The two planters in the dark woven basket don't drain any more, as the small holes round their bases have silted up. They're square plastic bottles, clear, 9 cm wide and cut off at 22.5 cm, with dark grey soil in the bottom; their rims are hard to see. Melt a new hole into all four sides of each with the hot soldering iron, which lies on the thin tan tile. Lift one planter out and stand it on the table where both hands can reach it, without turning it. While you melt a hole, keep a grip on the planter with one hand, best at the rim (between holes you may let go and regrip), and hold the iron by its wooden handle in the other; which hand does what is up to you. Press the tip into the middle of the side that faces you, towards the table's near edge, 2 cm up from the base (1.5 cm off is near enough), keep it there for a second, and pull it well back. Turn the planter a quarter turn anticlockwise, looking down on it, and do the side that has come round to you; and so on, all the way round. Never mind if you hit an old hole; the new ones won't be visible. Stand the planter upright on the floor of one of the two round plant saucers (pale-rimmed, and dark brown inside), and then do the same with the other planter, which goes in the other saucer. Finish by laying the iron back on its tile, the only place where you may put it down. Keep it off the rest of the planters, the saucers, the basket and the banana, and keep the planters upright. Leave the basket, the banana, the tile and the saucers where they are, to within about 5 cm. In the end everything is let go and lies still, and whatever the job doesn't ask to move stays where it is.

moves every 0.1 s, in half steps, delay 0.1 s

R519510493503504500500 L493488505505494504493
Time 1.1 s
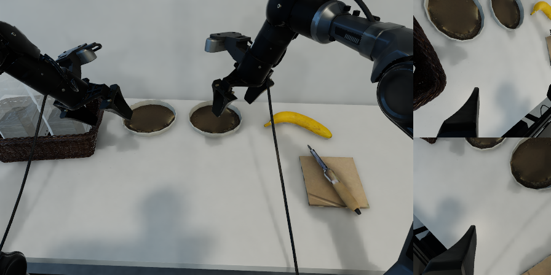C544 R514589373467594507568519571100 L450592366549583526586459470100

R537520487504508498500 L488476511510490506493
R579536473511518499485 L473446525522478514479
R614544469518526497485 L463416537534468522482
R636550465524530497482 L453398549542460525473
R642554464524532497489 L447394552546458526481
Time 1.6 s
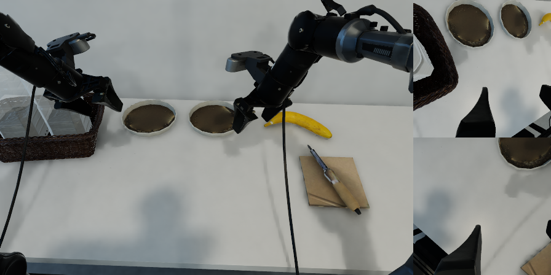C544 R527597367470595512576516563083 L445586369538584538592469477072

R643554463525532495485 L439408556544460525480
R645552461527532497490 L435418557543462524488
R643548460527532497488 L425436565540466521489
R644546458525532495492 L420446571538468520494
R636542462524530497490 L417458574537472519492
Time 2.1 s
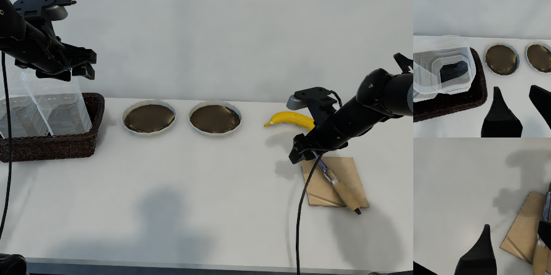C544 R558611356478593530589507545061 L433573380509576565599490497045

R628540465522528496493 L416468576532472517494
R595526476520520496494 L432476563527478515495
R567514487515514495500 L451478548521484510500
R535502496510506495500 L472478529516492506500
R516496500505502497500 L488480516511496502500
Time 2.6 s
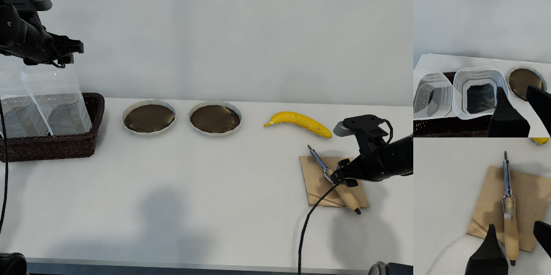C544 R578618349485589542595501531051 L419570392491565575599500512037

R506494502 L496480510507498501500
R503494503 L499484507506500500500
R503494503 L498484506
R503494503 L499486504
R503496503 L499486504
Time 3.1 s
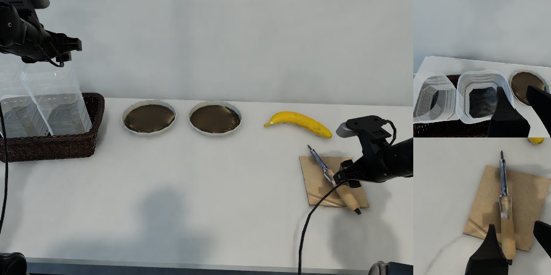C544 R579618349486589543595501530051 L418569393489563577599501513037

R503496503 L502490504
L500494503
L502496501
hold
hold
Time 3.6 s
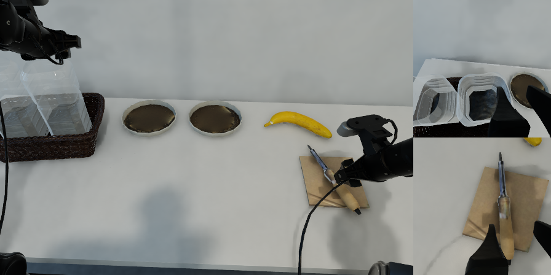C544 R580618349486589544595500530051 L418568393490562578599501513037

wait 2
R498516509502502501500 L500512513
R497532519 L501524527
R495550524500504500500 L500540534500500500495
R489562525 L497548534500498500495
R489560519497502500495 L496548526500498500493
R491554511497500500495 L494550516499498502495
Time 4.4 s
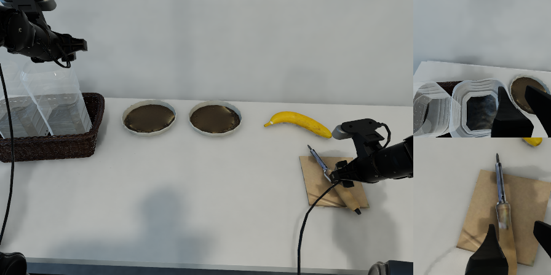C544 R580624354488588547596499527049 L419572399490561579599500512031

R492546506497498500494 L495538506
R490542502 L496524499
R490530499 L497516497
R490520496 L497514497
R491514495 L497514497
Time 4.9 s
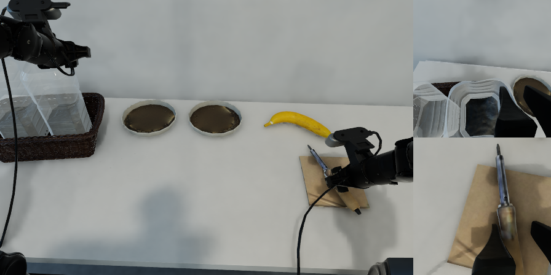C544 R580631356490588547596497526043 L418576400490560579599500512028

R490512494496498505500 L498514496
R490502494496498505460 L498494496498498499471
R490490494495498503460 L498474499500500500471
R493468486497498503473 L500438494500500500486
R496446483499496502477 L501402490
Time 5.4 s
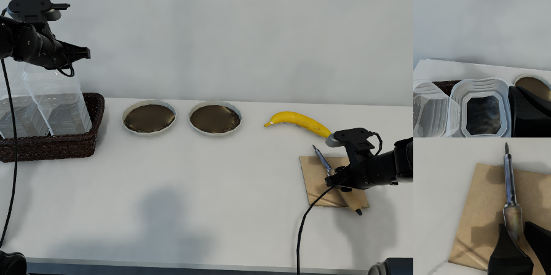C544 R580631355490588546597499525024 L418577400489562578599500513002

R478432483499494502477 L502368486
R462430480497496500477 L503338487513504503500
R411444481494498500490 L505342491519506506498
R377460483493496499490 L504358490522506506498
R399476489 L502394491522506506498
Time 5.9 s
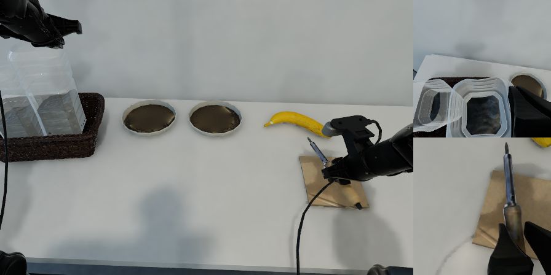C544 R570620351488589543596500528024 L418563398489568573599499516002

R398482483496500499490 L504420493519506506498
R428482491 L504432495517506504498
R403478487500500500490 L503432497517506504498
R431480494 L504432498520506504498
R402480479501500498490 L503432500520504504498
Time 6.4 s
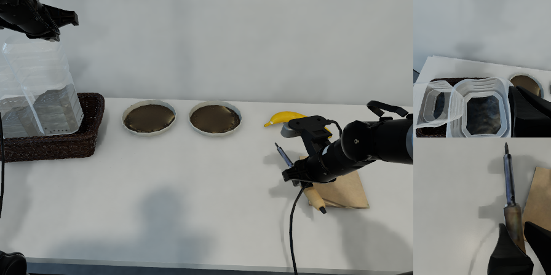C544 R550618346487592538595501530024 L418560397489568572599499515002

R378480464500500497490 L502440501519504506498
R353482444498500499490 L502454501515502505498
R351488434 L503474503510502504498
R357496421501502498490 L500492503
R362498412
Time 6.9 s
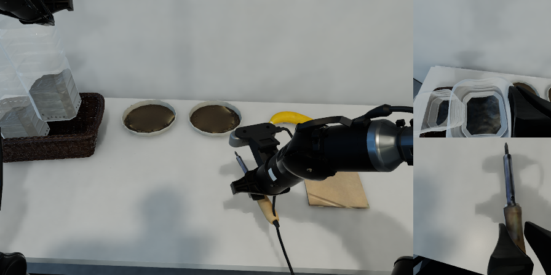C544 R524616335487593535595501532024 L418552397489561578599500514002

R376500411503502500490
R387500413 L500504500
R417500437 L500504500
R444498457
R473496482 L500504500
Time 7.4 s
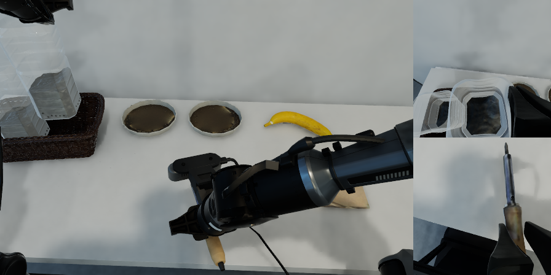C544 R500617317486593535595502532024 L418551397489561579599500514002

R489496498 L500504500
R495496503
R495496506
R495496506
R495496506
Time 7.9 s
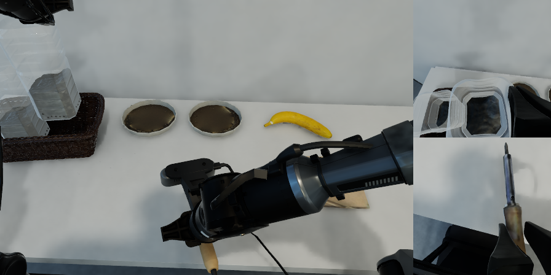C544 R498617315487593535595501531024 L418552397489561578599500514002

R496496505
R497498503
R499498502
hold
hold
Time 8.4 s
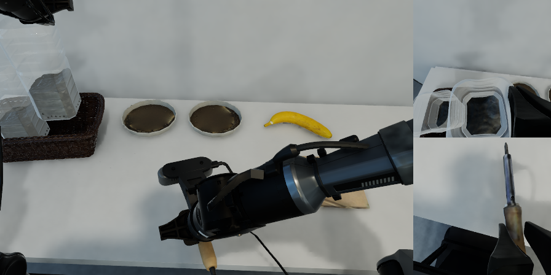C544 R498616316488592537595500531024 L418552397489561578599500514002

hold
L521500497
L541500493
L583498487498500499498
L611496479
L629496474497496495498
L630494472497494495498
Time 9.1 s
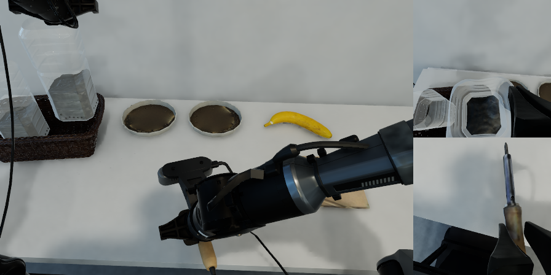C544 R498616316488592537595500531024 L433551395491561579599501511002

L626498477497494497498
L625504478496492502498
L618528480495492503498
L612548480496490505498
L606564481496490505498
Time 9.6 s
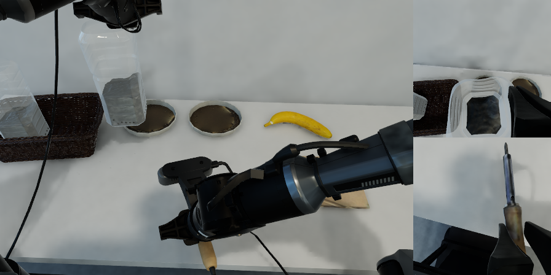C544 R498616316488592537595500531024 L464551390494561579600498509002

L605570482496488505498
L601570481498488506498
L597568483499488504498
L571572488499488507498
L548576491499488507498
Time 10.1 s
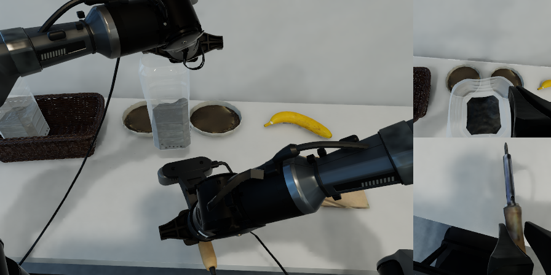C544 R498616316488592537595500531024 L490566385495562578600497508002

L515566497501488508498
L497554500502488510498
R498500514 L483532504502488510498
R496502529 L479516503502490510498
R494502547502498501490 L477514502501490511498
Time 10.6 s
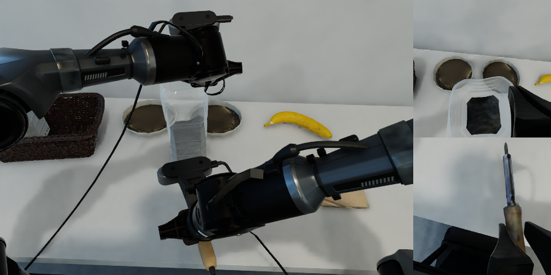C544 R497616316488592537595500532024 L498576384495563578599496510002

R490504560 L476520500501490511498
R490504555 L476526500501490511498
R489502546503498503490 L475532502498490511498
R492502528 L475524502499490510498
R494502513 L475516502501490511498
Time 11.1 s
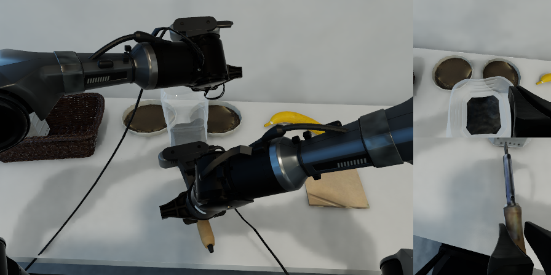C544 R497617326489592538595499531024 L498579384495562578599496510002

R493500508 L473516501499490510498
R495500506 L473516501498490511498
R496500505 L473516501498490511498
R496500505 L473516501499490510498
R497500503 L473516501499490510498
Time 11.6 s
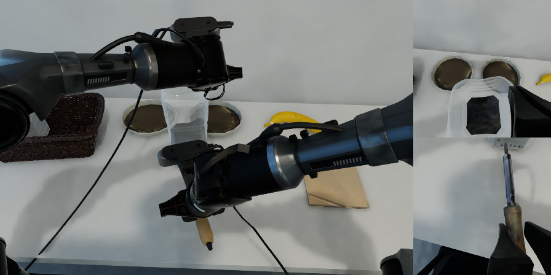C544 R496617327488592538595499532024 L498579384495562579599496510002

L479514500498492509498
L482512500496492507498
L484512500496494507498
L489510501496496505498
L493510499
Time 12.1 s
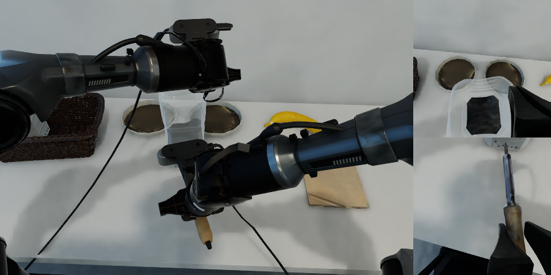C544 R496617327487591538595500532024 L496579384491561579599499512002

L496508499
L497508500
L497508500
L497506500
L497506500
L497506500
L497506500
L497506500
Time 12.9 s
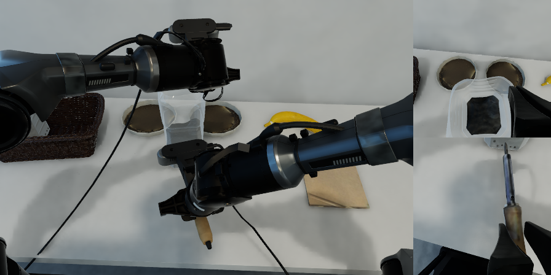C544 R496617327487591538595500532024 L496579384491561579599499512002

L498504499
L498504499
L498504499
L498504499
L498504499
L498504499
L498504499
L498504499
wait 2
R502518510 L498504499
R506536518498500499490 L498506499
R506552526496502499490 L498504499
R507558532 L498504499
R502544534 L498504499
R498526533 L498504499
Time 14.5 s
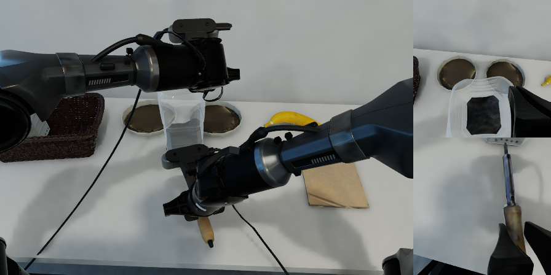C544 R497625332488592537595499532024 L496579384491561579599499512002

R495510527 L500504500
R493502523 L500504500
R491496516 L500504500
R492496509
R492494509
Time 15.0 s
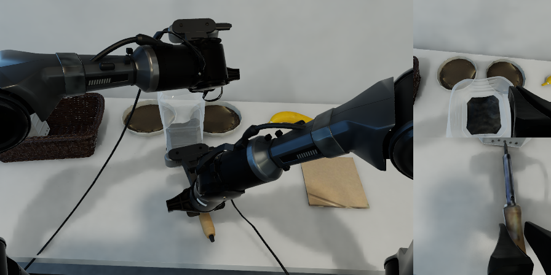C544 R497628336489592537595498532024 L496579384491561579599499512002

R492494509
R492494509
R491494511
R492494509
R493494508
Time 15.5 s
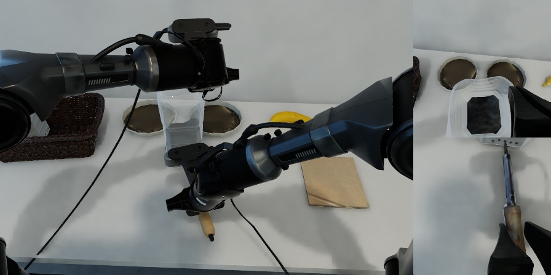C544 R497628336489593536595499532024 L495579385490561579599500512002

R496496507 L504502498
R498496506 L504502498
R498496506 L504502498
R498496506 L504502498
R498496506 L504502498
R498498506 L504502498
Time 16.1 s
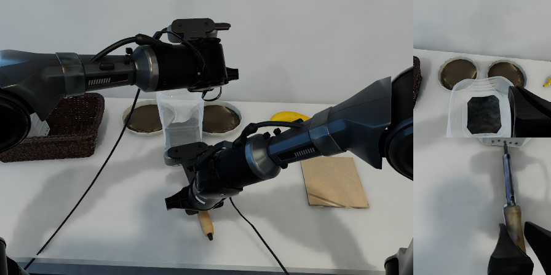C544 R497628336489593536595499532024 L495579385490561579599500513002

R499498504 L504502498
L504502498
L504502498
L504500498
hold
R502494483
R505492467
R508476438
R515464415
R522456398498498493490 L501500498500500500538
R531452394495498490490 L500498500500500500538
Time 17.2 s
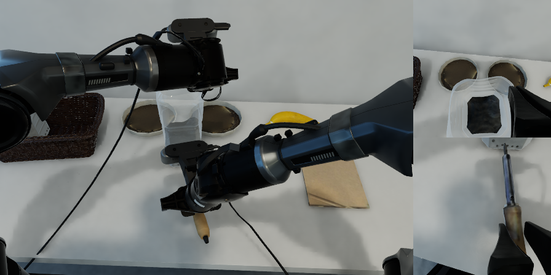C544 R495622331484591539595503531024 L495580385489561578599501513007

R532464411495500490490 L504488501503500497527
R532478430495500490490 L506474505505502494507
R528498453495500490490 L507458501505510494500
R524508466495500490490 L508442499505520494500
R522514471495500490490 L515436486507542492500
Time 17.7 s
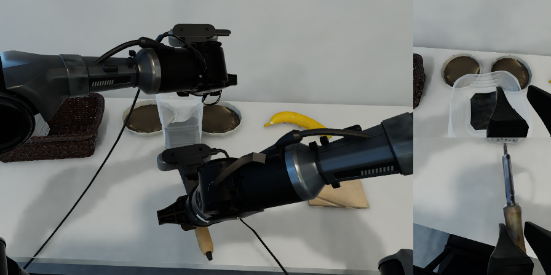C544 R496613321484591539595503532024 L494582384488564576599505512038

R521514473494500492490 L518430476509562489500
R521514473494500492490 L519434472510578488500
R519514474494498492490 L521438470510588488500
R518512479497498492490 L516444469510592488500
R513508488 L512446474512586486500
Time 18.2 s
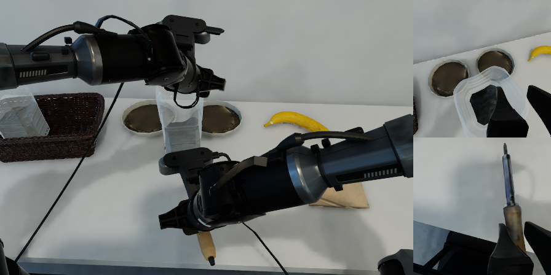C544 R497614319486592537595502531024 L494579377520567571595504469038

R508504494 L511444481515564486500
L507446485516554487500
L504444493517542486500
L499448492516550487500
L497446497517540486500
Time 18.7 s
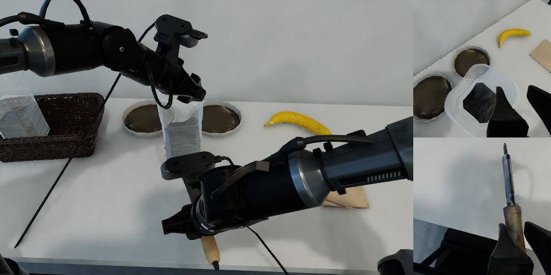C544 R499615317488592537595500531024 L494578372550568553573499431038

L491452492516554490500
L485460487513566491500
L486468485515576492500
L489472491515574492500
L494488495514560493500
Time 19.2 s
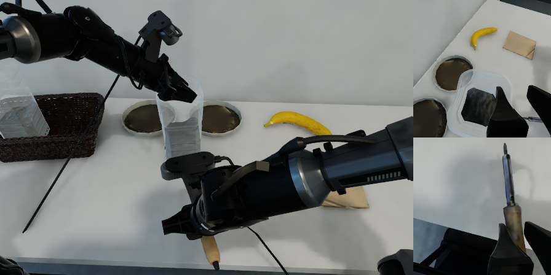C544 R499615317488592537595500531024 L491577368572565526537496407038

L496502499511546496500
L499510504511526496500
L499512507510512498500
L499498510511502496500
L499490510510500498500
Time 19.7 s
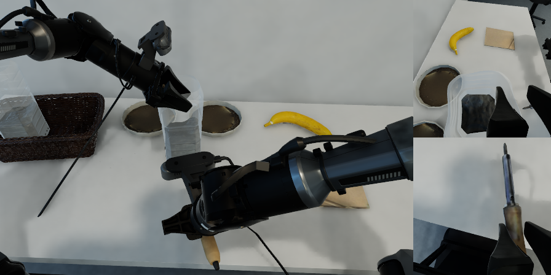C544 R499615317488592537595500531024 L491582366578562507511497401038

L498488511507496498500
L497488513506496500500
L495488512506494500500
L495488512504494501500
L495490512504496501500
L496490510504496501500
L498490509504496501500
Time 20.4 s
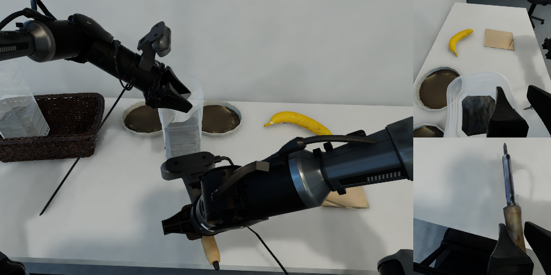C544 R499615317488592537595500531024 L491582367579561507510498401038

L499490507
L500492503
L500492500
L501494498
L501496498
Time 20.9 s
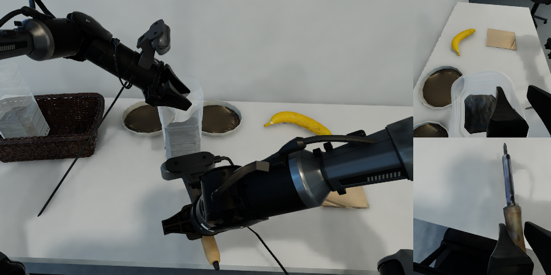C544 R499615317488592537595500531024 L490581368578562508511499401038

hold
hold
hold
L502488501501498498461
L503478503504498498461
L506474505501484498476
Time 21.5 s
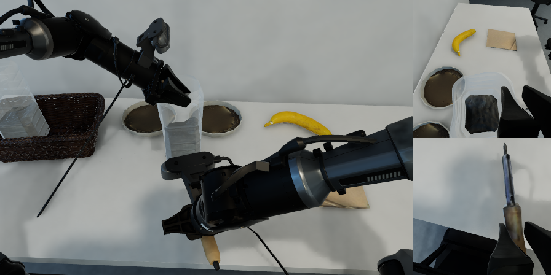C544 R499615317488592537595500531024 L490580368578561509512500401014

L511476509501472498500
L515476513501452498500
L517474517504438495500
L516472524505428494500
L515472532507424495498
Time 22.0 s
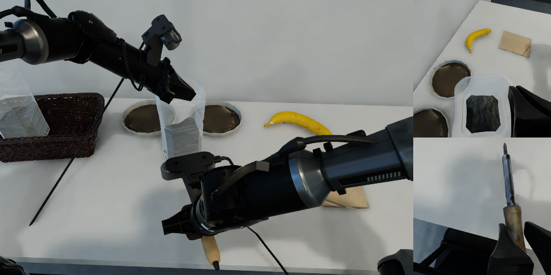C544 R499615317488592537595500531024 L493579369572563528538498407002

L511472536508424494498
L507474535510430495498
L504472530511448494498
L501474527510454495498
L500474524511464496498
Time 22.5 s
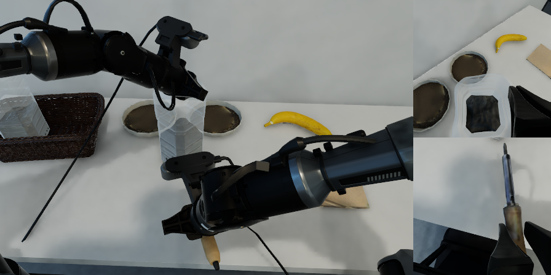C544 R499615317488592537595500531024 L496579373551565557575498434002

L504474530511454496498
L507476532510444498498
L504476535510432498498
L496478539510428498498
L490480539508426499498
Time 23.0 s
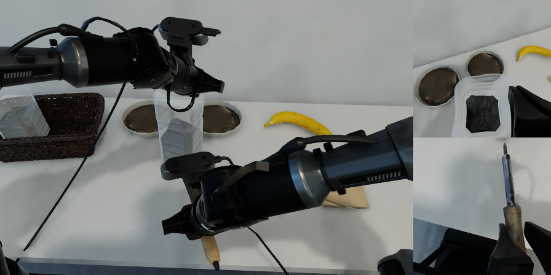C544 R499615317488592537595500531024 L497579378525564572595498468002

L486484535507434501498
L482488530507440504498
L482490521506456505498
L484492515505470507498
R497502513 L487492509505484507498
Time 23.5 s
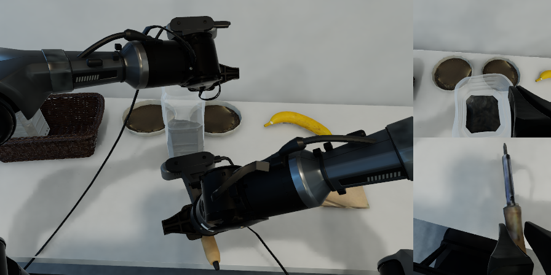C544 R499615317488592537595500531024 L497578384496563578600497508002

R495504527 L486492507503492508498
R489508543502500501490 L489498504503496508498
R485512554 L489506504503496508498
R482512551503498503490 L489512504502496510498
R482510545 L489518504502496510498
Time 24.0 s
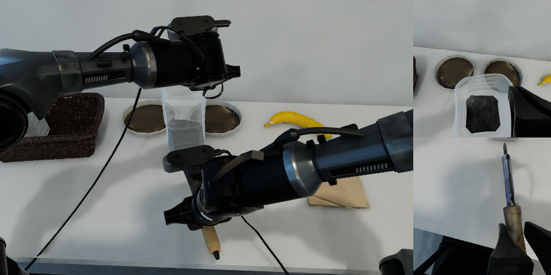C544 R499616323489592537595499531024 L496578384493562578599497512002

R484506531 L489518504502498510498
R486504519 L489516504501498508498
R490502512 L489516504501498508498
R491502511 L489516504499498510498
R492502509 L489516504499498510498
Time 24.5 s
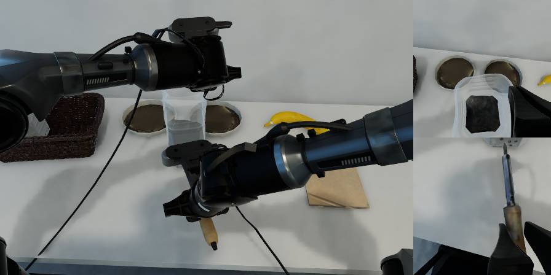C544 R498617326488592538595499532024 L497578384493562578599497512002

R491502508 L489516504501498508498
R492502506 L489516504499498507498
R496502505 L490514502498500509498
L493514502496500507498
L493514502496500507498
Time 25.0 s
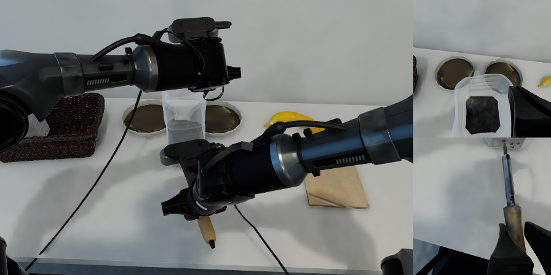C544 R497617327487592538595499532024 L497578384492561579599497513002

L493514502498500506498
L493512502498500506498
L492510501
L492510501
L492510501
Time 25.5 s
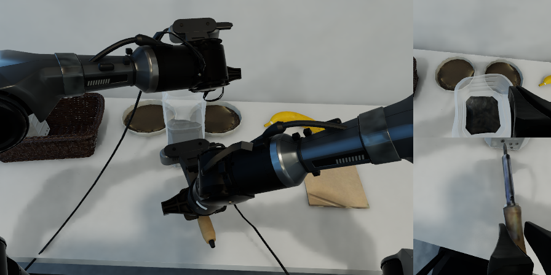C544 R497617328487592538595500532024 L497579384492560579599498511002

L492510501
L492510501
L492508501
L492508501
L492508501
L492508501
L492508501
L492508501
L492508501
L492508501
R499518507500502500490 L497504500
R501534514497504500490 L501500498
R502548523
R505556528496506499490
R504542530
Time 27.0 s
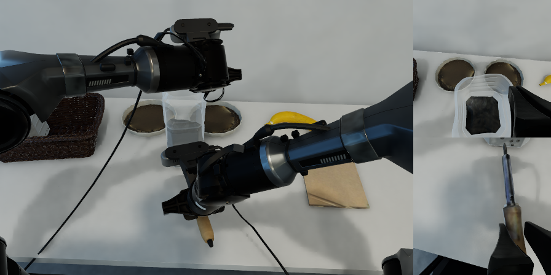C544 R497622330488592537595500531024 L497579384492560579599499511002

R502526528
R500510524
R496502520
R493498515
R493498508
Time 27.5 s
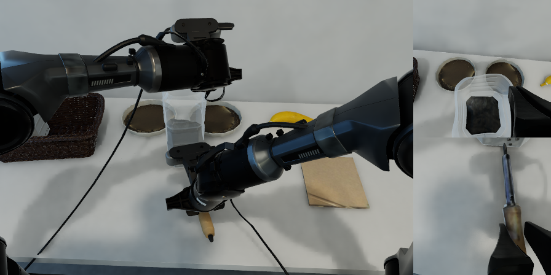C544 R497627335490592537596499529024 L497579384491561579599500512002

R496498505
R496496505
R496496505
R496496505
R496496505
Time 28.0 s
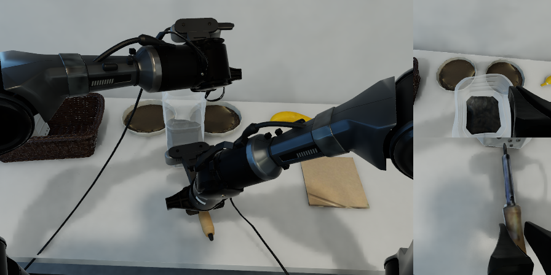C544 R497627336490592537595499530024 L497579384491561579599500512002

R496496505
R496496505
R498498506
R498498506
R498498506
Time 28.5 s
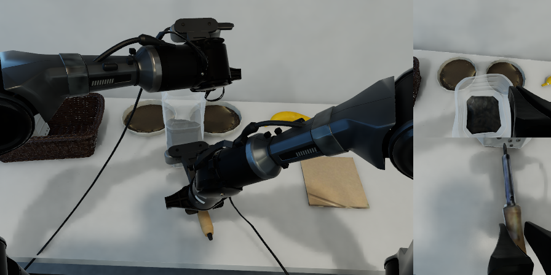C544 R497627336489593536596500529024 L496579384490561579599500512002

R499498504 L504500498
R499498504 L504500498
L504500498
L504500498
L504500498
L504500498
hold
R502496486
R503494469
R507480440
R512464415
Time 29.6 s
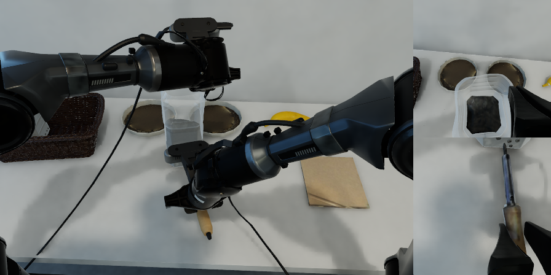C544 R496626336488592537596501529024 L496579385490561579599500513002

R520452401 L502498501500500500538
R527448402498498493490 L503496500500500500538
R528462419497500492490 L504488501503500497527
R527476436495500493490 L510470506507502492507
R524492457495500493490 L513454503507512492500
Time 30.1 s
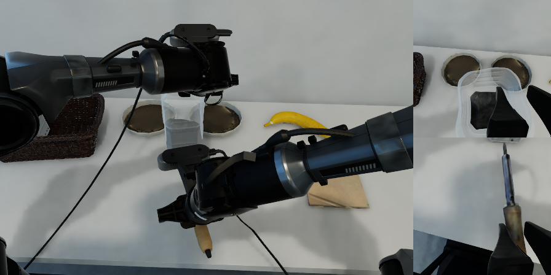C544 R496615322486591538595502530024 L495582384486563576599504514038

R521500470497500495490 L514438502508520491500
R518506476497500495490 L518432492509544489500
R517508478497500495490 L521432481510564488500
R517508478498500493490 L524440476509580487500
R517508478498500493490 L524444473509588487500
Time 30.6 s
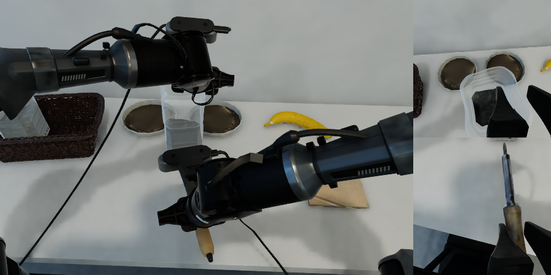C544 R497614320486592538596502530024 L495579380502566575599506492038

R516506482 L519446472510590485500
R512506489 L515448473512586486500
R507502495 L516446485516562485500
L512448489516554485500
L507446498516542485500
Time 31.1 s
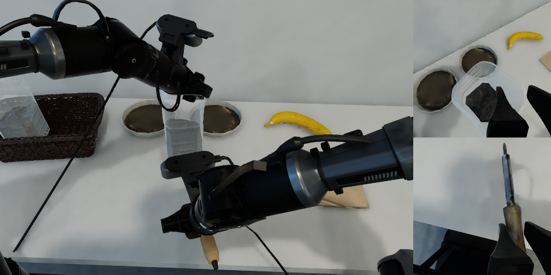C544 R499615318489592537596500529024 L495579373541569559581501442038

L502448494515550486500
L500444500517540486500
L494452495516554487500
L487460491512564489500
L487468491513572491500
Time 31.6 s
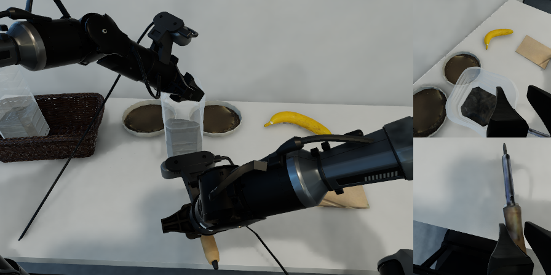C544 R499615318489592537596500529024 L494577370563566540556497417038

L488474495513572491500
L494490500514558493500
L496504505512546495500
L499512510511524496500
L501512511510512498500
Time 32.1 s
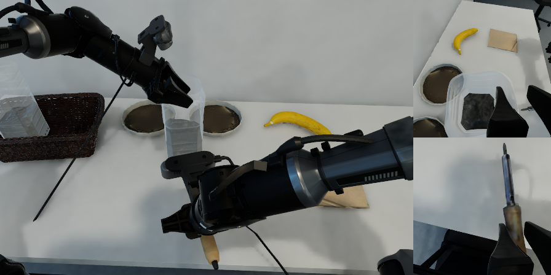C544 R499615318489592537596500529024 L491580366577563509515496401038

L500498516510500498500
L500492516507496498500
L497490516506494500500
L497490516506494500500
L497488516506494500500
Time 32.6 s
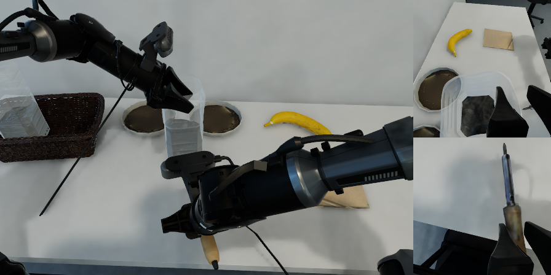C544 R499615318489592537596500529024 L492582366579562506509498400038

L497490516506494500500
L497490516506494500500
L498490514506494500500
L498490511506496500500
L498492509
L500492503
L502492501
L501494498
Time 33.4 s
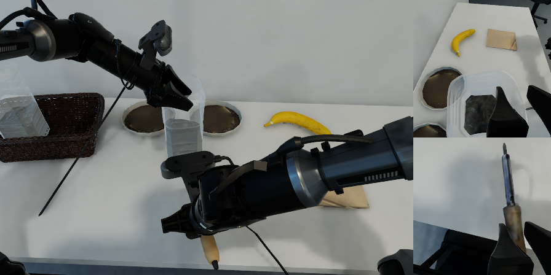C544 R499615318489592537596500529024 L491581368578561509511500401038

L501496498
hold
hold
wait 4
L502490501500498500461
L506478502501496498461
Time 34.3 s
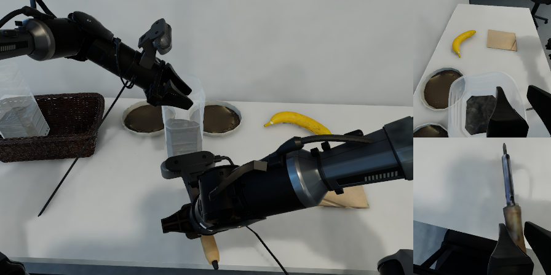C544 R499615318489592537596500529024 L491580368579561509511500401031

L509474505501484498476
L512476508500472500500
L515476513501452498500
L514474517503438497500
L513474525505428494500
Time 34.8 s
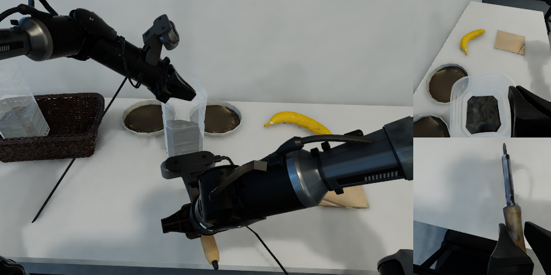C544 R499615318489592537596500529024 L493579369575563521529499404002

L512472532507424492498
L510472535508422494498
L504474535510430495498
L502470531511446494498
L501474527510452495498
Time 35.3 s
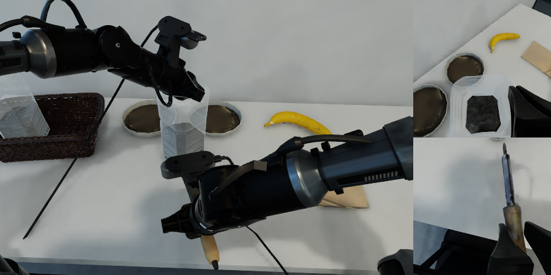C544 R499615318489592537596500529024 L497579372555565553570498429002

L500474524511464496498
L502474531511454496498
L504476532511444499498
L501476535508432499498
L493478539508428499498
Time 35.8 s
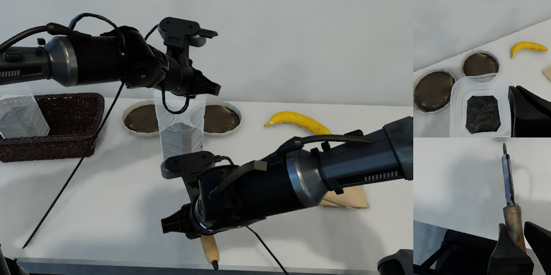C544 R499615318489592537596500529024 L497579377533564569591498458002

L487480539508426499498
L484484534509434502498
L481488528507440504498
L480490523506456505498
L483492517506468505498
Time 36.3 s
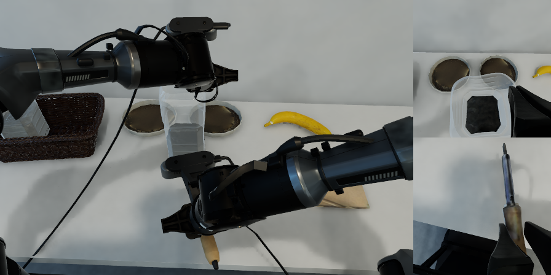C544 R499615318489592537596500529024 L497578383500563578600497503002

R497504513 L484492510505482507498
R496506526502498501490 L486492507503490508498
R492510540502496501490 L488500505503496508498
R487512552502494501490 L486506504503498508498
R484514549503494500490 L487514502502498510498
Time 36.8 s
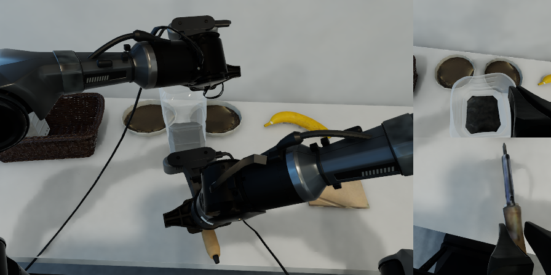C544 R499615321489592537596500529024 L497578384493563578599497512002

R483512544504494501490 L487520502502498510498
R486510528503494503490 L489518504501498508498
R490506518 L488516505501498508498
R491504511 L486516504499498510498
R493506508 L486516504501498508498
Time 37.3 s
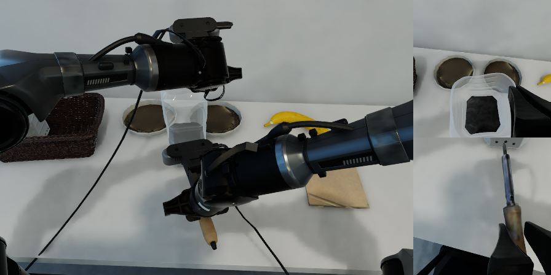C544 R498616327487592538595500531024 L497579384493562578599497512002

R495506506 L486516504501498508498
R495506506 L486516504499498510498
R495504506 L485514505498498509498
R497502503 L486514504498498509498
L488514505499498507498
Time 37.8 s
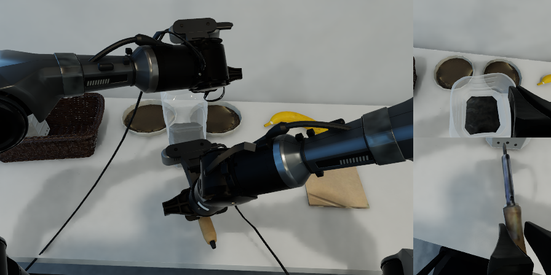C544 R497617327487592538595500532024 L497579384493561579599497511002

L488512505498498506498
L489512504498496506498
L490510502496496505498
L492510501
L492510501
L492510501
L492508501
L493508499
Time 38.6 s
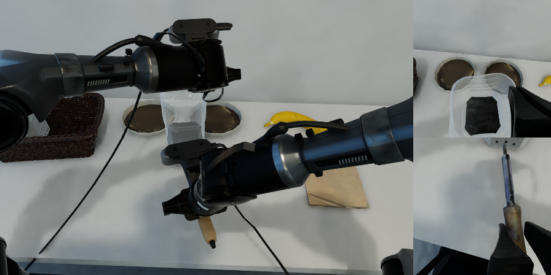C544 R497617327487591538595500532024 L497579384492560579599498511002

L494508498
L497508497
L497508497
L497508497
L497506497
L497506497
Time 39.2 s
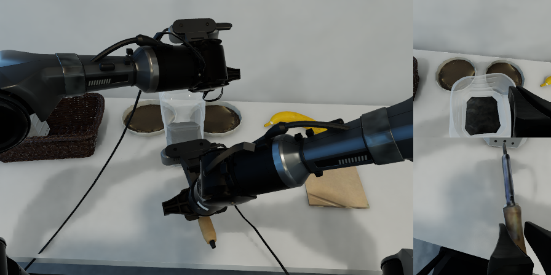C544 R497617327487591538595500532024 L496579385491560579599499512002

L497506497
L497506497
L497506497
L497506497
L498504499
L498504499
L498504499
L498504499
L498504499
L498504499
L498504499
L498504499
L498504499
R499518510498502499490 L498500499
R500534518 L498498499
R498548530498504499490
R497554534
R498542536
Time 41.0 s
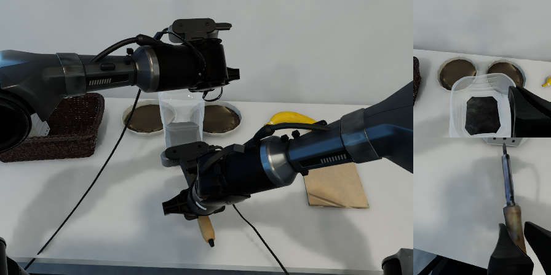C544 R497622331488592538595499532024 L496579385490561579599500512002

R498526533
R498512527
R496504523
R497500513
R499500507
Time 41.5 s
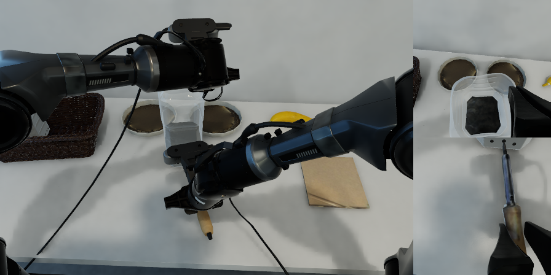C544 R496627336489592538595499531024 L496579385490561579599500513002

R499500504
R499500504 L504498498
R499500504
R499500507 L504498498
R499500507 L504498498
R499498507 L504498498
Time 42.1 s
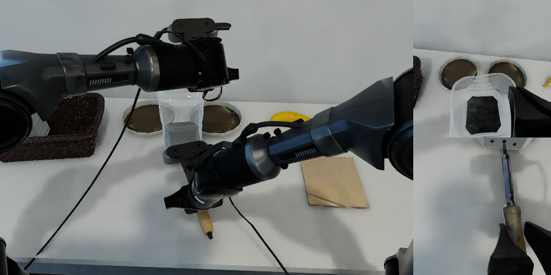C544 R496627337489592538595499532024 L495579385489561579599500513002

R500498506 L504498498
R500498506 L504500498
R499498507 L504500498
R499498507 L504498498
R499498507 L504500498
R500498506
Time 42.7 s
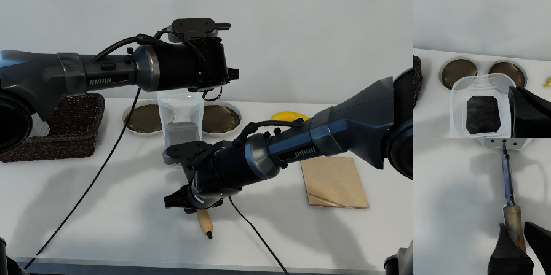C544 R496627337488592537595499532024 L495579385489561578599500513002

R500500506
R500500506 L504500498
R500500506 L504500498
R502500504 L504500498
R500498503 L504500498
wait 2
R503496487
R505494470
R508478441498502499490
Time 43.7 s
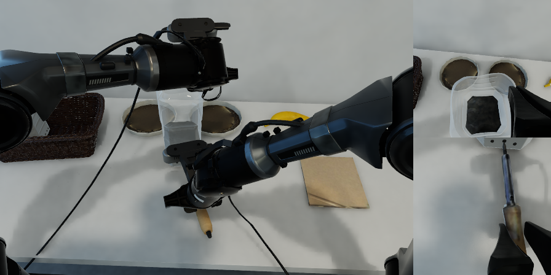C544 R496627337488592537595500531024 L495579385489561578599500514002

R512464415
R515450400 L502498501501502498538
R519446395495496496490 L502496501501502498538
R521458415495496496490 L506486502503502497527
R519472432495496496490 L506474505505502497507
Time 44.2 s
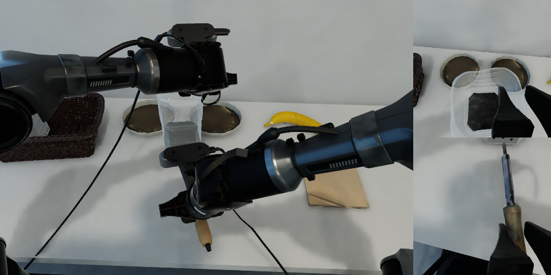C544 R496617326487591539596502529024 L494582384488563577599502513035

R518490452497498495490 L507456504507510495500
R516500463495496493490 L507442501505518494500
R515504471495496493490 L512436489507540492500
R512504474495496496490 L517432480508560491500
R511502475495494496490 L520432477510578488500
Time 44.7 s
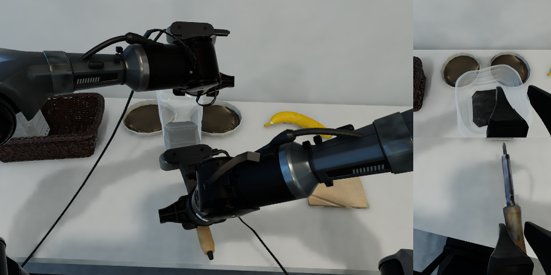C544 R497615322488592538596501528024 L494581381495565575600506501039

R511502475498494496490 L521434473512586486500
R510504479498494496490 L517436475513590485500
R507504485 L514440478513584488500
R505502494 L515436486517564486500
L511440491516556487500
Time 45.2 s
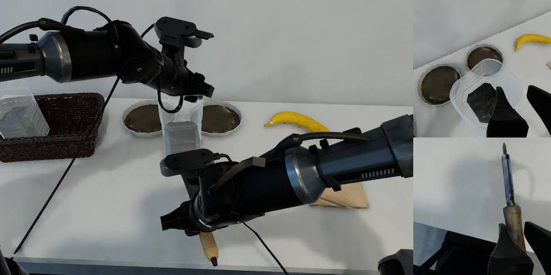C544 R498615319488592537595500530024 L493580374536569563586502449039

L507438498517544486500
L501442496517552486500
L501440498519540487500
L495448493518554489500
L488454490515566492500
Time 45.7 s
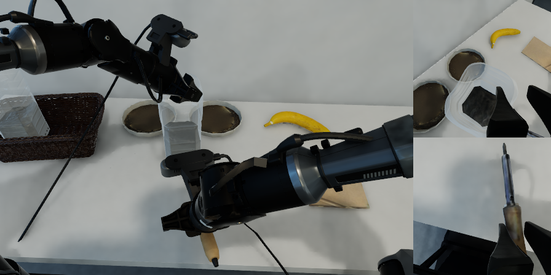C544 R498615319488592537595500531024 L493578371558567546564497423039

L488460490515576492500
L491466495515576492500
L496482499515560492500
L499496502514548493500
L501504508514528496500
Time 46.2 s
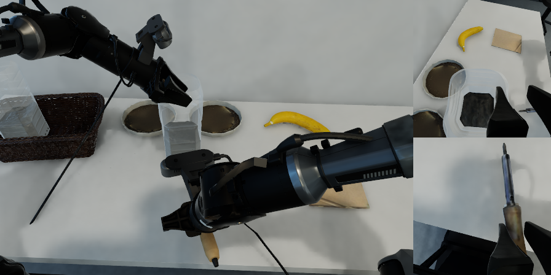C544 R498615319488592537595500531024 L490579367576563514522495403039

L501504511513514498500
L501494514513504498500
L500490513508500499500
L500490513507498501500
L498490514507496501500
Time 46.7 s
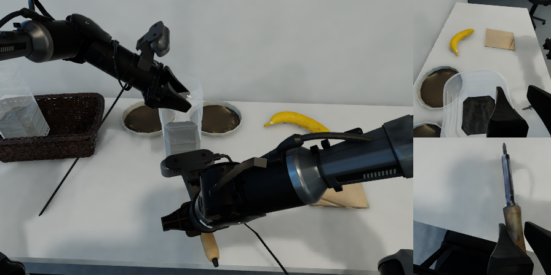C544 R498615319488592537595500531024 L490581366579561508511498401039

L498490514507496501500
L498490514507496501500
L497490513504496501500
L498490511
L499492510
L499492507
L499492504
L500492503
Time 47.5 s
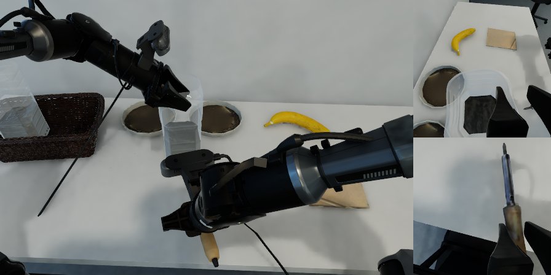C544 R498615319488592537595500531024 L490581367578562509512499401039

L500494500
L500496500
hold
hold
L500488500503500500461
L500476503504498498461
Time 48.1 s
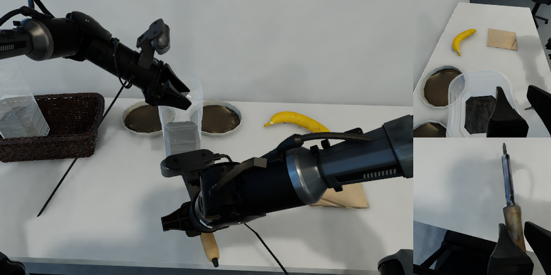C544 R498615319488592537595500531024 L490581368578562509512499401031

L506472505504486498476
L510470506503472497500
L515470513503452497500
L517468517505438497500
L517468523507428495500
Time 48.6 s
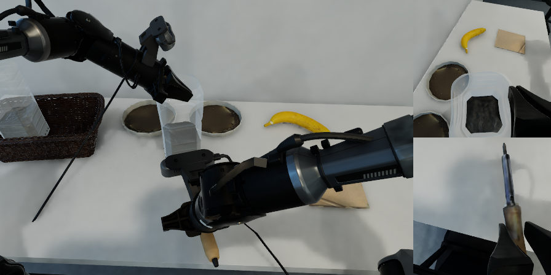C544 R498615319488592537595500531024 L492580369575563521529498404002

L516466527510424495498
L512466532511424494498
L507468532511432494498
L505464528512450492498
L502468525512454495498
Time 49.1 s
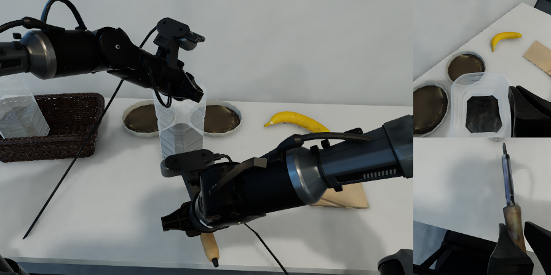C544 R498615319488592537595500531024 L496580373554565553571498430002

L502468523512464495498
L506468526512454495498
L506468529513444498498
L505470534511434499498
L498472536511428499498
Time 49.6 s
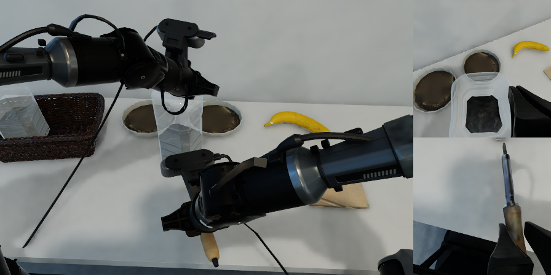C544 R498615319488592537595500531024 L496580377532565569591499459002

L491474535510428501498
L487476531507434501498
L482480527506442502498
L481482518507458504498
L482484511506470505498
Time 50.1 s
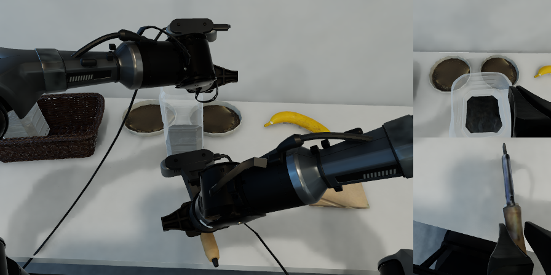C544 R498615319488592537595500531024 L497579383499564577600498503002

R498504511 L485484505506484505498
R496506523 L486484504505492507498
R494510540502498501490 L487492502505496507498
R491512550 L489500501503498508498
R488514548503498500490 L489506501503498508498
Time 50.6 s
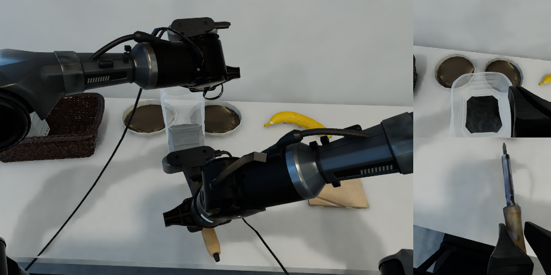C544 R499615322488592537595500531024 L496579384493563577599497512002

R487510542 L489512501502498510498
R489506528 L489512501502498510498
R490504518 L490510502502498507498
R491502511 L490508502502498507498
R491502511 L489508504502498507498
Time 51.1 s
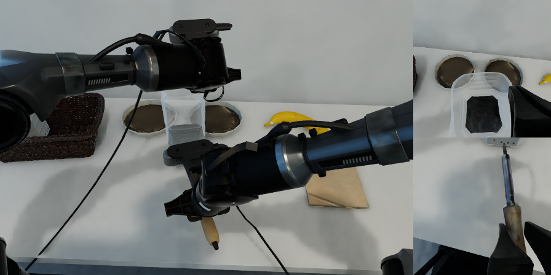C544 R499617327489592537595499531024 L497580384492562578599497512002

R491502511 L489510504502498507498
R491502511 L490510502502498507498
R492502506 L490508502501498508498
R495500503 L490508502499500507498
L492508501499500507498
L492508501499500507498
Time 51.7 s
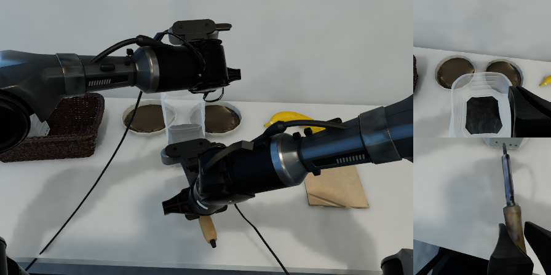C544 R497617328488592538595499532024 L497579384492561579599497513002

L492508501
L493508502
L494506500
L494506500
L496504499
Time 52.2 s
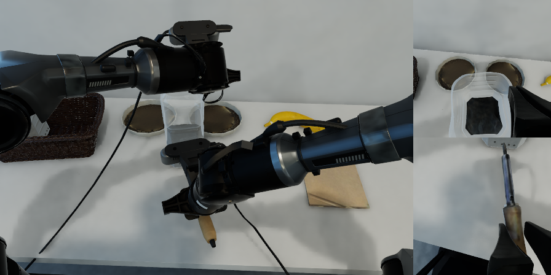C544 R497617328488592538595499532024 L496580384491560579599499512002

L496504499
L496504499
L496504499
L496504499
L496504499
L496504499
L496502499
L496502499
L496502499
L497502500
L497502500
hold
R499518507
R498536514499502502490
R495550524497504500490
R496556529497506500490
R499544528
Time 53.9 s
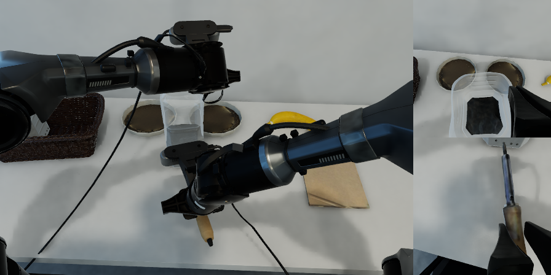C544 R496622331488592538595500531024 L496580384491561579599500512002

R498526530
R498510524
R497502521
R497500513
R498500506
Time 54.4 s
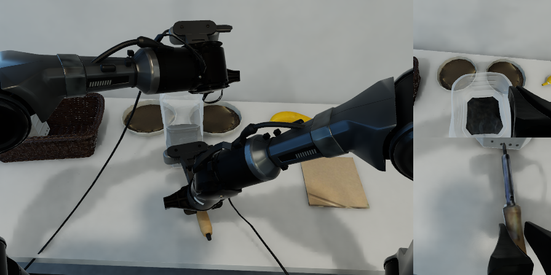C544 R496627336489592537596499529024 L496580384490561579599500512002

R499500504
R499500504
R498500506
R498500506
R498500506
R498498506 L504502498
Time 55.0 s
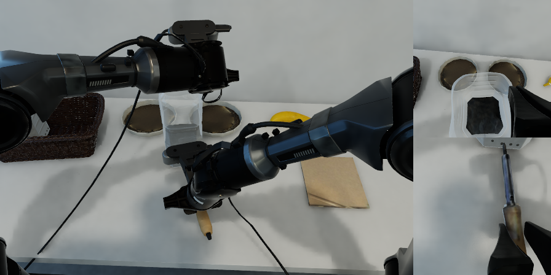C544 R496627336489592537595499530024 L495580385490561579599500513002

R498498506 L504502498
R500498506 L504502498
R500498506 L504502498
R500498506 L504502498
R500498506 L504500498
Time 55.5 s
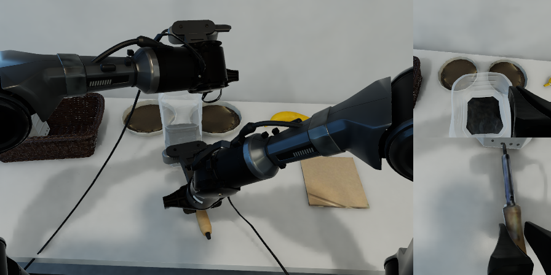C544 R496627336489592537595500530024 L495580385490561579599500513002

R500498506 L505500497
L505502497
L505500497
L505500497
L505500497
L504500498
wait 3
R503496481
R504494464
R509478434 L500484500
R514464404 L500466500501500496498
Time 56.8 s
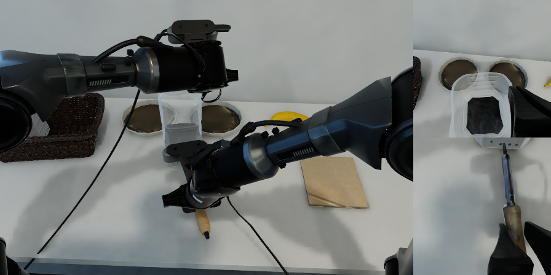C544 R495626336488592537596501528024 L495580385489560579599501513002

R517452385498494496490 L504442495501516498498
R520448382497494495490 L506420490503530497498
R521460405495496493490 L515400492505546497498
R521474423495496493490 L523382498509558492498
R518490449497496495490 L525378508516552487498
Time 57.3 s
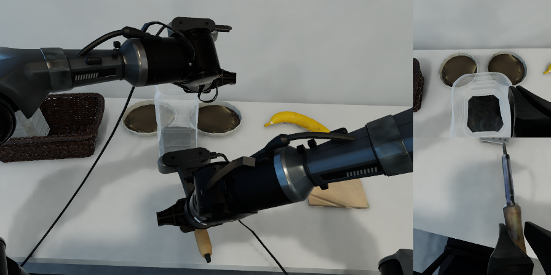C544 R496616320487592538596502528024 L495580382496568573600506500002

R516500463497496495490 L528372516523542483498
R514504472497496495490 L524380515527526481498
R512506474497494495490 L518384516528516480498
R512506474497494495490 L515384516530512478498
R511504475498494496490 L515384516530510478498
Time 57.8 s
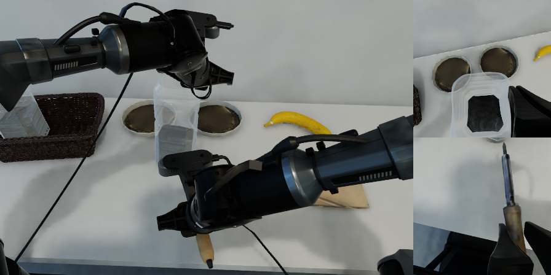C544 R497614318488592538596502528024 L496579381507572569598508482002

R510506479498496496490 L515384516530510478498
R508504488 L515386516530508478498
R505502494 L514398515525508480498
L511424512520506486498
L505460507511504494498
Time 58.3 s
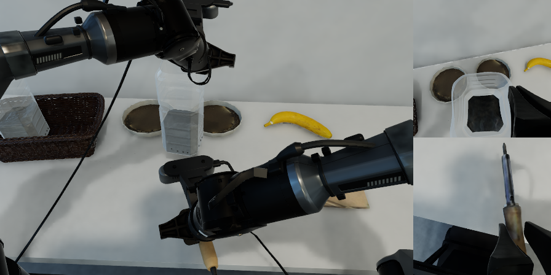C544 R498615315488592537596500529024 L498567382515564575598501479002

L503492503
L502504501
L500506500
L500506500
L500506500
L501506498
L501504498
L501504498
L501504498
L501504498
L501504498
L508502509500508500498
L514498520500516500498
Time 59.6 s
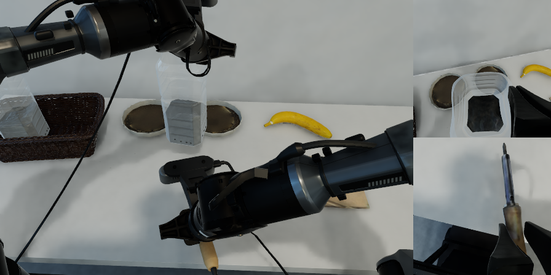C544 R498615315488592537596500529024 L498564383517561577597501478002

L532492543501534498498
L547482562504552498498
L558476571507560498498
L562476575508564497498
L564482576508560494498
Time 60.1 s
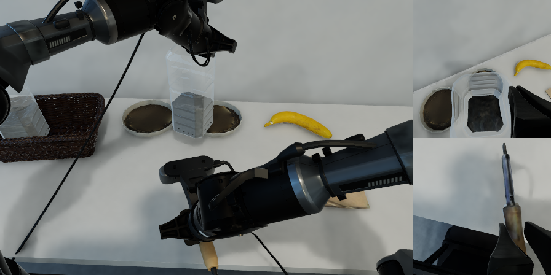C544 R498615315488592537596500529024 L504565393535564568588502453002

L564488579507556492498
L554494566507540492498
L545500552505526491498
L532502536505512491498
L527502526504506490498
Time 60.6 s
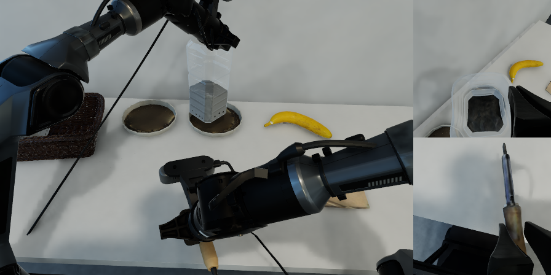C544 R498615315489592537596500529024 L513570409553564556571503429002

L521500513502502489498
L515498505502500489498
L511500502505500488498
L511506502506500487498
L510500501506500487498
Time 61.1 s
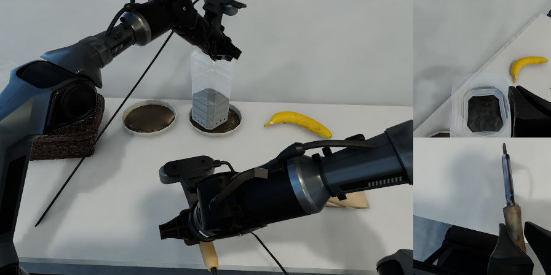C544 R498615315489592537596500529024 L515578411553566553569502428002

L508496499506500487498
L508506499501498490498
L508516499498498493498
L507516498497498495498
L506514500497498495498
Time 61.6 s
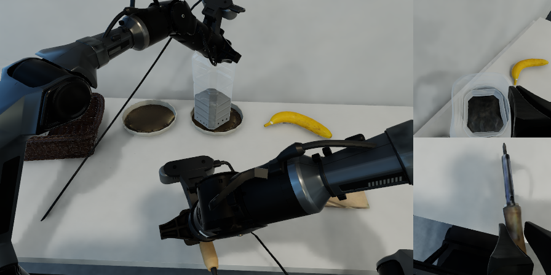C544 R498615315489592537596500529024 L515579411555562555569503428002

L506514500497498495498
L506514500497500495498
L506512500495500496538
L506510500495500496538
L505510497493498496527
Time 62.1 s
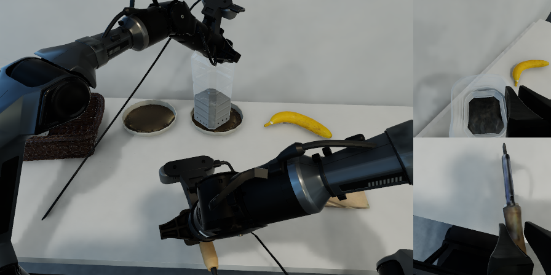C544 R498615315489592537596500529024 L516578412556560557569504428022

L504510493490498496507
L501494490490498496500
L498478487490498499500
L467472477487492500500
L435476468486486501500
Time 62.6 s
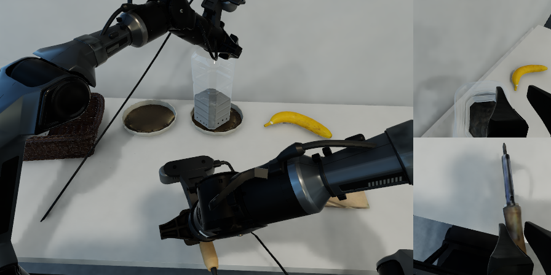C544 R498615315489592537596500529024 L516573412557558558569504428039

L394494461486478501500
L362512460486470501500
L347522463487464500500
L343520462487462500500
L344520460489464498500
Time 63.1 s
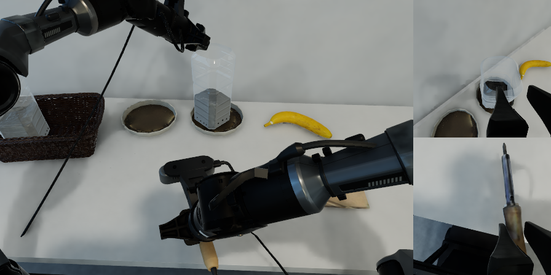C544 R498615315489592537596500529024 L493566404547559566580504439039

L344520460489464498500
L344522463489464498500
L344524466489464498500
L343526467489464498500
L345528469489464498500
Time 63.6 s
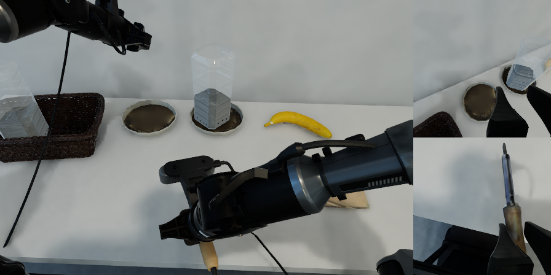C544 R498615315489592537596500529024 L459563398530558576592504461039

L345530472487464497500
L346532473488464495500
L346536473487464494500
L349540473487466494500
L349540476487466494500
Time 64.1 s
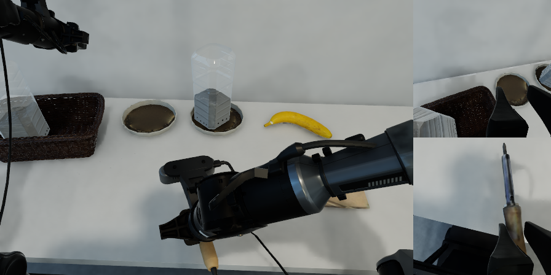C544 R498615315489592537596500529024 L425563394509557582599504486039

L352542475485468493500
L366542477487470491500
L381542479488474490500
L417542486486482488500
L446542493486488488500
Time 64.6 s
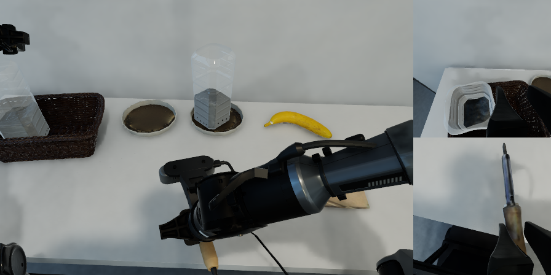C544 R498615315489592537596500529024 L394564391489557582599505510039

L477538496488496487500
L496534499489500488500
L507534501489502488500
L508534499489500488500
L508532499491500487500
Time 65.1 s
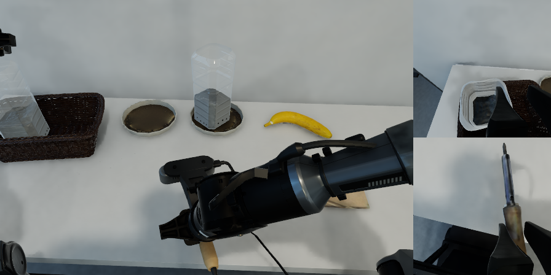C544 R498615315489592537596500529024 L388564390486557581599505513039

L508532499491500487500
L508528499491500489500
L506520500494500492500
L504512498497500495500
L501506498
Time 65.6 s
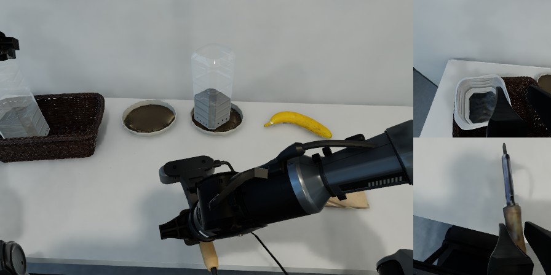C544 R498615315489592537596500529024 L389568390489561578599501513039

hold
hold
hold
hold
hold
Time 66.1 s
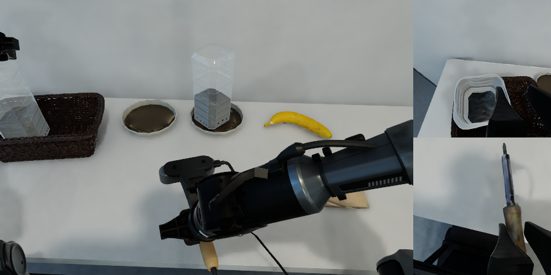C544 R498615315489592537596500529024 L389568390490561578599500513039

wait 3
L498512511
L495524524
L492536530500498500493
L491540532502498501493
L495534524503498503492
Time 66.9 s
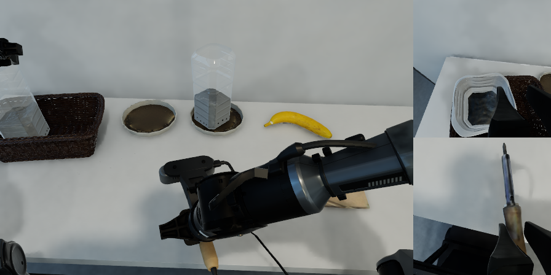C544 R498615315489592537596500529024 L388573393490563577599500513035

L499530520503500503495
L500514513
L501504508
L500496506
L500494506
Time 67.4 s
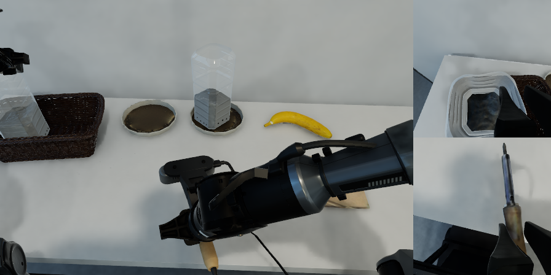C544 R498615315489592537596500529024 L387579395490563577599500513029

L500494506
L500494506
L499478504505498504471
L500464503506498502471
L500428497506500502486
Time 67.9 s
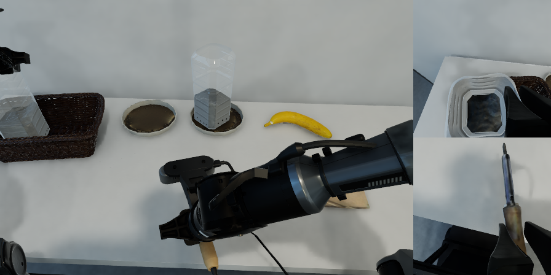C544 R498615315489592537596500529024 L388578395489562577599500514008

L501396493
L499360489506500505500
L492330488513498509500
L489338488518496513498
L491358487519496514498
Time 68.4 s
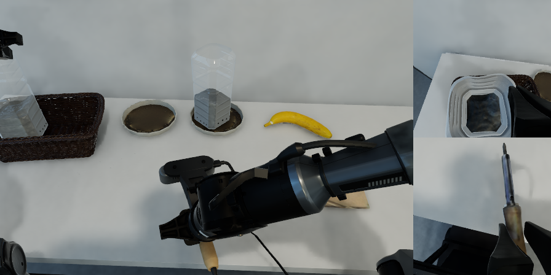C544 R498615315489592537596500529024 L389568394493568573599496512002

L492394488518496510498
L491418492516498509498
L492430493518498510498
L491432498518498510498
L490432499519496511498
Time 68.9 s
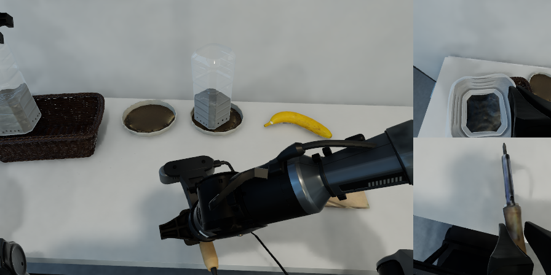C544 R498615315489592537596500529024 L390560393493568573599497512002

L491430498519496511498
L491440498518498510498
L493454499513498509498
L493474502509498505498
L497490503
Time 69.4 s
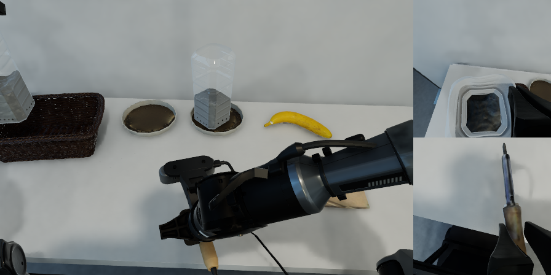C544 R498615315489592537596500529024 L389553393490562578599499514002

hold
hold
hold
L523502498
L544502498
L587502494
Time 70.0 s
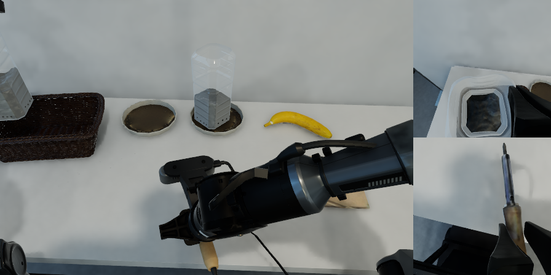C544 R498615315489592537596500529024 L389552393488561578599501514002

L626502492
L647504489
L648504488500498494498
L644506487
L638506487498498499498
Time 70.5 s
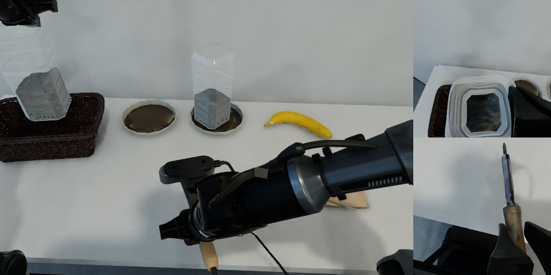C544 R498615315489592537596500529024 L417550391490561579599500512002

L637508486
L635510484494494500498
L634510489495492503498
L633510490493492505498
L627530491495492506498
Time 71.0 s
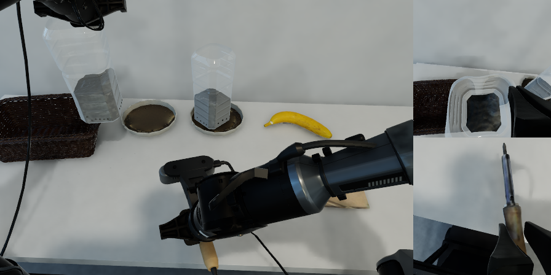C544 R498615315489592537596500529024 L449549388494560579599497510002

L621548491496492507498
L613570492495490509498
L609582493496490510498
L605586495496488510498
L603584494499488510498
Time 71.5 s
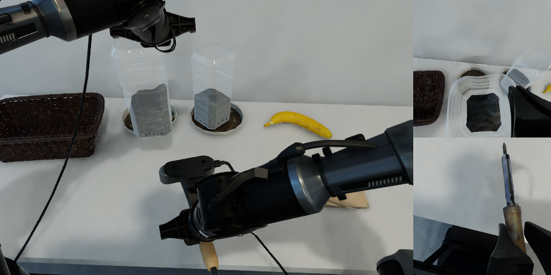C544 R498615315489592537596500529024 L479559386495562578599495509002

L578586496501488511498
L554588496501490511498
L521576500502490513498
L500564503504490514498
R498504517 L485542503504490514498
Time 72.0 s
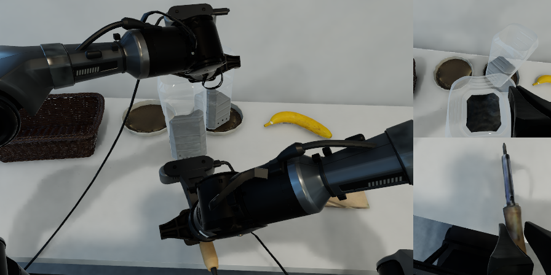C544 R498615315489592537596500529024 L497575384496563577599494510002

R497506534503498500490 L476524503503490515498
R494508556503496500490 L477520502503492515498
R491512569503494500490 L477524502503492515498
R488512566504492501490 L476530500503492515498
R487510558503492503490 L476534500501492517498
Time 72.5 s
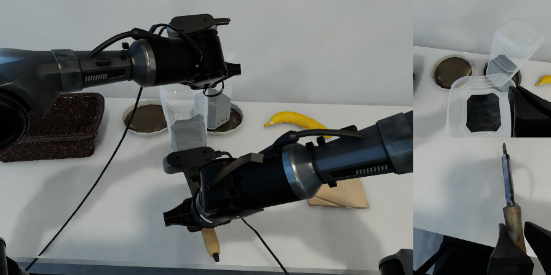C544 R499616322489592537595499530024 L497578385495563578599494512002

R486506538503494503490 L476530500500492516498
R487502521 L476522500501494517498
R490502512 L476520500500492516498
R489500509 L476520500500492516498
R491502508 L474520499500492516498
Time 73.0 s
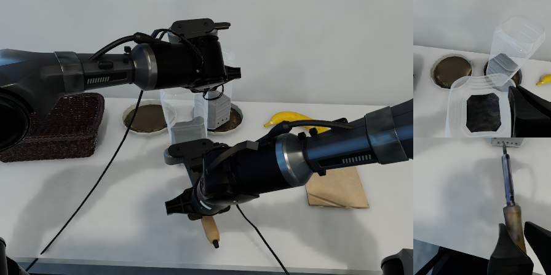C544 R499617327488592538595500532024 L497580385495563578599494511002

R491502508 L474520499500492516498
R492500506 L476518500501492514498
R495500506 L479516500501494511498
L480516501499494510498
L484514500498496509498
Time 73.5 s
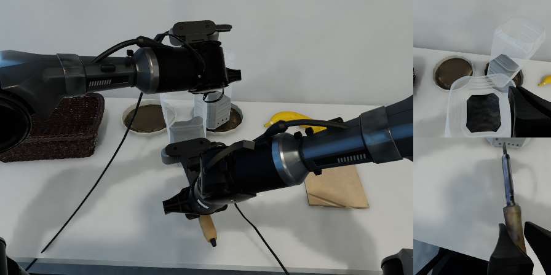C544 R497617328487592538594500533024 L497580385493561579599497511002

L487514500496496507498
L490512499496498505498
L493510499
L493510499
L494510500
L494510500
L494508500
L494508500
L496508499
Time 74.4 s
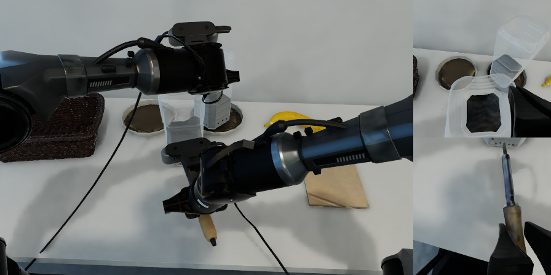C544 R497617328487592538594500533024 L496580385491561579599499512002

L498506499
L498506499
L498506499
L498506499
L498506499
L498506499
L498506499
L498504499
L498504499
L498504499
L498504499
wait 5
R498516509 L500504500
R496534517498502499490 L501506498
R494548529 L500506500
R494552534497504500490 L500506500
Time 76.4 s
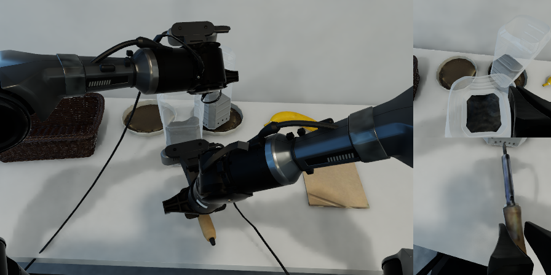C544 R497620330488592538594499533024 L495581385491561579599499512002

R493538536 L500506500
R492522533 L500504500
R495508527 L500504500
R496502523 L500504500
R497500513 L501506498
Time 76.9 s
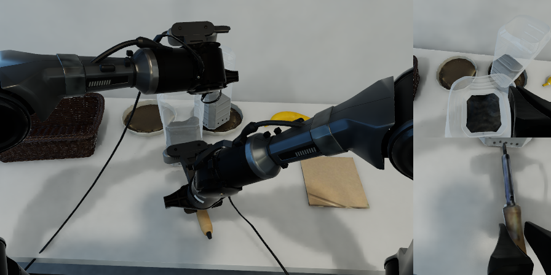C544 R496627337488592537595500531024 L495581385491561579599499512002

R498500506 L500504500
R498498506 L501506498
R498498506 L501506498
R498498506 L501504498
R498498506
R499498507 L503504500
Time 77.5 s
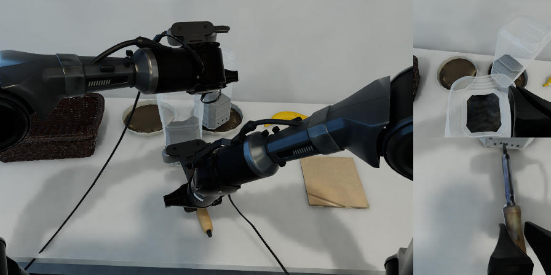C544 R496627337488592537595499532024 L495580385491561579599499512002

R499498507 L501504498
R499498507
R499498507
R500498506 L503502500
R500498506 L504504498
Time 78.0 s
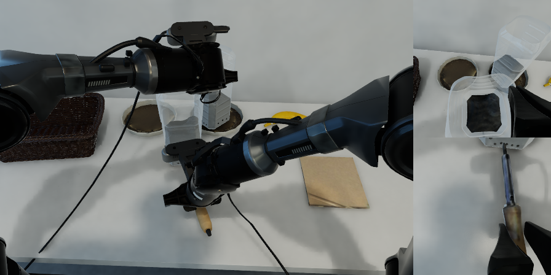C544 R495627338488592537595500532024 L495580385490560579599500512002

R502498504 L503504497
R502500504 L503504497
L503504497
L504504498
L503504497
L503504497
L501504498
L501502498
R505496485
R505494470
R508480441
R515464415
R517450401498496496490 L500500500500498500538
R521446399498496493490 L502498501500500500538
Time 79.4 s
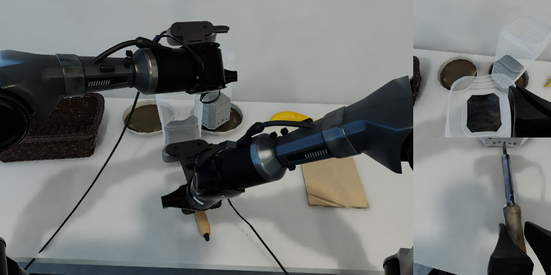C544 R495623333486591538595502530024 L494581385489561579599501513007

R521458418497496495490 L507492501501500496527
R521472433495496493490 L510484504501502493508
R519490453497496495490 L511468502502508491500
R517500465498496493490 L513452500504514490500
R514504472498496493490 L515444495503532487500
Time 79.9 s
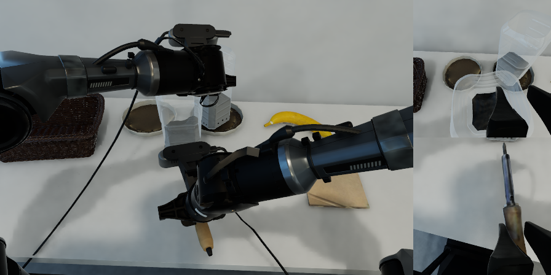C544 R496614323486592538595502530024 L494582384487562578599507510039

R514506475498496493490 L518436489505548485500
R512506476498496493490 L523430483507566482500
R511504475497494495490 L528422477510578479500
R510504479498496496490 L527420475511584478500
R508504488 L524418476514584478500
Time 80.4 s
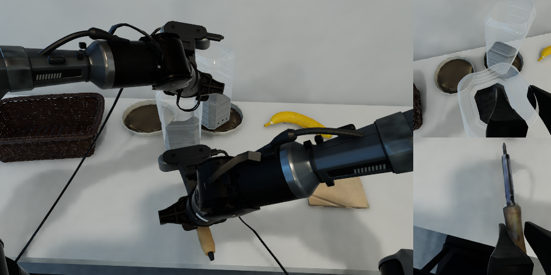C544 R497615321487592537595501530024 L493582379512568572597508476039

R505502494 L516418482515578479500
L513416491520556480500
L510418495521550481500
L507416504523538480500
L502418501523550480500
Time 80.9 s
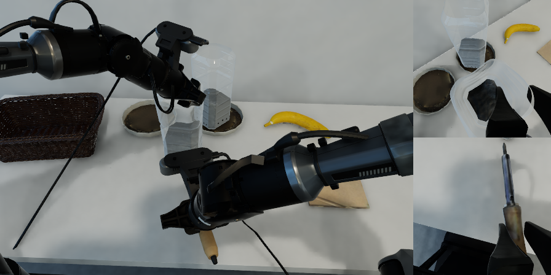C544 R498615320488592537595500531024 L493582373545572553576500435039

L497420497523560480500
L491426495521570481500
L488430495523574483500
L490440502522566484500
L491446508520560489500
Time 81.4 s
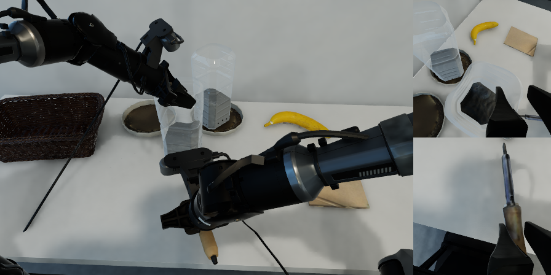C544 R498615320488592537595500531024 L491580368570567525539493408039

L497464513521544491500
L498480514519532493500
L500488518521516494500
L499494523518504497500
L498492524514496499500
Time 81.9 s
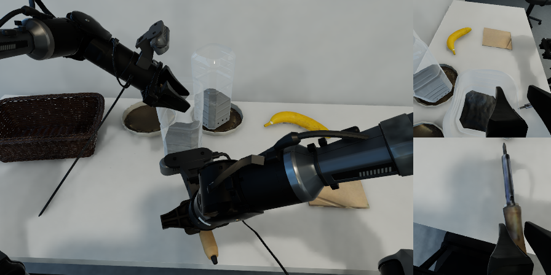C544 R498615320488592537595500531024 L490581366579562504509496400039

L496490526510492501500
L493490526509490502500
L493488526509490502500
L493490526509490502500
L493490526509490502500
L495490524507490501500
L494490522506492502500
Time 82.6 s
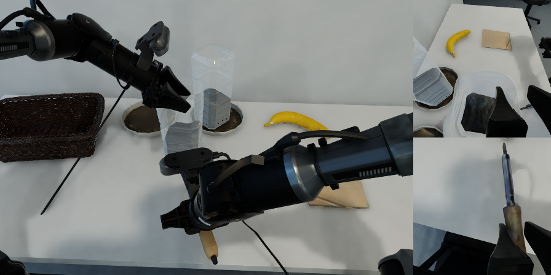C544 R498615320488592537595500531024 L490581366579561504507498400039

L496490517506494502500
L496490510504496501500
L499490504
L502492501
L500492500
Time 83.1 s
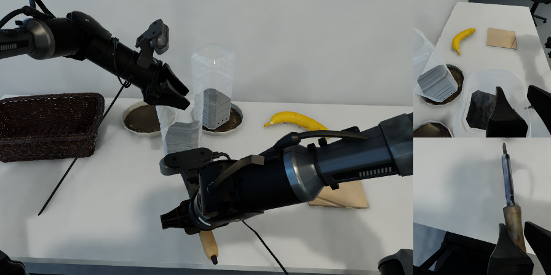C544 R498615320488592537595500531024 L490581369578562508511499401039

L501492498
L501494498
L503494497
L503494497
L503494497
L503494497
L503494497
L501496498
L501496498
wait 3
L498498493501504498488
L496498486501508498488
L496500480500510500485
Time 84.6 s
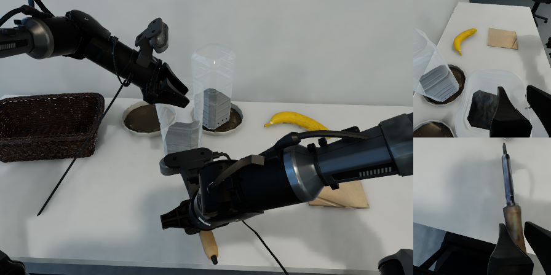C544 R498615320488592537595500531024 L489581369578562508511500401032

L494502476500512500491
L494502482498508499495
L495506488
L498496490497502500479
L499486489497502500480
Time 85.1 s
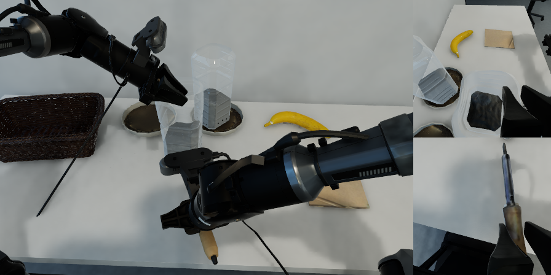C544 R498615320488592537595500531024 L489580367579561506506502400014

L505482497498486499493
L511476502498470499500
L518474510500448497500
L522472517501434496500
L524468524504426493498
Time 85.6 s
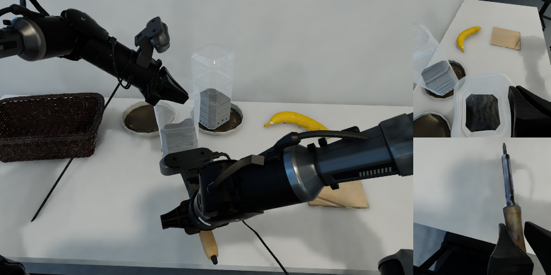C544 R498615320488592537595500531024 L490580367575564518524499403002

L521468531507422492498
L517466538509420492498
L510468540511426494498
L505468534512444492498
L502470531512452495498
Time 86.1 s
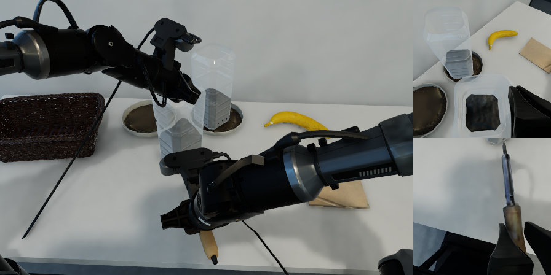C544 R498615320488592537595500531024 L495579371557565550568498427002

L502470528512464495498
L502472531511458496498
L508470528514466496498
L507470532513454498498
L505472536511444499498
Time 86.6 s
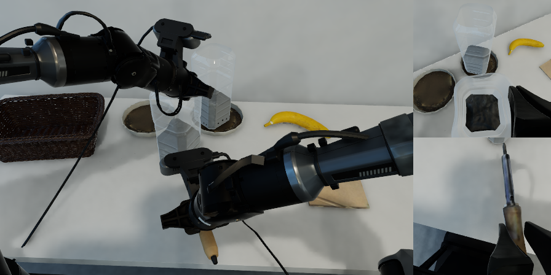C544 R498615320488592537595500531024 L495579375538565566588498452002

L502474541511432499498
L495476543510426501498
L490478539510432501498
L484482534509438502498
L483484525507454504498
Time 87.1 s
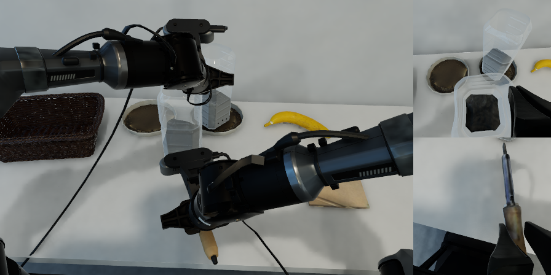C544 R498615320488592537595500531024 L496579382505564577600498496002

L483486520506468505498
R498502511 L485486514508482507498
R497506521 L488486508508490507498
R496510536502498501490 L488494505506496508498
R494512547 L489502506503498508498
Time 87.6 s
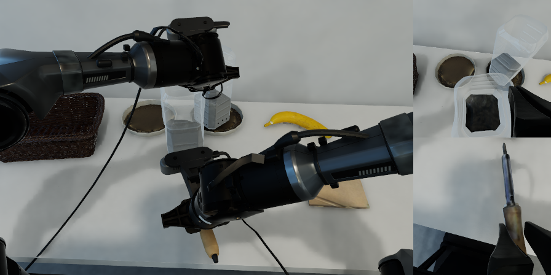C544 R498615321488592537595500531024 L496579384492563577599497513002

R490514545503496500490 L489508506503498508498
R489512541 L490514505503498508498
R489508528 L490514505503498508498
R490504521 L490512505503498508498
R491502513 L490512505503498508498
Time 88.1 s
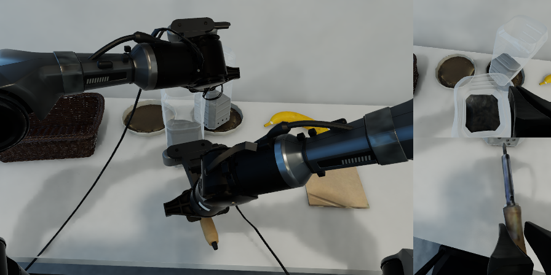C544 R498617327488592537595500532024 L496579384492563577599497513002

R491502511 L490512505502500510498
R492502509 L490512505502500510498
R492502509 L490512505502500510498
R495500509 L490512505501500508498
R498500506 L492512503499500507498
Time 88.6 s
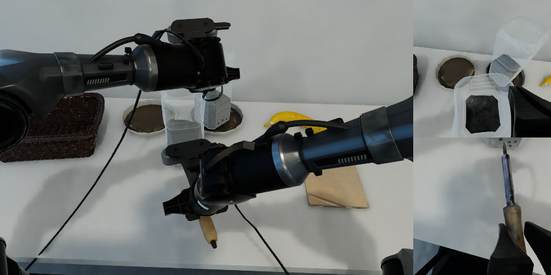C544 R498617328488592537595500532024 L496579384492562578599497513002

R497500503 L493512502499500507498
L493510502498498506498
L493510502
L492508501
L492508501
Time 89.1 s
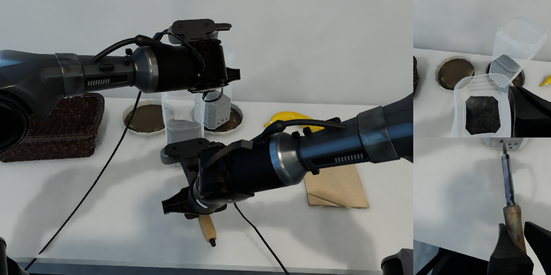C544 R497617328488592538595499533024 L496579384492561579599498512002

L493508502
L493508502
L492506501
L492506501
L492506501
L492506501
L492506501
L492504501
L493504499
L494504500
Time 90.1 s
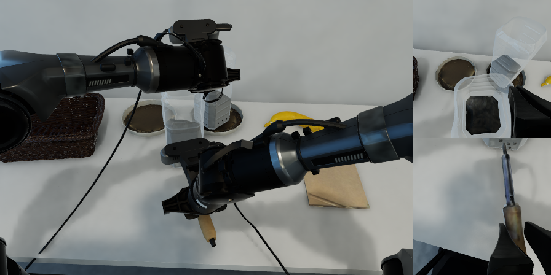C544 R497617328488592538595499533024 L496579385491561579599499512002

L496504499
L497504497
L498504499
L498504499
L498504499
L498504499
L498504499
L498504499
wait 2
R499518507 L498502499
R500536513499502502490 L498500499
R499550523497502500490
R499556528
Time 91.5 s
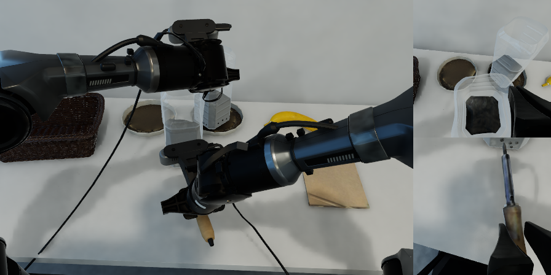C544 R496620330487592538594500533024 L496579385490561579599499513002

R501544530
R502528528
R502514525
R499504523
R498500514
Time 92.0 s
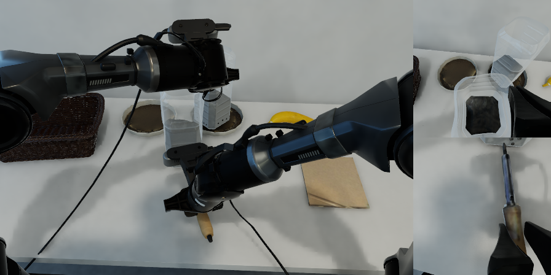C544 R496627335488592537595500531024 L496579385490561579599499513002

R499500507
R499500504
R499500504
R499500504
R500500506
R499498507
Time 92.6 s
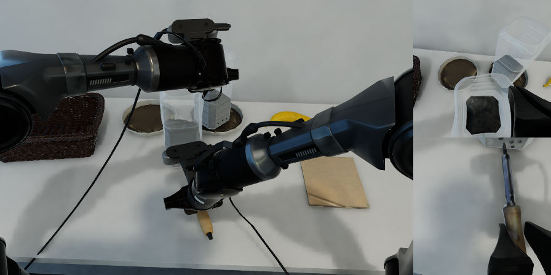C544 R496627336488592537595499532024 L495579385490561578599500513002

R498498506
R499498504
R500500506
R500500506
R500498506
R500498506
R500500506
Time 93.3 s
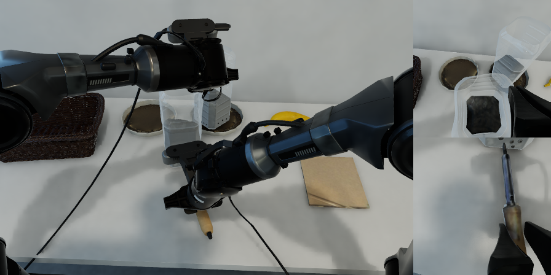C544 R496627336488592536595500533024 L495580385489561578599500513002

R499500504
R499500504
R500500503
R500498503 L504500498
L504500498
L504500498
L504500498
L504500498
L504500498
hold
R503496484
R506494468
R508480441
R514466414
R517452401498496496490 L501498498501502498538
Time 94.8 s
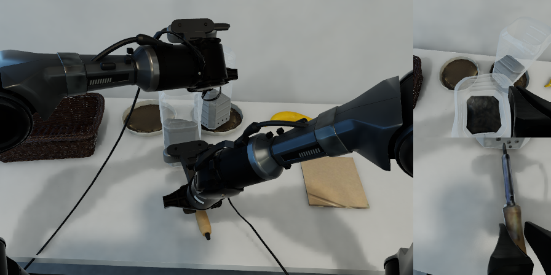C544 R496625334487592537596502530024 L495579385489561578599500514002

R519446398498496493490 L501498498501502498538
R521458415497498495490 L504486501503500497527
R521472433497498495490 L509474505505502494507
R516488453497496495490 L506458505505504494500
R516498466497496495490 L509438505505508494500
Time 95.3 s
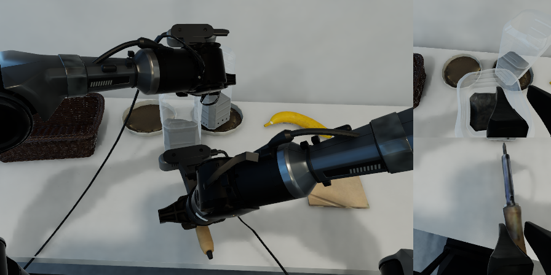C544 R497615322487591538596502529024 L494582384487563577599504514039

R512502474497494495490 L514432496507524492500
R511504475497494495490 L518426489508540491500
R511504475498494496490 L515428479509560489500
R511504475498494496490 L521436473509576487500
R510504479498496496490 L519442472509584487500
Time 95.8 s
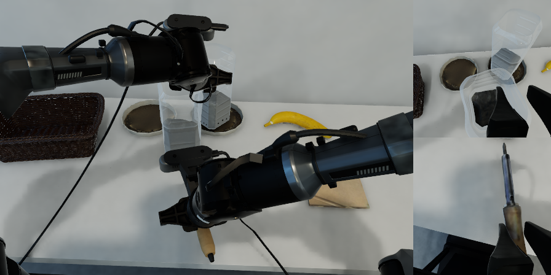C544 R497614320487592538596502530024 L493578380502565576600506492039

R508504488 L519446472512586486500
R504502493 L515448473512586486500
L511450478513576488500
L510444485516558485500
L506446490517556486500
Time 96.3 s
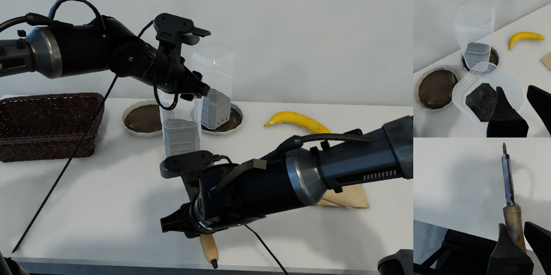C544 R498615318488592537595500531024 L493578373542569559581501442039

L504444498517540486500
L497448495516552487500
L491458489513562488500
L488464487513576491500
L492468491513572491500
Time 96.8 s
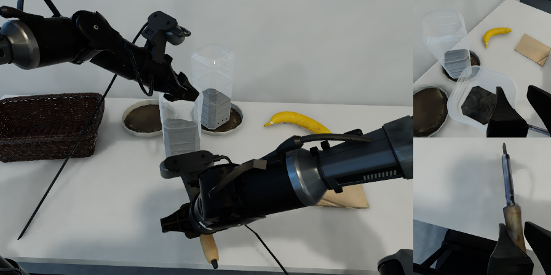C544 R498615318488592537595500531024 L491577369565566538553497415039

L494472495512566492500
L497488500514550493500
L499502504512540495500
L501508508512522495500
L501508511511512496500
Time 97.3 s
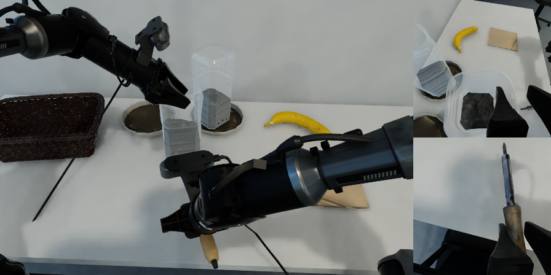C544 R498615318488592537595500531024 L490580367577563509515496401039

L501494514511502496500
L500490513510498498500
L500488513506496500500
L500488513506496500500
L500488513506496500500
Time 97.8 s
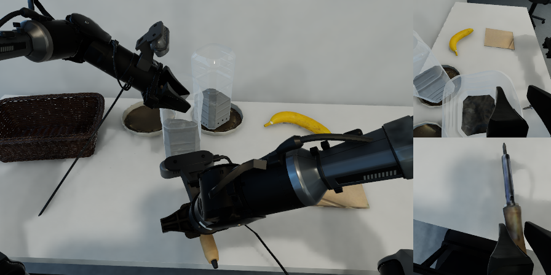C544 R498615318488592537595500531024 L490581366579561507510499401039

L500488513506496500500
L500488513506496500500
L498490511506496500500
L499490510
L499490507
L499492504
L499494502
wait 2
L502498501500498500481
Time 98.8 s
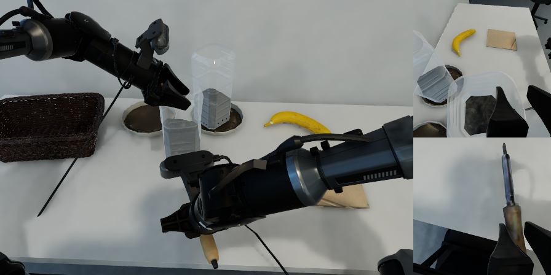C544 R498615318488592537595500531024 L490581368579561509511500401039

L503500503500496500481
L504488501501496498470
L504478501503498500479
L507472504501486498492
L512468508504474498500
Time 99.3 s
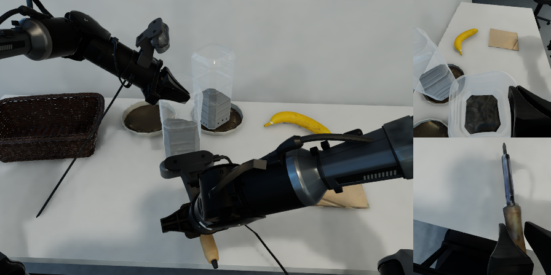C544 R498615318488592537595500531024 L490580368578562511515499401002

L516466512505454497500
L520466517507438495500
L520464523508430494498
L518462528509426492498
L514462533511424494498
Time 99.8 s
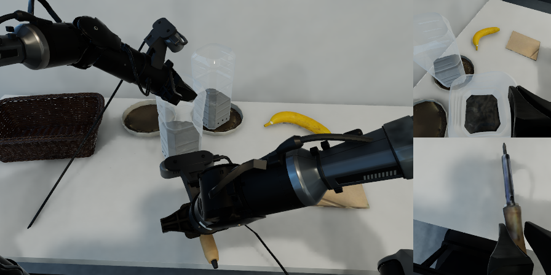C544 R498615318488592537595500531024 L494580370568565535548498412002

L508464533511432494498
L505462528514448493498
L503464527514452493498
L503464524514464493498
L506464529514454493498
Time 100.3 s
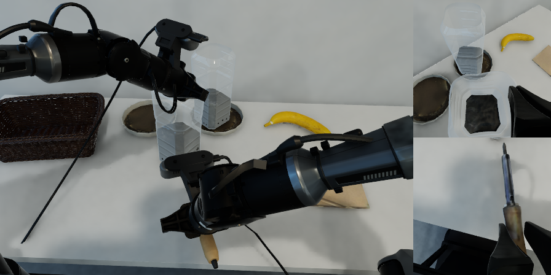C544 R498615318488592537595500531024 L495580374546566560580498440002

L509464532514446496498
L508466533513434498498
L500468537511430499498
L493470536511428499498
L488474532510436501498
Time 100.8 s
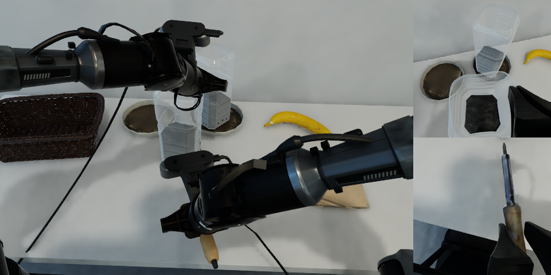C544 R498615318488592537595500531024 L496580380516565574598499479002

L485476527509442502498
L484478518507458504498
L487480512507472504498
R498504514 L488480508508486507498
R498506527502498501490 L489482504508494507498
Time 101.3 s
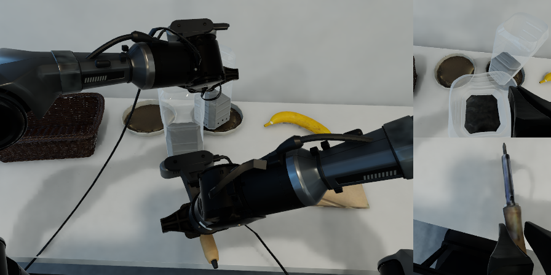C544 R498615318488592537595500531024 L496580384493564577599497512002

R493510542 L490488502506498508498
R491512553503498500490 L490496502505498507498
R490514552 L492502503503500508498
R488512545504496501490 L492508503503500508498
R489508531 L492508503505500510498
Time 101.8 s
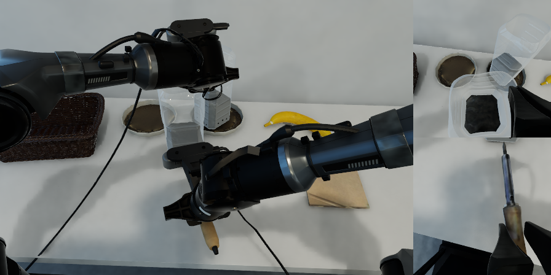C544 R499616325489592537595499531024 L496580384492563577599497513002

R490504518 L493506502503500508498
R491502511 L490506502503500508498
R492504509 L489506504502500507498
R492504509 L489506504502498507498
R492504509 L488506505501498508498
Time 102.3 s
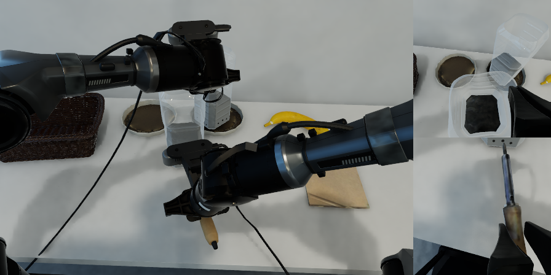C544 R498617327488592538595499532024 L496580384491562578599498513002

R493502508 L489506504501498508498
R496500505 L492504503502500507498
L492504503
L495504503
L496504502
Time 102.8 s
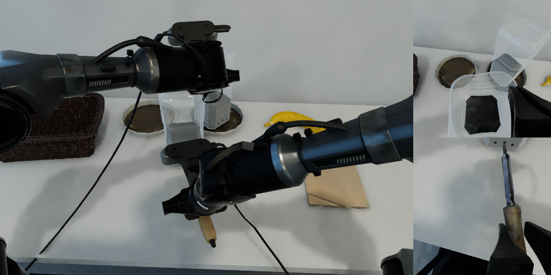C544 R497617328487591538595500532024 L496580384491561578599498513002

L496504502
L496504502
L496504502
hold
hold
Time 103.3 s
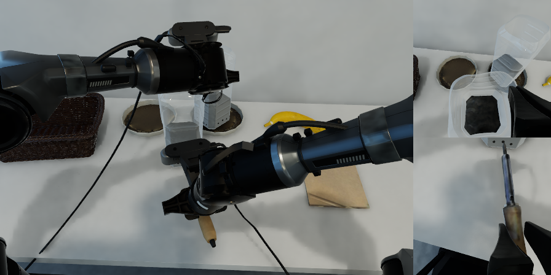C544 R497617328487591538595500532024 L496580384490561579599499513002

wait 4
R498518509 L497504500
R497534516497502500490 L497506500
R495548524 L497506500
R496554529496504499490 L497506500
R498542530 L498506499
R498526530 L498504499
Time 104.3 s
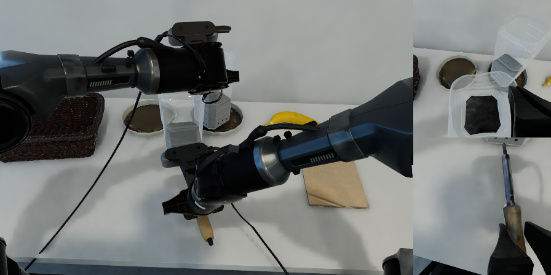C544 R496625332488592537595499532024 L496580384490561579599499513002

R496510526 L497504500
R494502522 L497504500
R497500513 L498504499
R498500506 L498504499
L500504497
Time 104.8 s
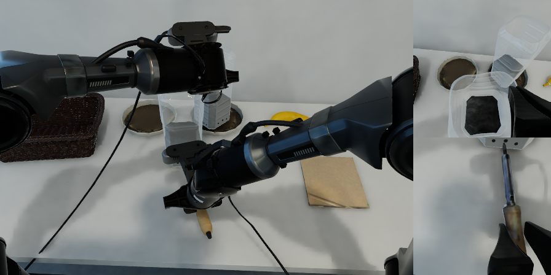C544 R496627337489592537595499532024 L495580385490561579599500513002

L500504497
L500504497
R499498504 L501504498
L501504498
hold
hold
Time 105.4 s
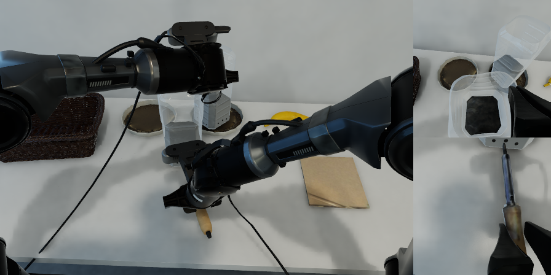C544 R496627337488592536595499532024 L495580385490560579599500513002

hold
R499500504
R499500504
R499500504
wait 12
R503496484
R506494468
R510480440
R514464414
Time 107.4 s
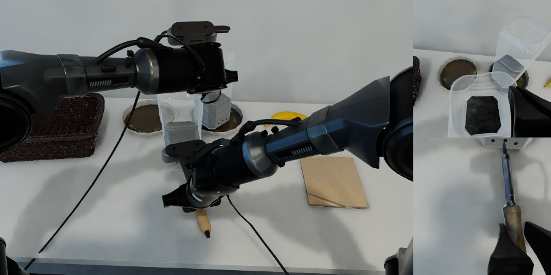C544 R495627336488592537595501530024 L495580385490560579599500513002

R517448401 L500498500498500499538
R521442402 L500496500500500500538
R522454419 L503490500501500496527
R522470435497500495490 L509482502504500493507
R519488456497498495490 L509462502502502491500
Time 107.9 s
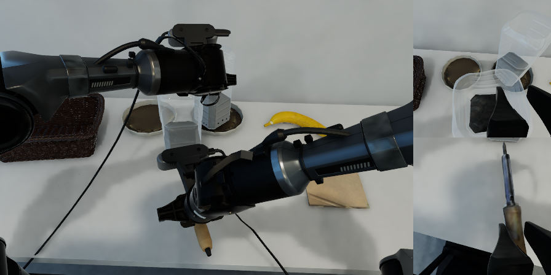C544 R496616323486591538595502531024 L494582385487562578599505513038

R516496469497498495490 L509444502504506490500
R514500475 L514434496505522488500
R512502476 L518424492509536487500
R512500476 L520422483510558482500
R511500475 L524424476511574481500
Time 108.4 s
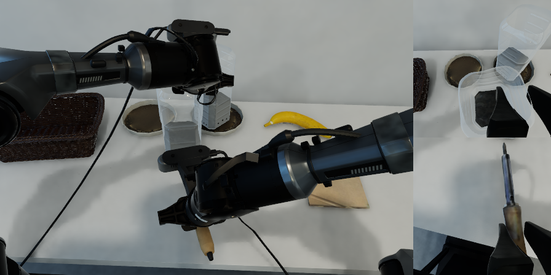C544 R497615321487592538595501530024 L493580382492565575600509503038

R511502481 L524432473511584481500
R508504488 L522436471511586481500
R505502494 L517438475514586481500
L511442478513576482500
L512436486517558480500
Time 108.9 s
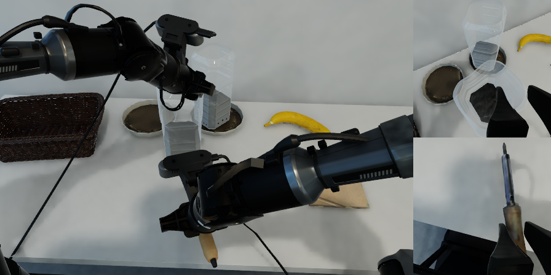C544 R498615318488592537595500531024 L493579375533570563587504450038

L508436491517554480500
L504432498520540480500
L498436496519550482500
L490446494516560485500
L485454490515572486500
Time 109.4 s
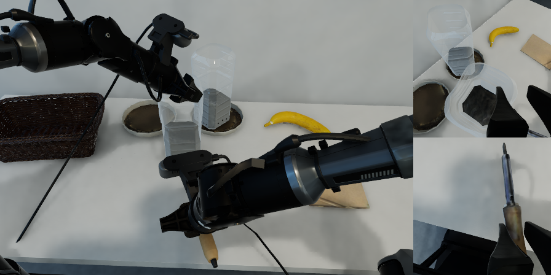C544 R498615318488592537595500531024 L493578370559568543560498420038

L488460495516570487500
L490466499515562489500
L493482505515548492500
L496496507512536495500
L499502510511518496500
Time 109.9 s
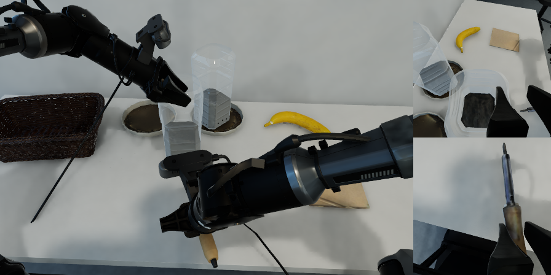C544 R498615318488592537595500531024 L490579367577563511517496402038

L498502514511506496500
L498490517511496496500
L497488519510494498500
L496488517506492500500
L496488517506490500500
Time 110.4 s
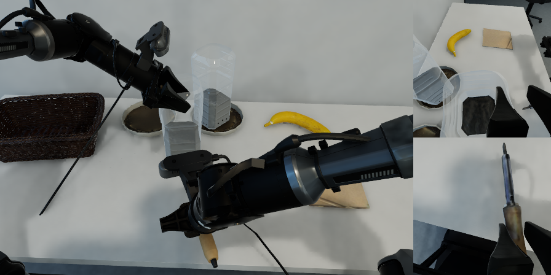C544 R498615318488592537595500531024 L490581366579561505507499400038

L496488517504490501500
L496488517504490501500
L496490517504490501500
L495490515504492501500
L497490513504494501500
L498490509
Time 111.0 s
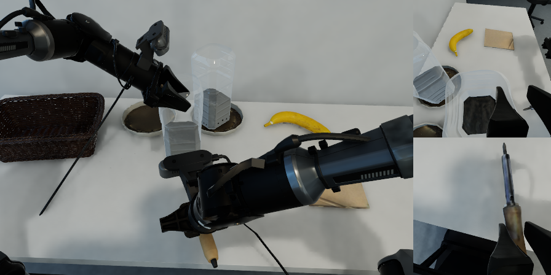C544 R498615318488592537595500531024 L490581367579561507510498401038

L499492504
L499492502
L500492500
L501492498
L501494498
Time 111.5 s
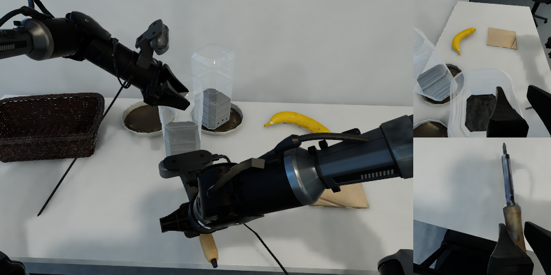C544 R498615318488592537595500531024 L490581368578562509512499401038

L503496497
L503498497
hold
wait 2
L503488500501500498461
L506478500503500497461
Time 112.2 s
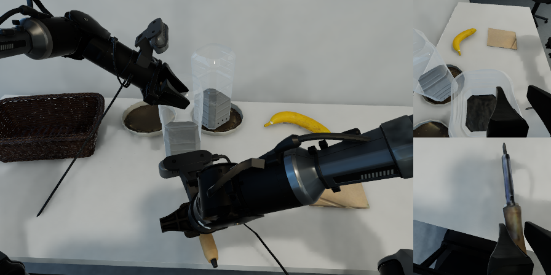C544 R498615318488592537595500531024 L489581368578562509512500401031

L510474504503486497476
L512476508501470498500
L518474513500450497500
L518472519501434496500
L517472526504426495500
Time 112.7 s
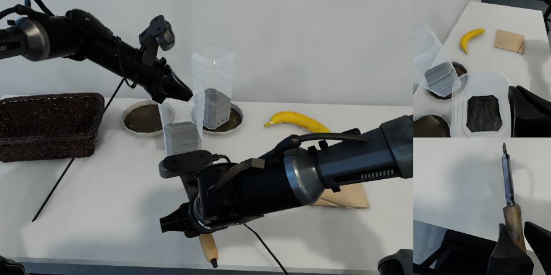C544 R498615318488592537595500531024 L492579369575563521528499404002

L515470532505422494498
L511470536508422494498
L504472538510428495498
L502470534511446494498
L501474530511452494498
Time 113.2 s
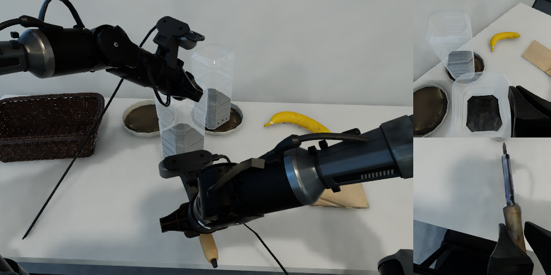C544 R498615318488592537595500531024 L496579372555565552570498429002

L501472527512464495498
L502474531511452496498
L505474534513444498498
L504476538510432498498
L496478541510424498498
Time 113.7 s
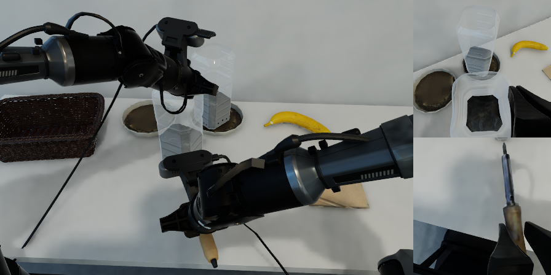C544 R498615318488592537595500531024 L496579377533565569591499458002

L490480542510424501498
L484482537509432502498
L481486531507438504498
L480488523507456504498
L480490517506468505498
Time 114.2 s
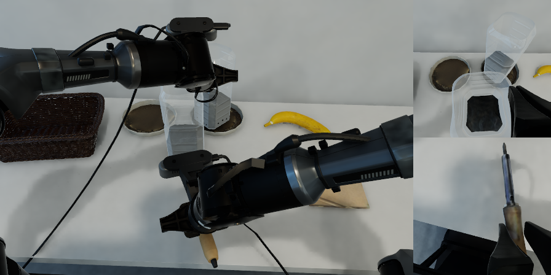C544 R498615318488592537595500531024 L497579383500563577600497503002

R500504513 L482490511505482507498
R496506526 L485490508505490507498
R496510541502498501490 L485498505503494508498
R492512552503498503490 L486506504503496508498
R489512549 L486512504503496508498
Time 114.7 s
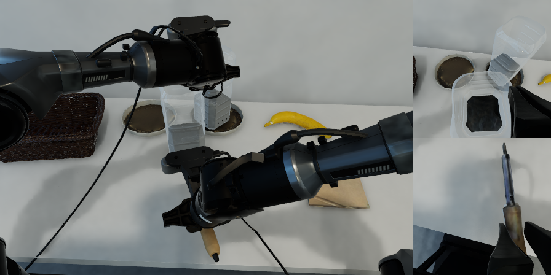C544 R499615322489592537595500531024 L496579384493563577599497512002

R489510543504496501490 L488518505503496508498
R488506529504496501490 L488516505502496510498
R489504519 L488516505501496508498
R490502512 L488516505501496508498
R489502509 L488514505501496508498
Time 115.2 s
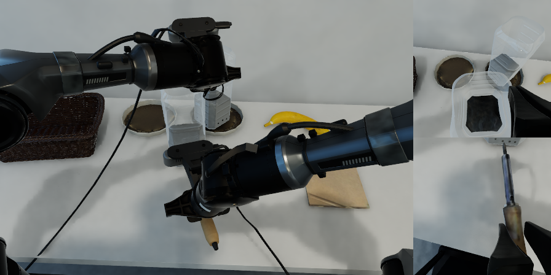C544 R498617327488592538595500531024 L497579384493562578599497512002

R492502509 L488516505501496508498
R492502509 L488514505501496508498
R493500508 L488514505501498508498
R495500506 L488514505501498508498
R497500503 L489512504499498507498
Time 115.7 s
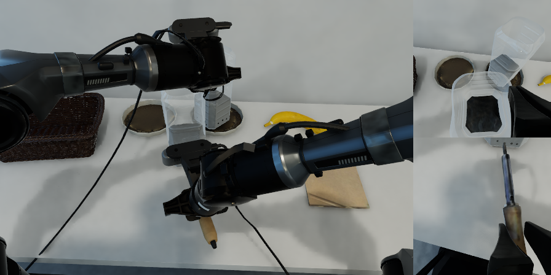C544 R498617328487592538595500532024 L497579384492561579599497512002

L489512504499498507498
L490512502498500506498
L490512502498500506498
L492510501
L492510501
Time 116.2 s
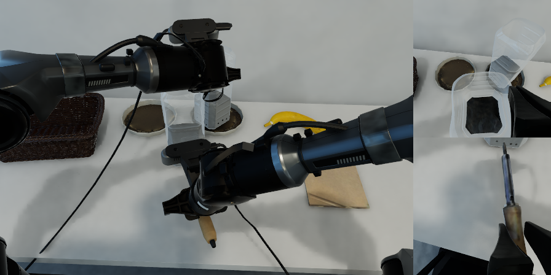C544 R497617328487591538595500532024 L496579384492560579599498512002

L493508499
L493508499
L493508499
L492508501
L492508501
L493508499
L493508499
L493508499
L493508499
R501516508 L498504499
R500534518497502500490 L504502498
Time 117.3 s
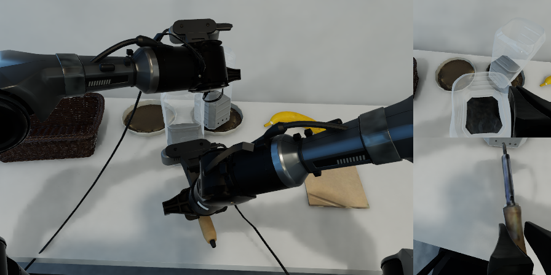C544 R497617328487591538595500532024 L497579384492560579599498511002

R501548530 L504502498
R502556534496504499490
R501542533
R501528530
R499512526
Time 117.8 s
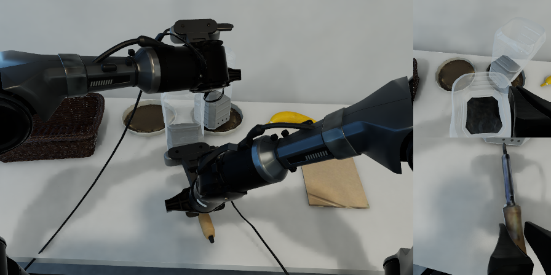C544 R497626334488592537595500531024 L497579385491560579599499512002

R494502522
R497500513
R498500506 L503502497
R498498506 L504502495
R495498506 L503502497
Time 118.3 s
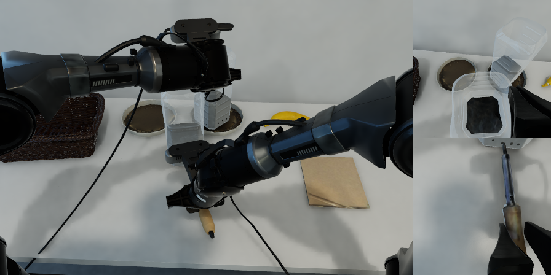C544 R497627337489592537595499531024 L496579385490560579599500513002

R495498506 L503500497
R496498507 L503500497
R498498506 L503500497
R499498504 L503500497
R499498504 L503500497
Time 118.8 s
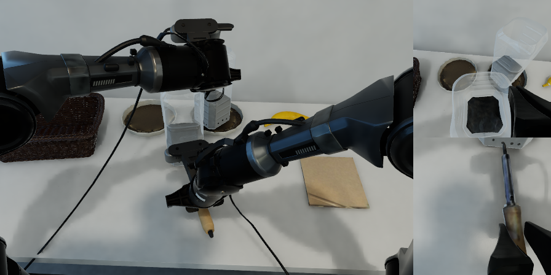C544 R497627337489592536595500531024 L496579385490560579599501512002

R499498504 L503500497
R500498506 L503500497
R500498506
R499498504
R499500504
R500500506
R499500504
R499498504
R500498503
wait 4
R503496484
R506492463
R510478430 L497488500
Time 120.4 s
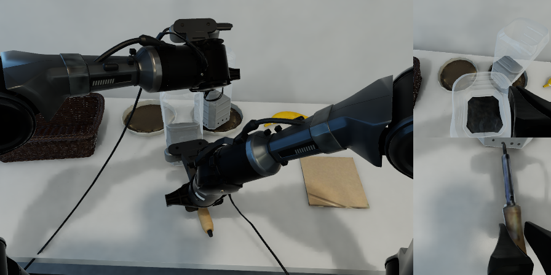C544 R496627337488592536595500530024 L496579385489560579599500513002

R517462401 L493474502
R522454379500496494490 L493452499501508498498
R527450378498498493490 L494428495501516498498
R528462400495500493490 L493408499504528498498
R528474421495500493490 L492388506510536498498
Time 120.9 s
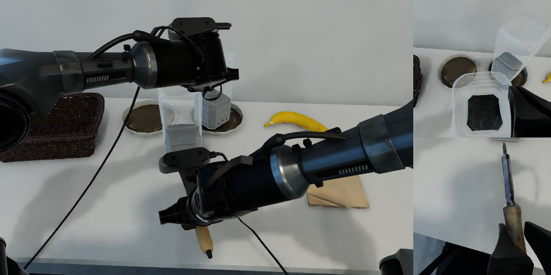C544 R496617322485591538595502531024 L495579383491565576600502510002

R548492460495504493490 L494384516515534495498
R566500485495510493490 L498382524522530493498
R608504516494520492490 L505386525526524488498
R640506539492530491490 L510392522527518487498
R660508556492528491490 L510398519527512487498
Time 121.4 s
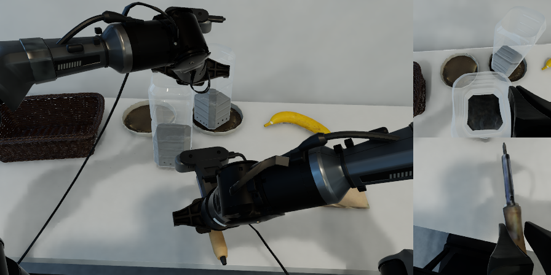C544 R506613321488592538597503523024 L492577382499570571600506497002

R662508563494520492490 L510400519527510487498
R658512565495510493490 L510400519527510487498
R648514567495504496490 L510400519527510487498
R644520563500490497490 L508410518525508490498
R636522557503480500490 L505430515519506493498
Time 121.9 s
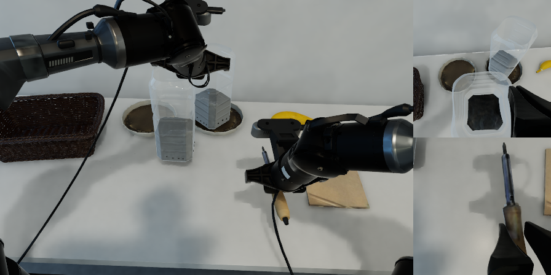C544 R539613339498592538600500506024 L493571383503567574600502494002

R589518529503478500490 L502462510511504496498
R577520519504478501490 L500490503
R554518507504482501490 L502504501
R566522509504482501490 L501506498
R554522507502484501490 L501506498
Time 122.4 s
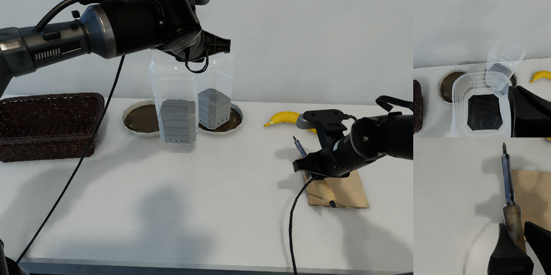C544 R561615349495591542599498515024 L494563385506561579600500492002

R566526507503482503490 L501506498
R546524502502486504490 L501506498
R564524508505484504490 L501504498
R554522507505486504490 L501504498
R543518505505486504490
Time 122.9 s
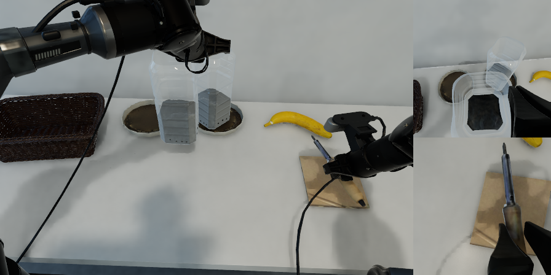C544 R577619352492589544597497522024 L494564385506561579600500492002

R510512501502488507490
R487510497499490507490
R474508493498494509490
R472508492498496509490
R472508492498496509490
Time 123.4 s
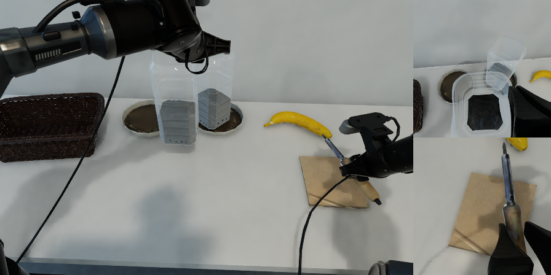C544 R584619354492588547597495526024 L494564385506561579600501492002

R472508492496496507490
R475508492496496507490
R482508490496498505490
R488506492
R493504496
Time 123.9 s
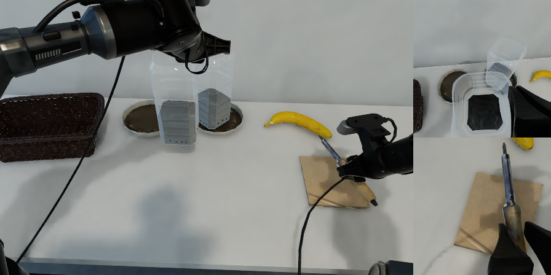C544 R582620353489588546596498527024 L494564385506561579600500492002

hold
hold
hold
hold
L488498516
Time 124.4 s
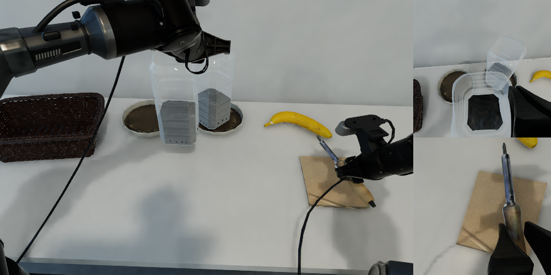C544 R581620353488588545596499527024 L494564385506561579600500492002

L475496532
L453494560502504501498
L436488580503506503498
L427488593505508504498
L428488596505510504498
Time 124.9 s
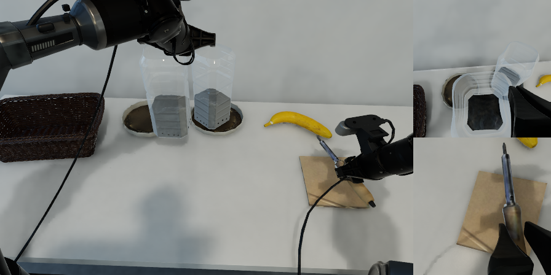C544 R581620353488588545596499527024 L485564394507562578600499492002

L432492594503510503498
L439498592504510501498
L452504577504508498498
L465508565505508497498
L479510548505506497498
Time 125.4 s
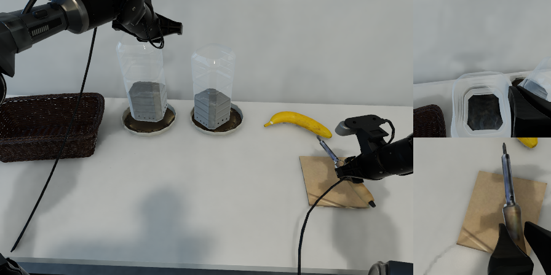C544 R581620353488588545596499527024 L469567412507563577599502489002

L491512537507506495498
L503512524507506495498
L508514515507504495498
R499510504 L509524508505504497498
R496522507 L509532505505502497498
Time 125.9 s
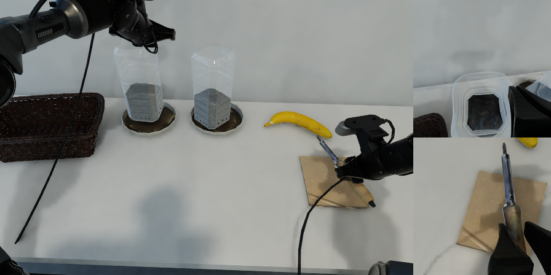C544 R581621353488588545596499527024 L466573417509563577599501488002

R495534512502500501490 L508528507505502497498
R497538516 L508518507505502497498
R501534514 L508512507505502497498
R501528511504500498490 L506518505503502497498
R502524507 L506518502
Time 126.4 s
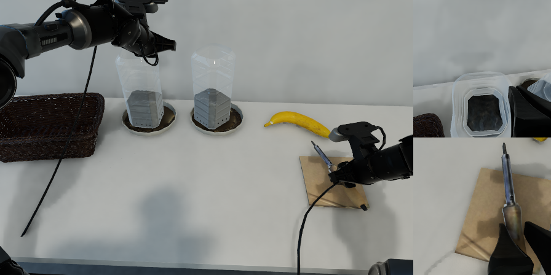C544 R580627355487588545596500527024 L466578418509562578599501488002

R502524504 L506516502
R502518501 L506516500
R502516501 L506516500
R502510501 L504514501497500497538
R502506501 L504512501497500497538
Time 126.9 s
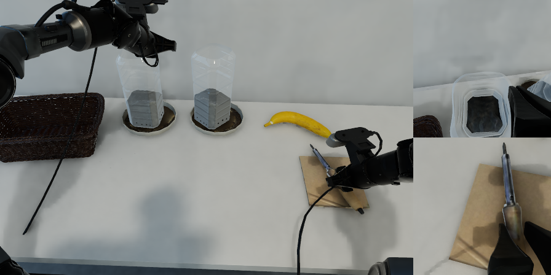C544 R580631355488588547596499527024 L466578418509561579599501487007

L503510500496500499527
L498512496493498499507
R500502500499502502527 L497496492492498501500
R500502500499502502527 L498484487490496499500
R501482498499502502522 L493472459490496499505
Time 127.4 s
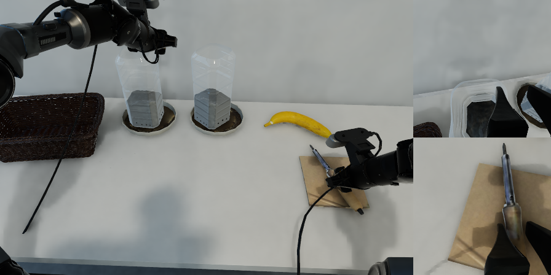C544 R580631355488588547596499527038 L467574419511558581599502485039

R501464498 L489468433489496498505
R505434488501498498507 L487478404486496498515
R507414480501498498506 L488494389484496500513
R509420474501498498507 L489514406483496501510
R511436472 L491524431483496501505
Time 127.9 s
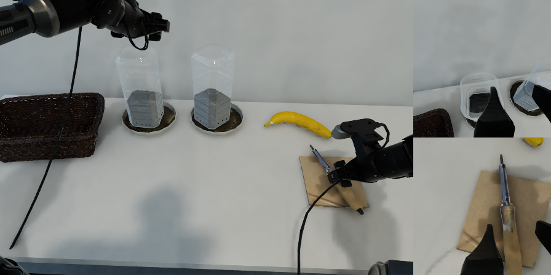C544 R580622353487588546596499527057 L465561405512556582599501485056

R509462484 L491532461483496501500
R507478492 L494538479483494501500
R506488500 L496542486485494503500
R507488501 L499542489486496501500
R506488502 L498540490486496501500
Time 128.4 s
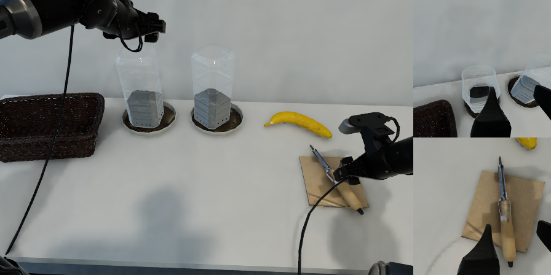C544 R580617350487588545596500528060 L465559400512557582599501485059

R506488502 L498538490486496501500
R506492502 L499532492487496500500
R504494501 L500524494490496499500
L501516498493498499500
L503512500
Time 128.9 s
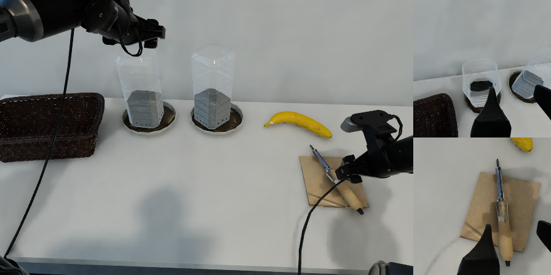C544 R581615351488588546596499528060 L464563398510560579599501487059

L502508501
hold
hold
hold
hold
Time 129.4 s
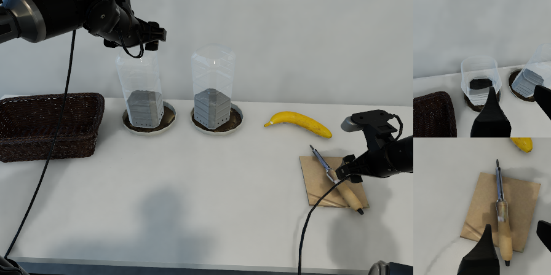C544 R581615351488588546596499528060 L464564398510562578599501487059

hold
hold
hold
hold
hold
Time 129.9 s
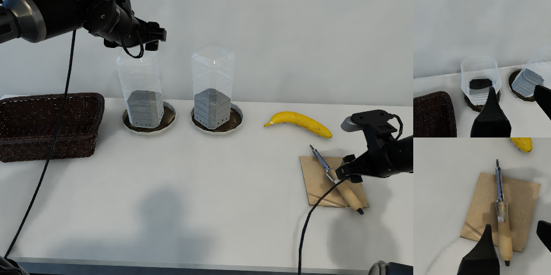C544 R581615351488588546596499528060 L464564398510562578599501487059

hold
hold
hold
hold
hold
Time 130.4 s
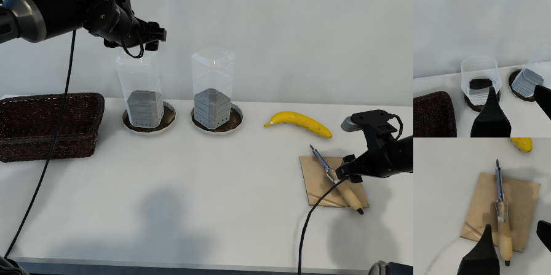C544 R581615351488588546596499528060 L464564398510562578599501487059

done
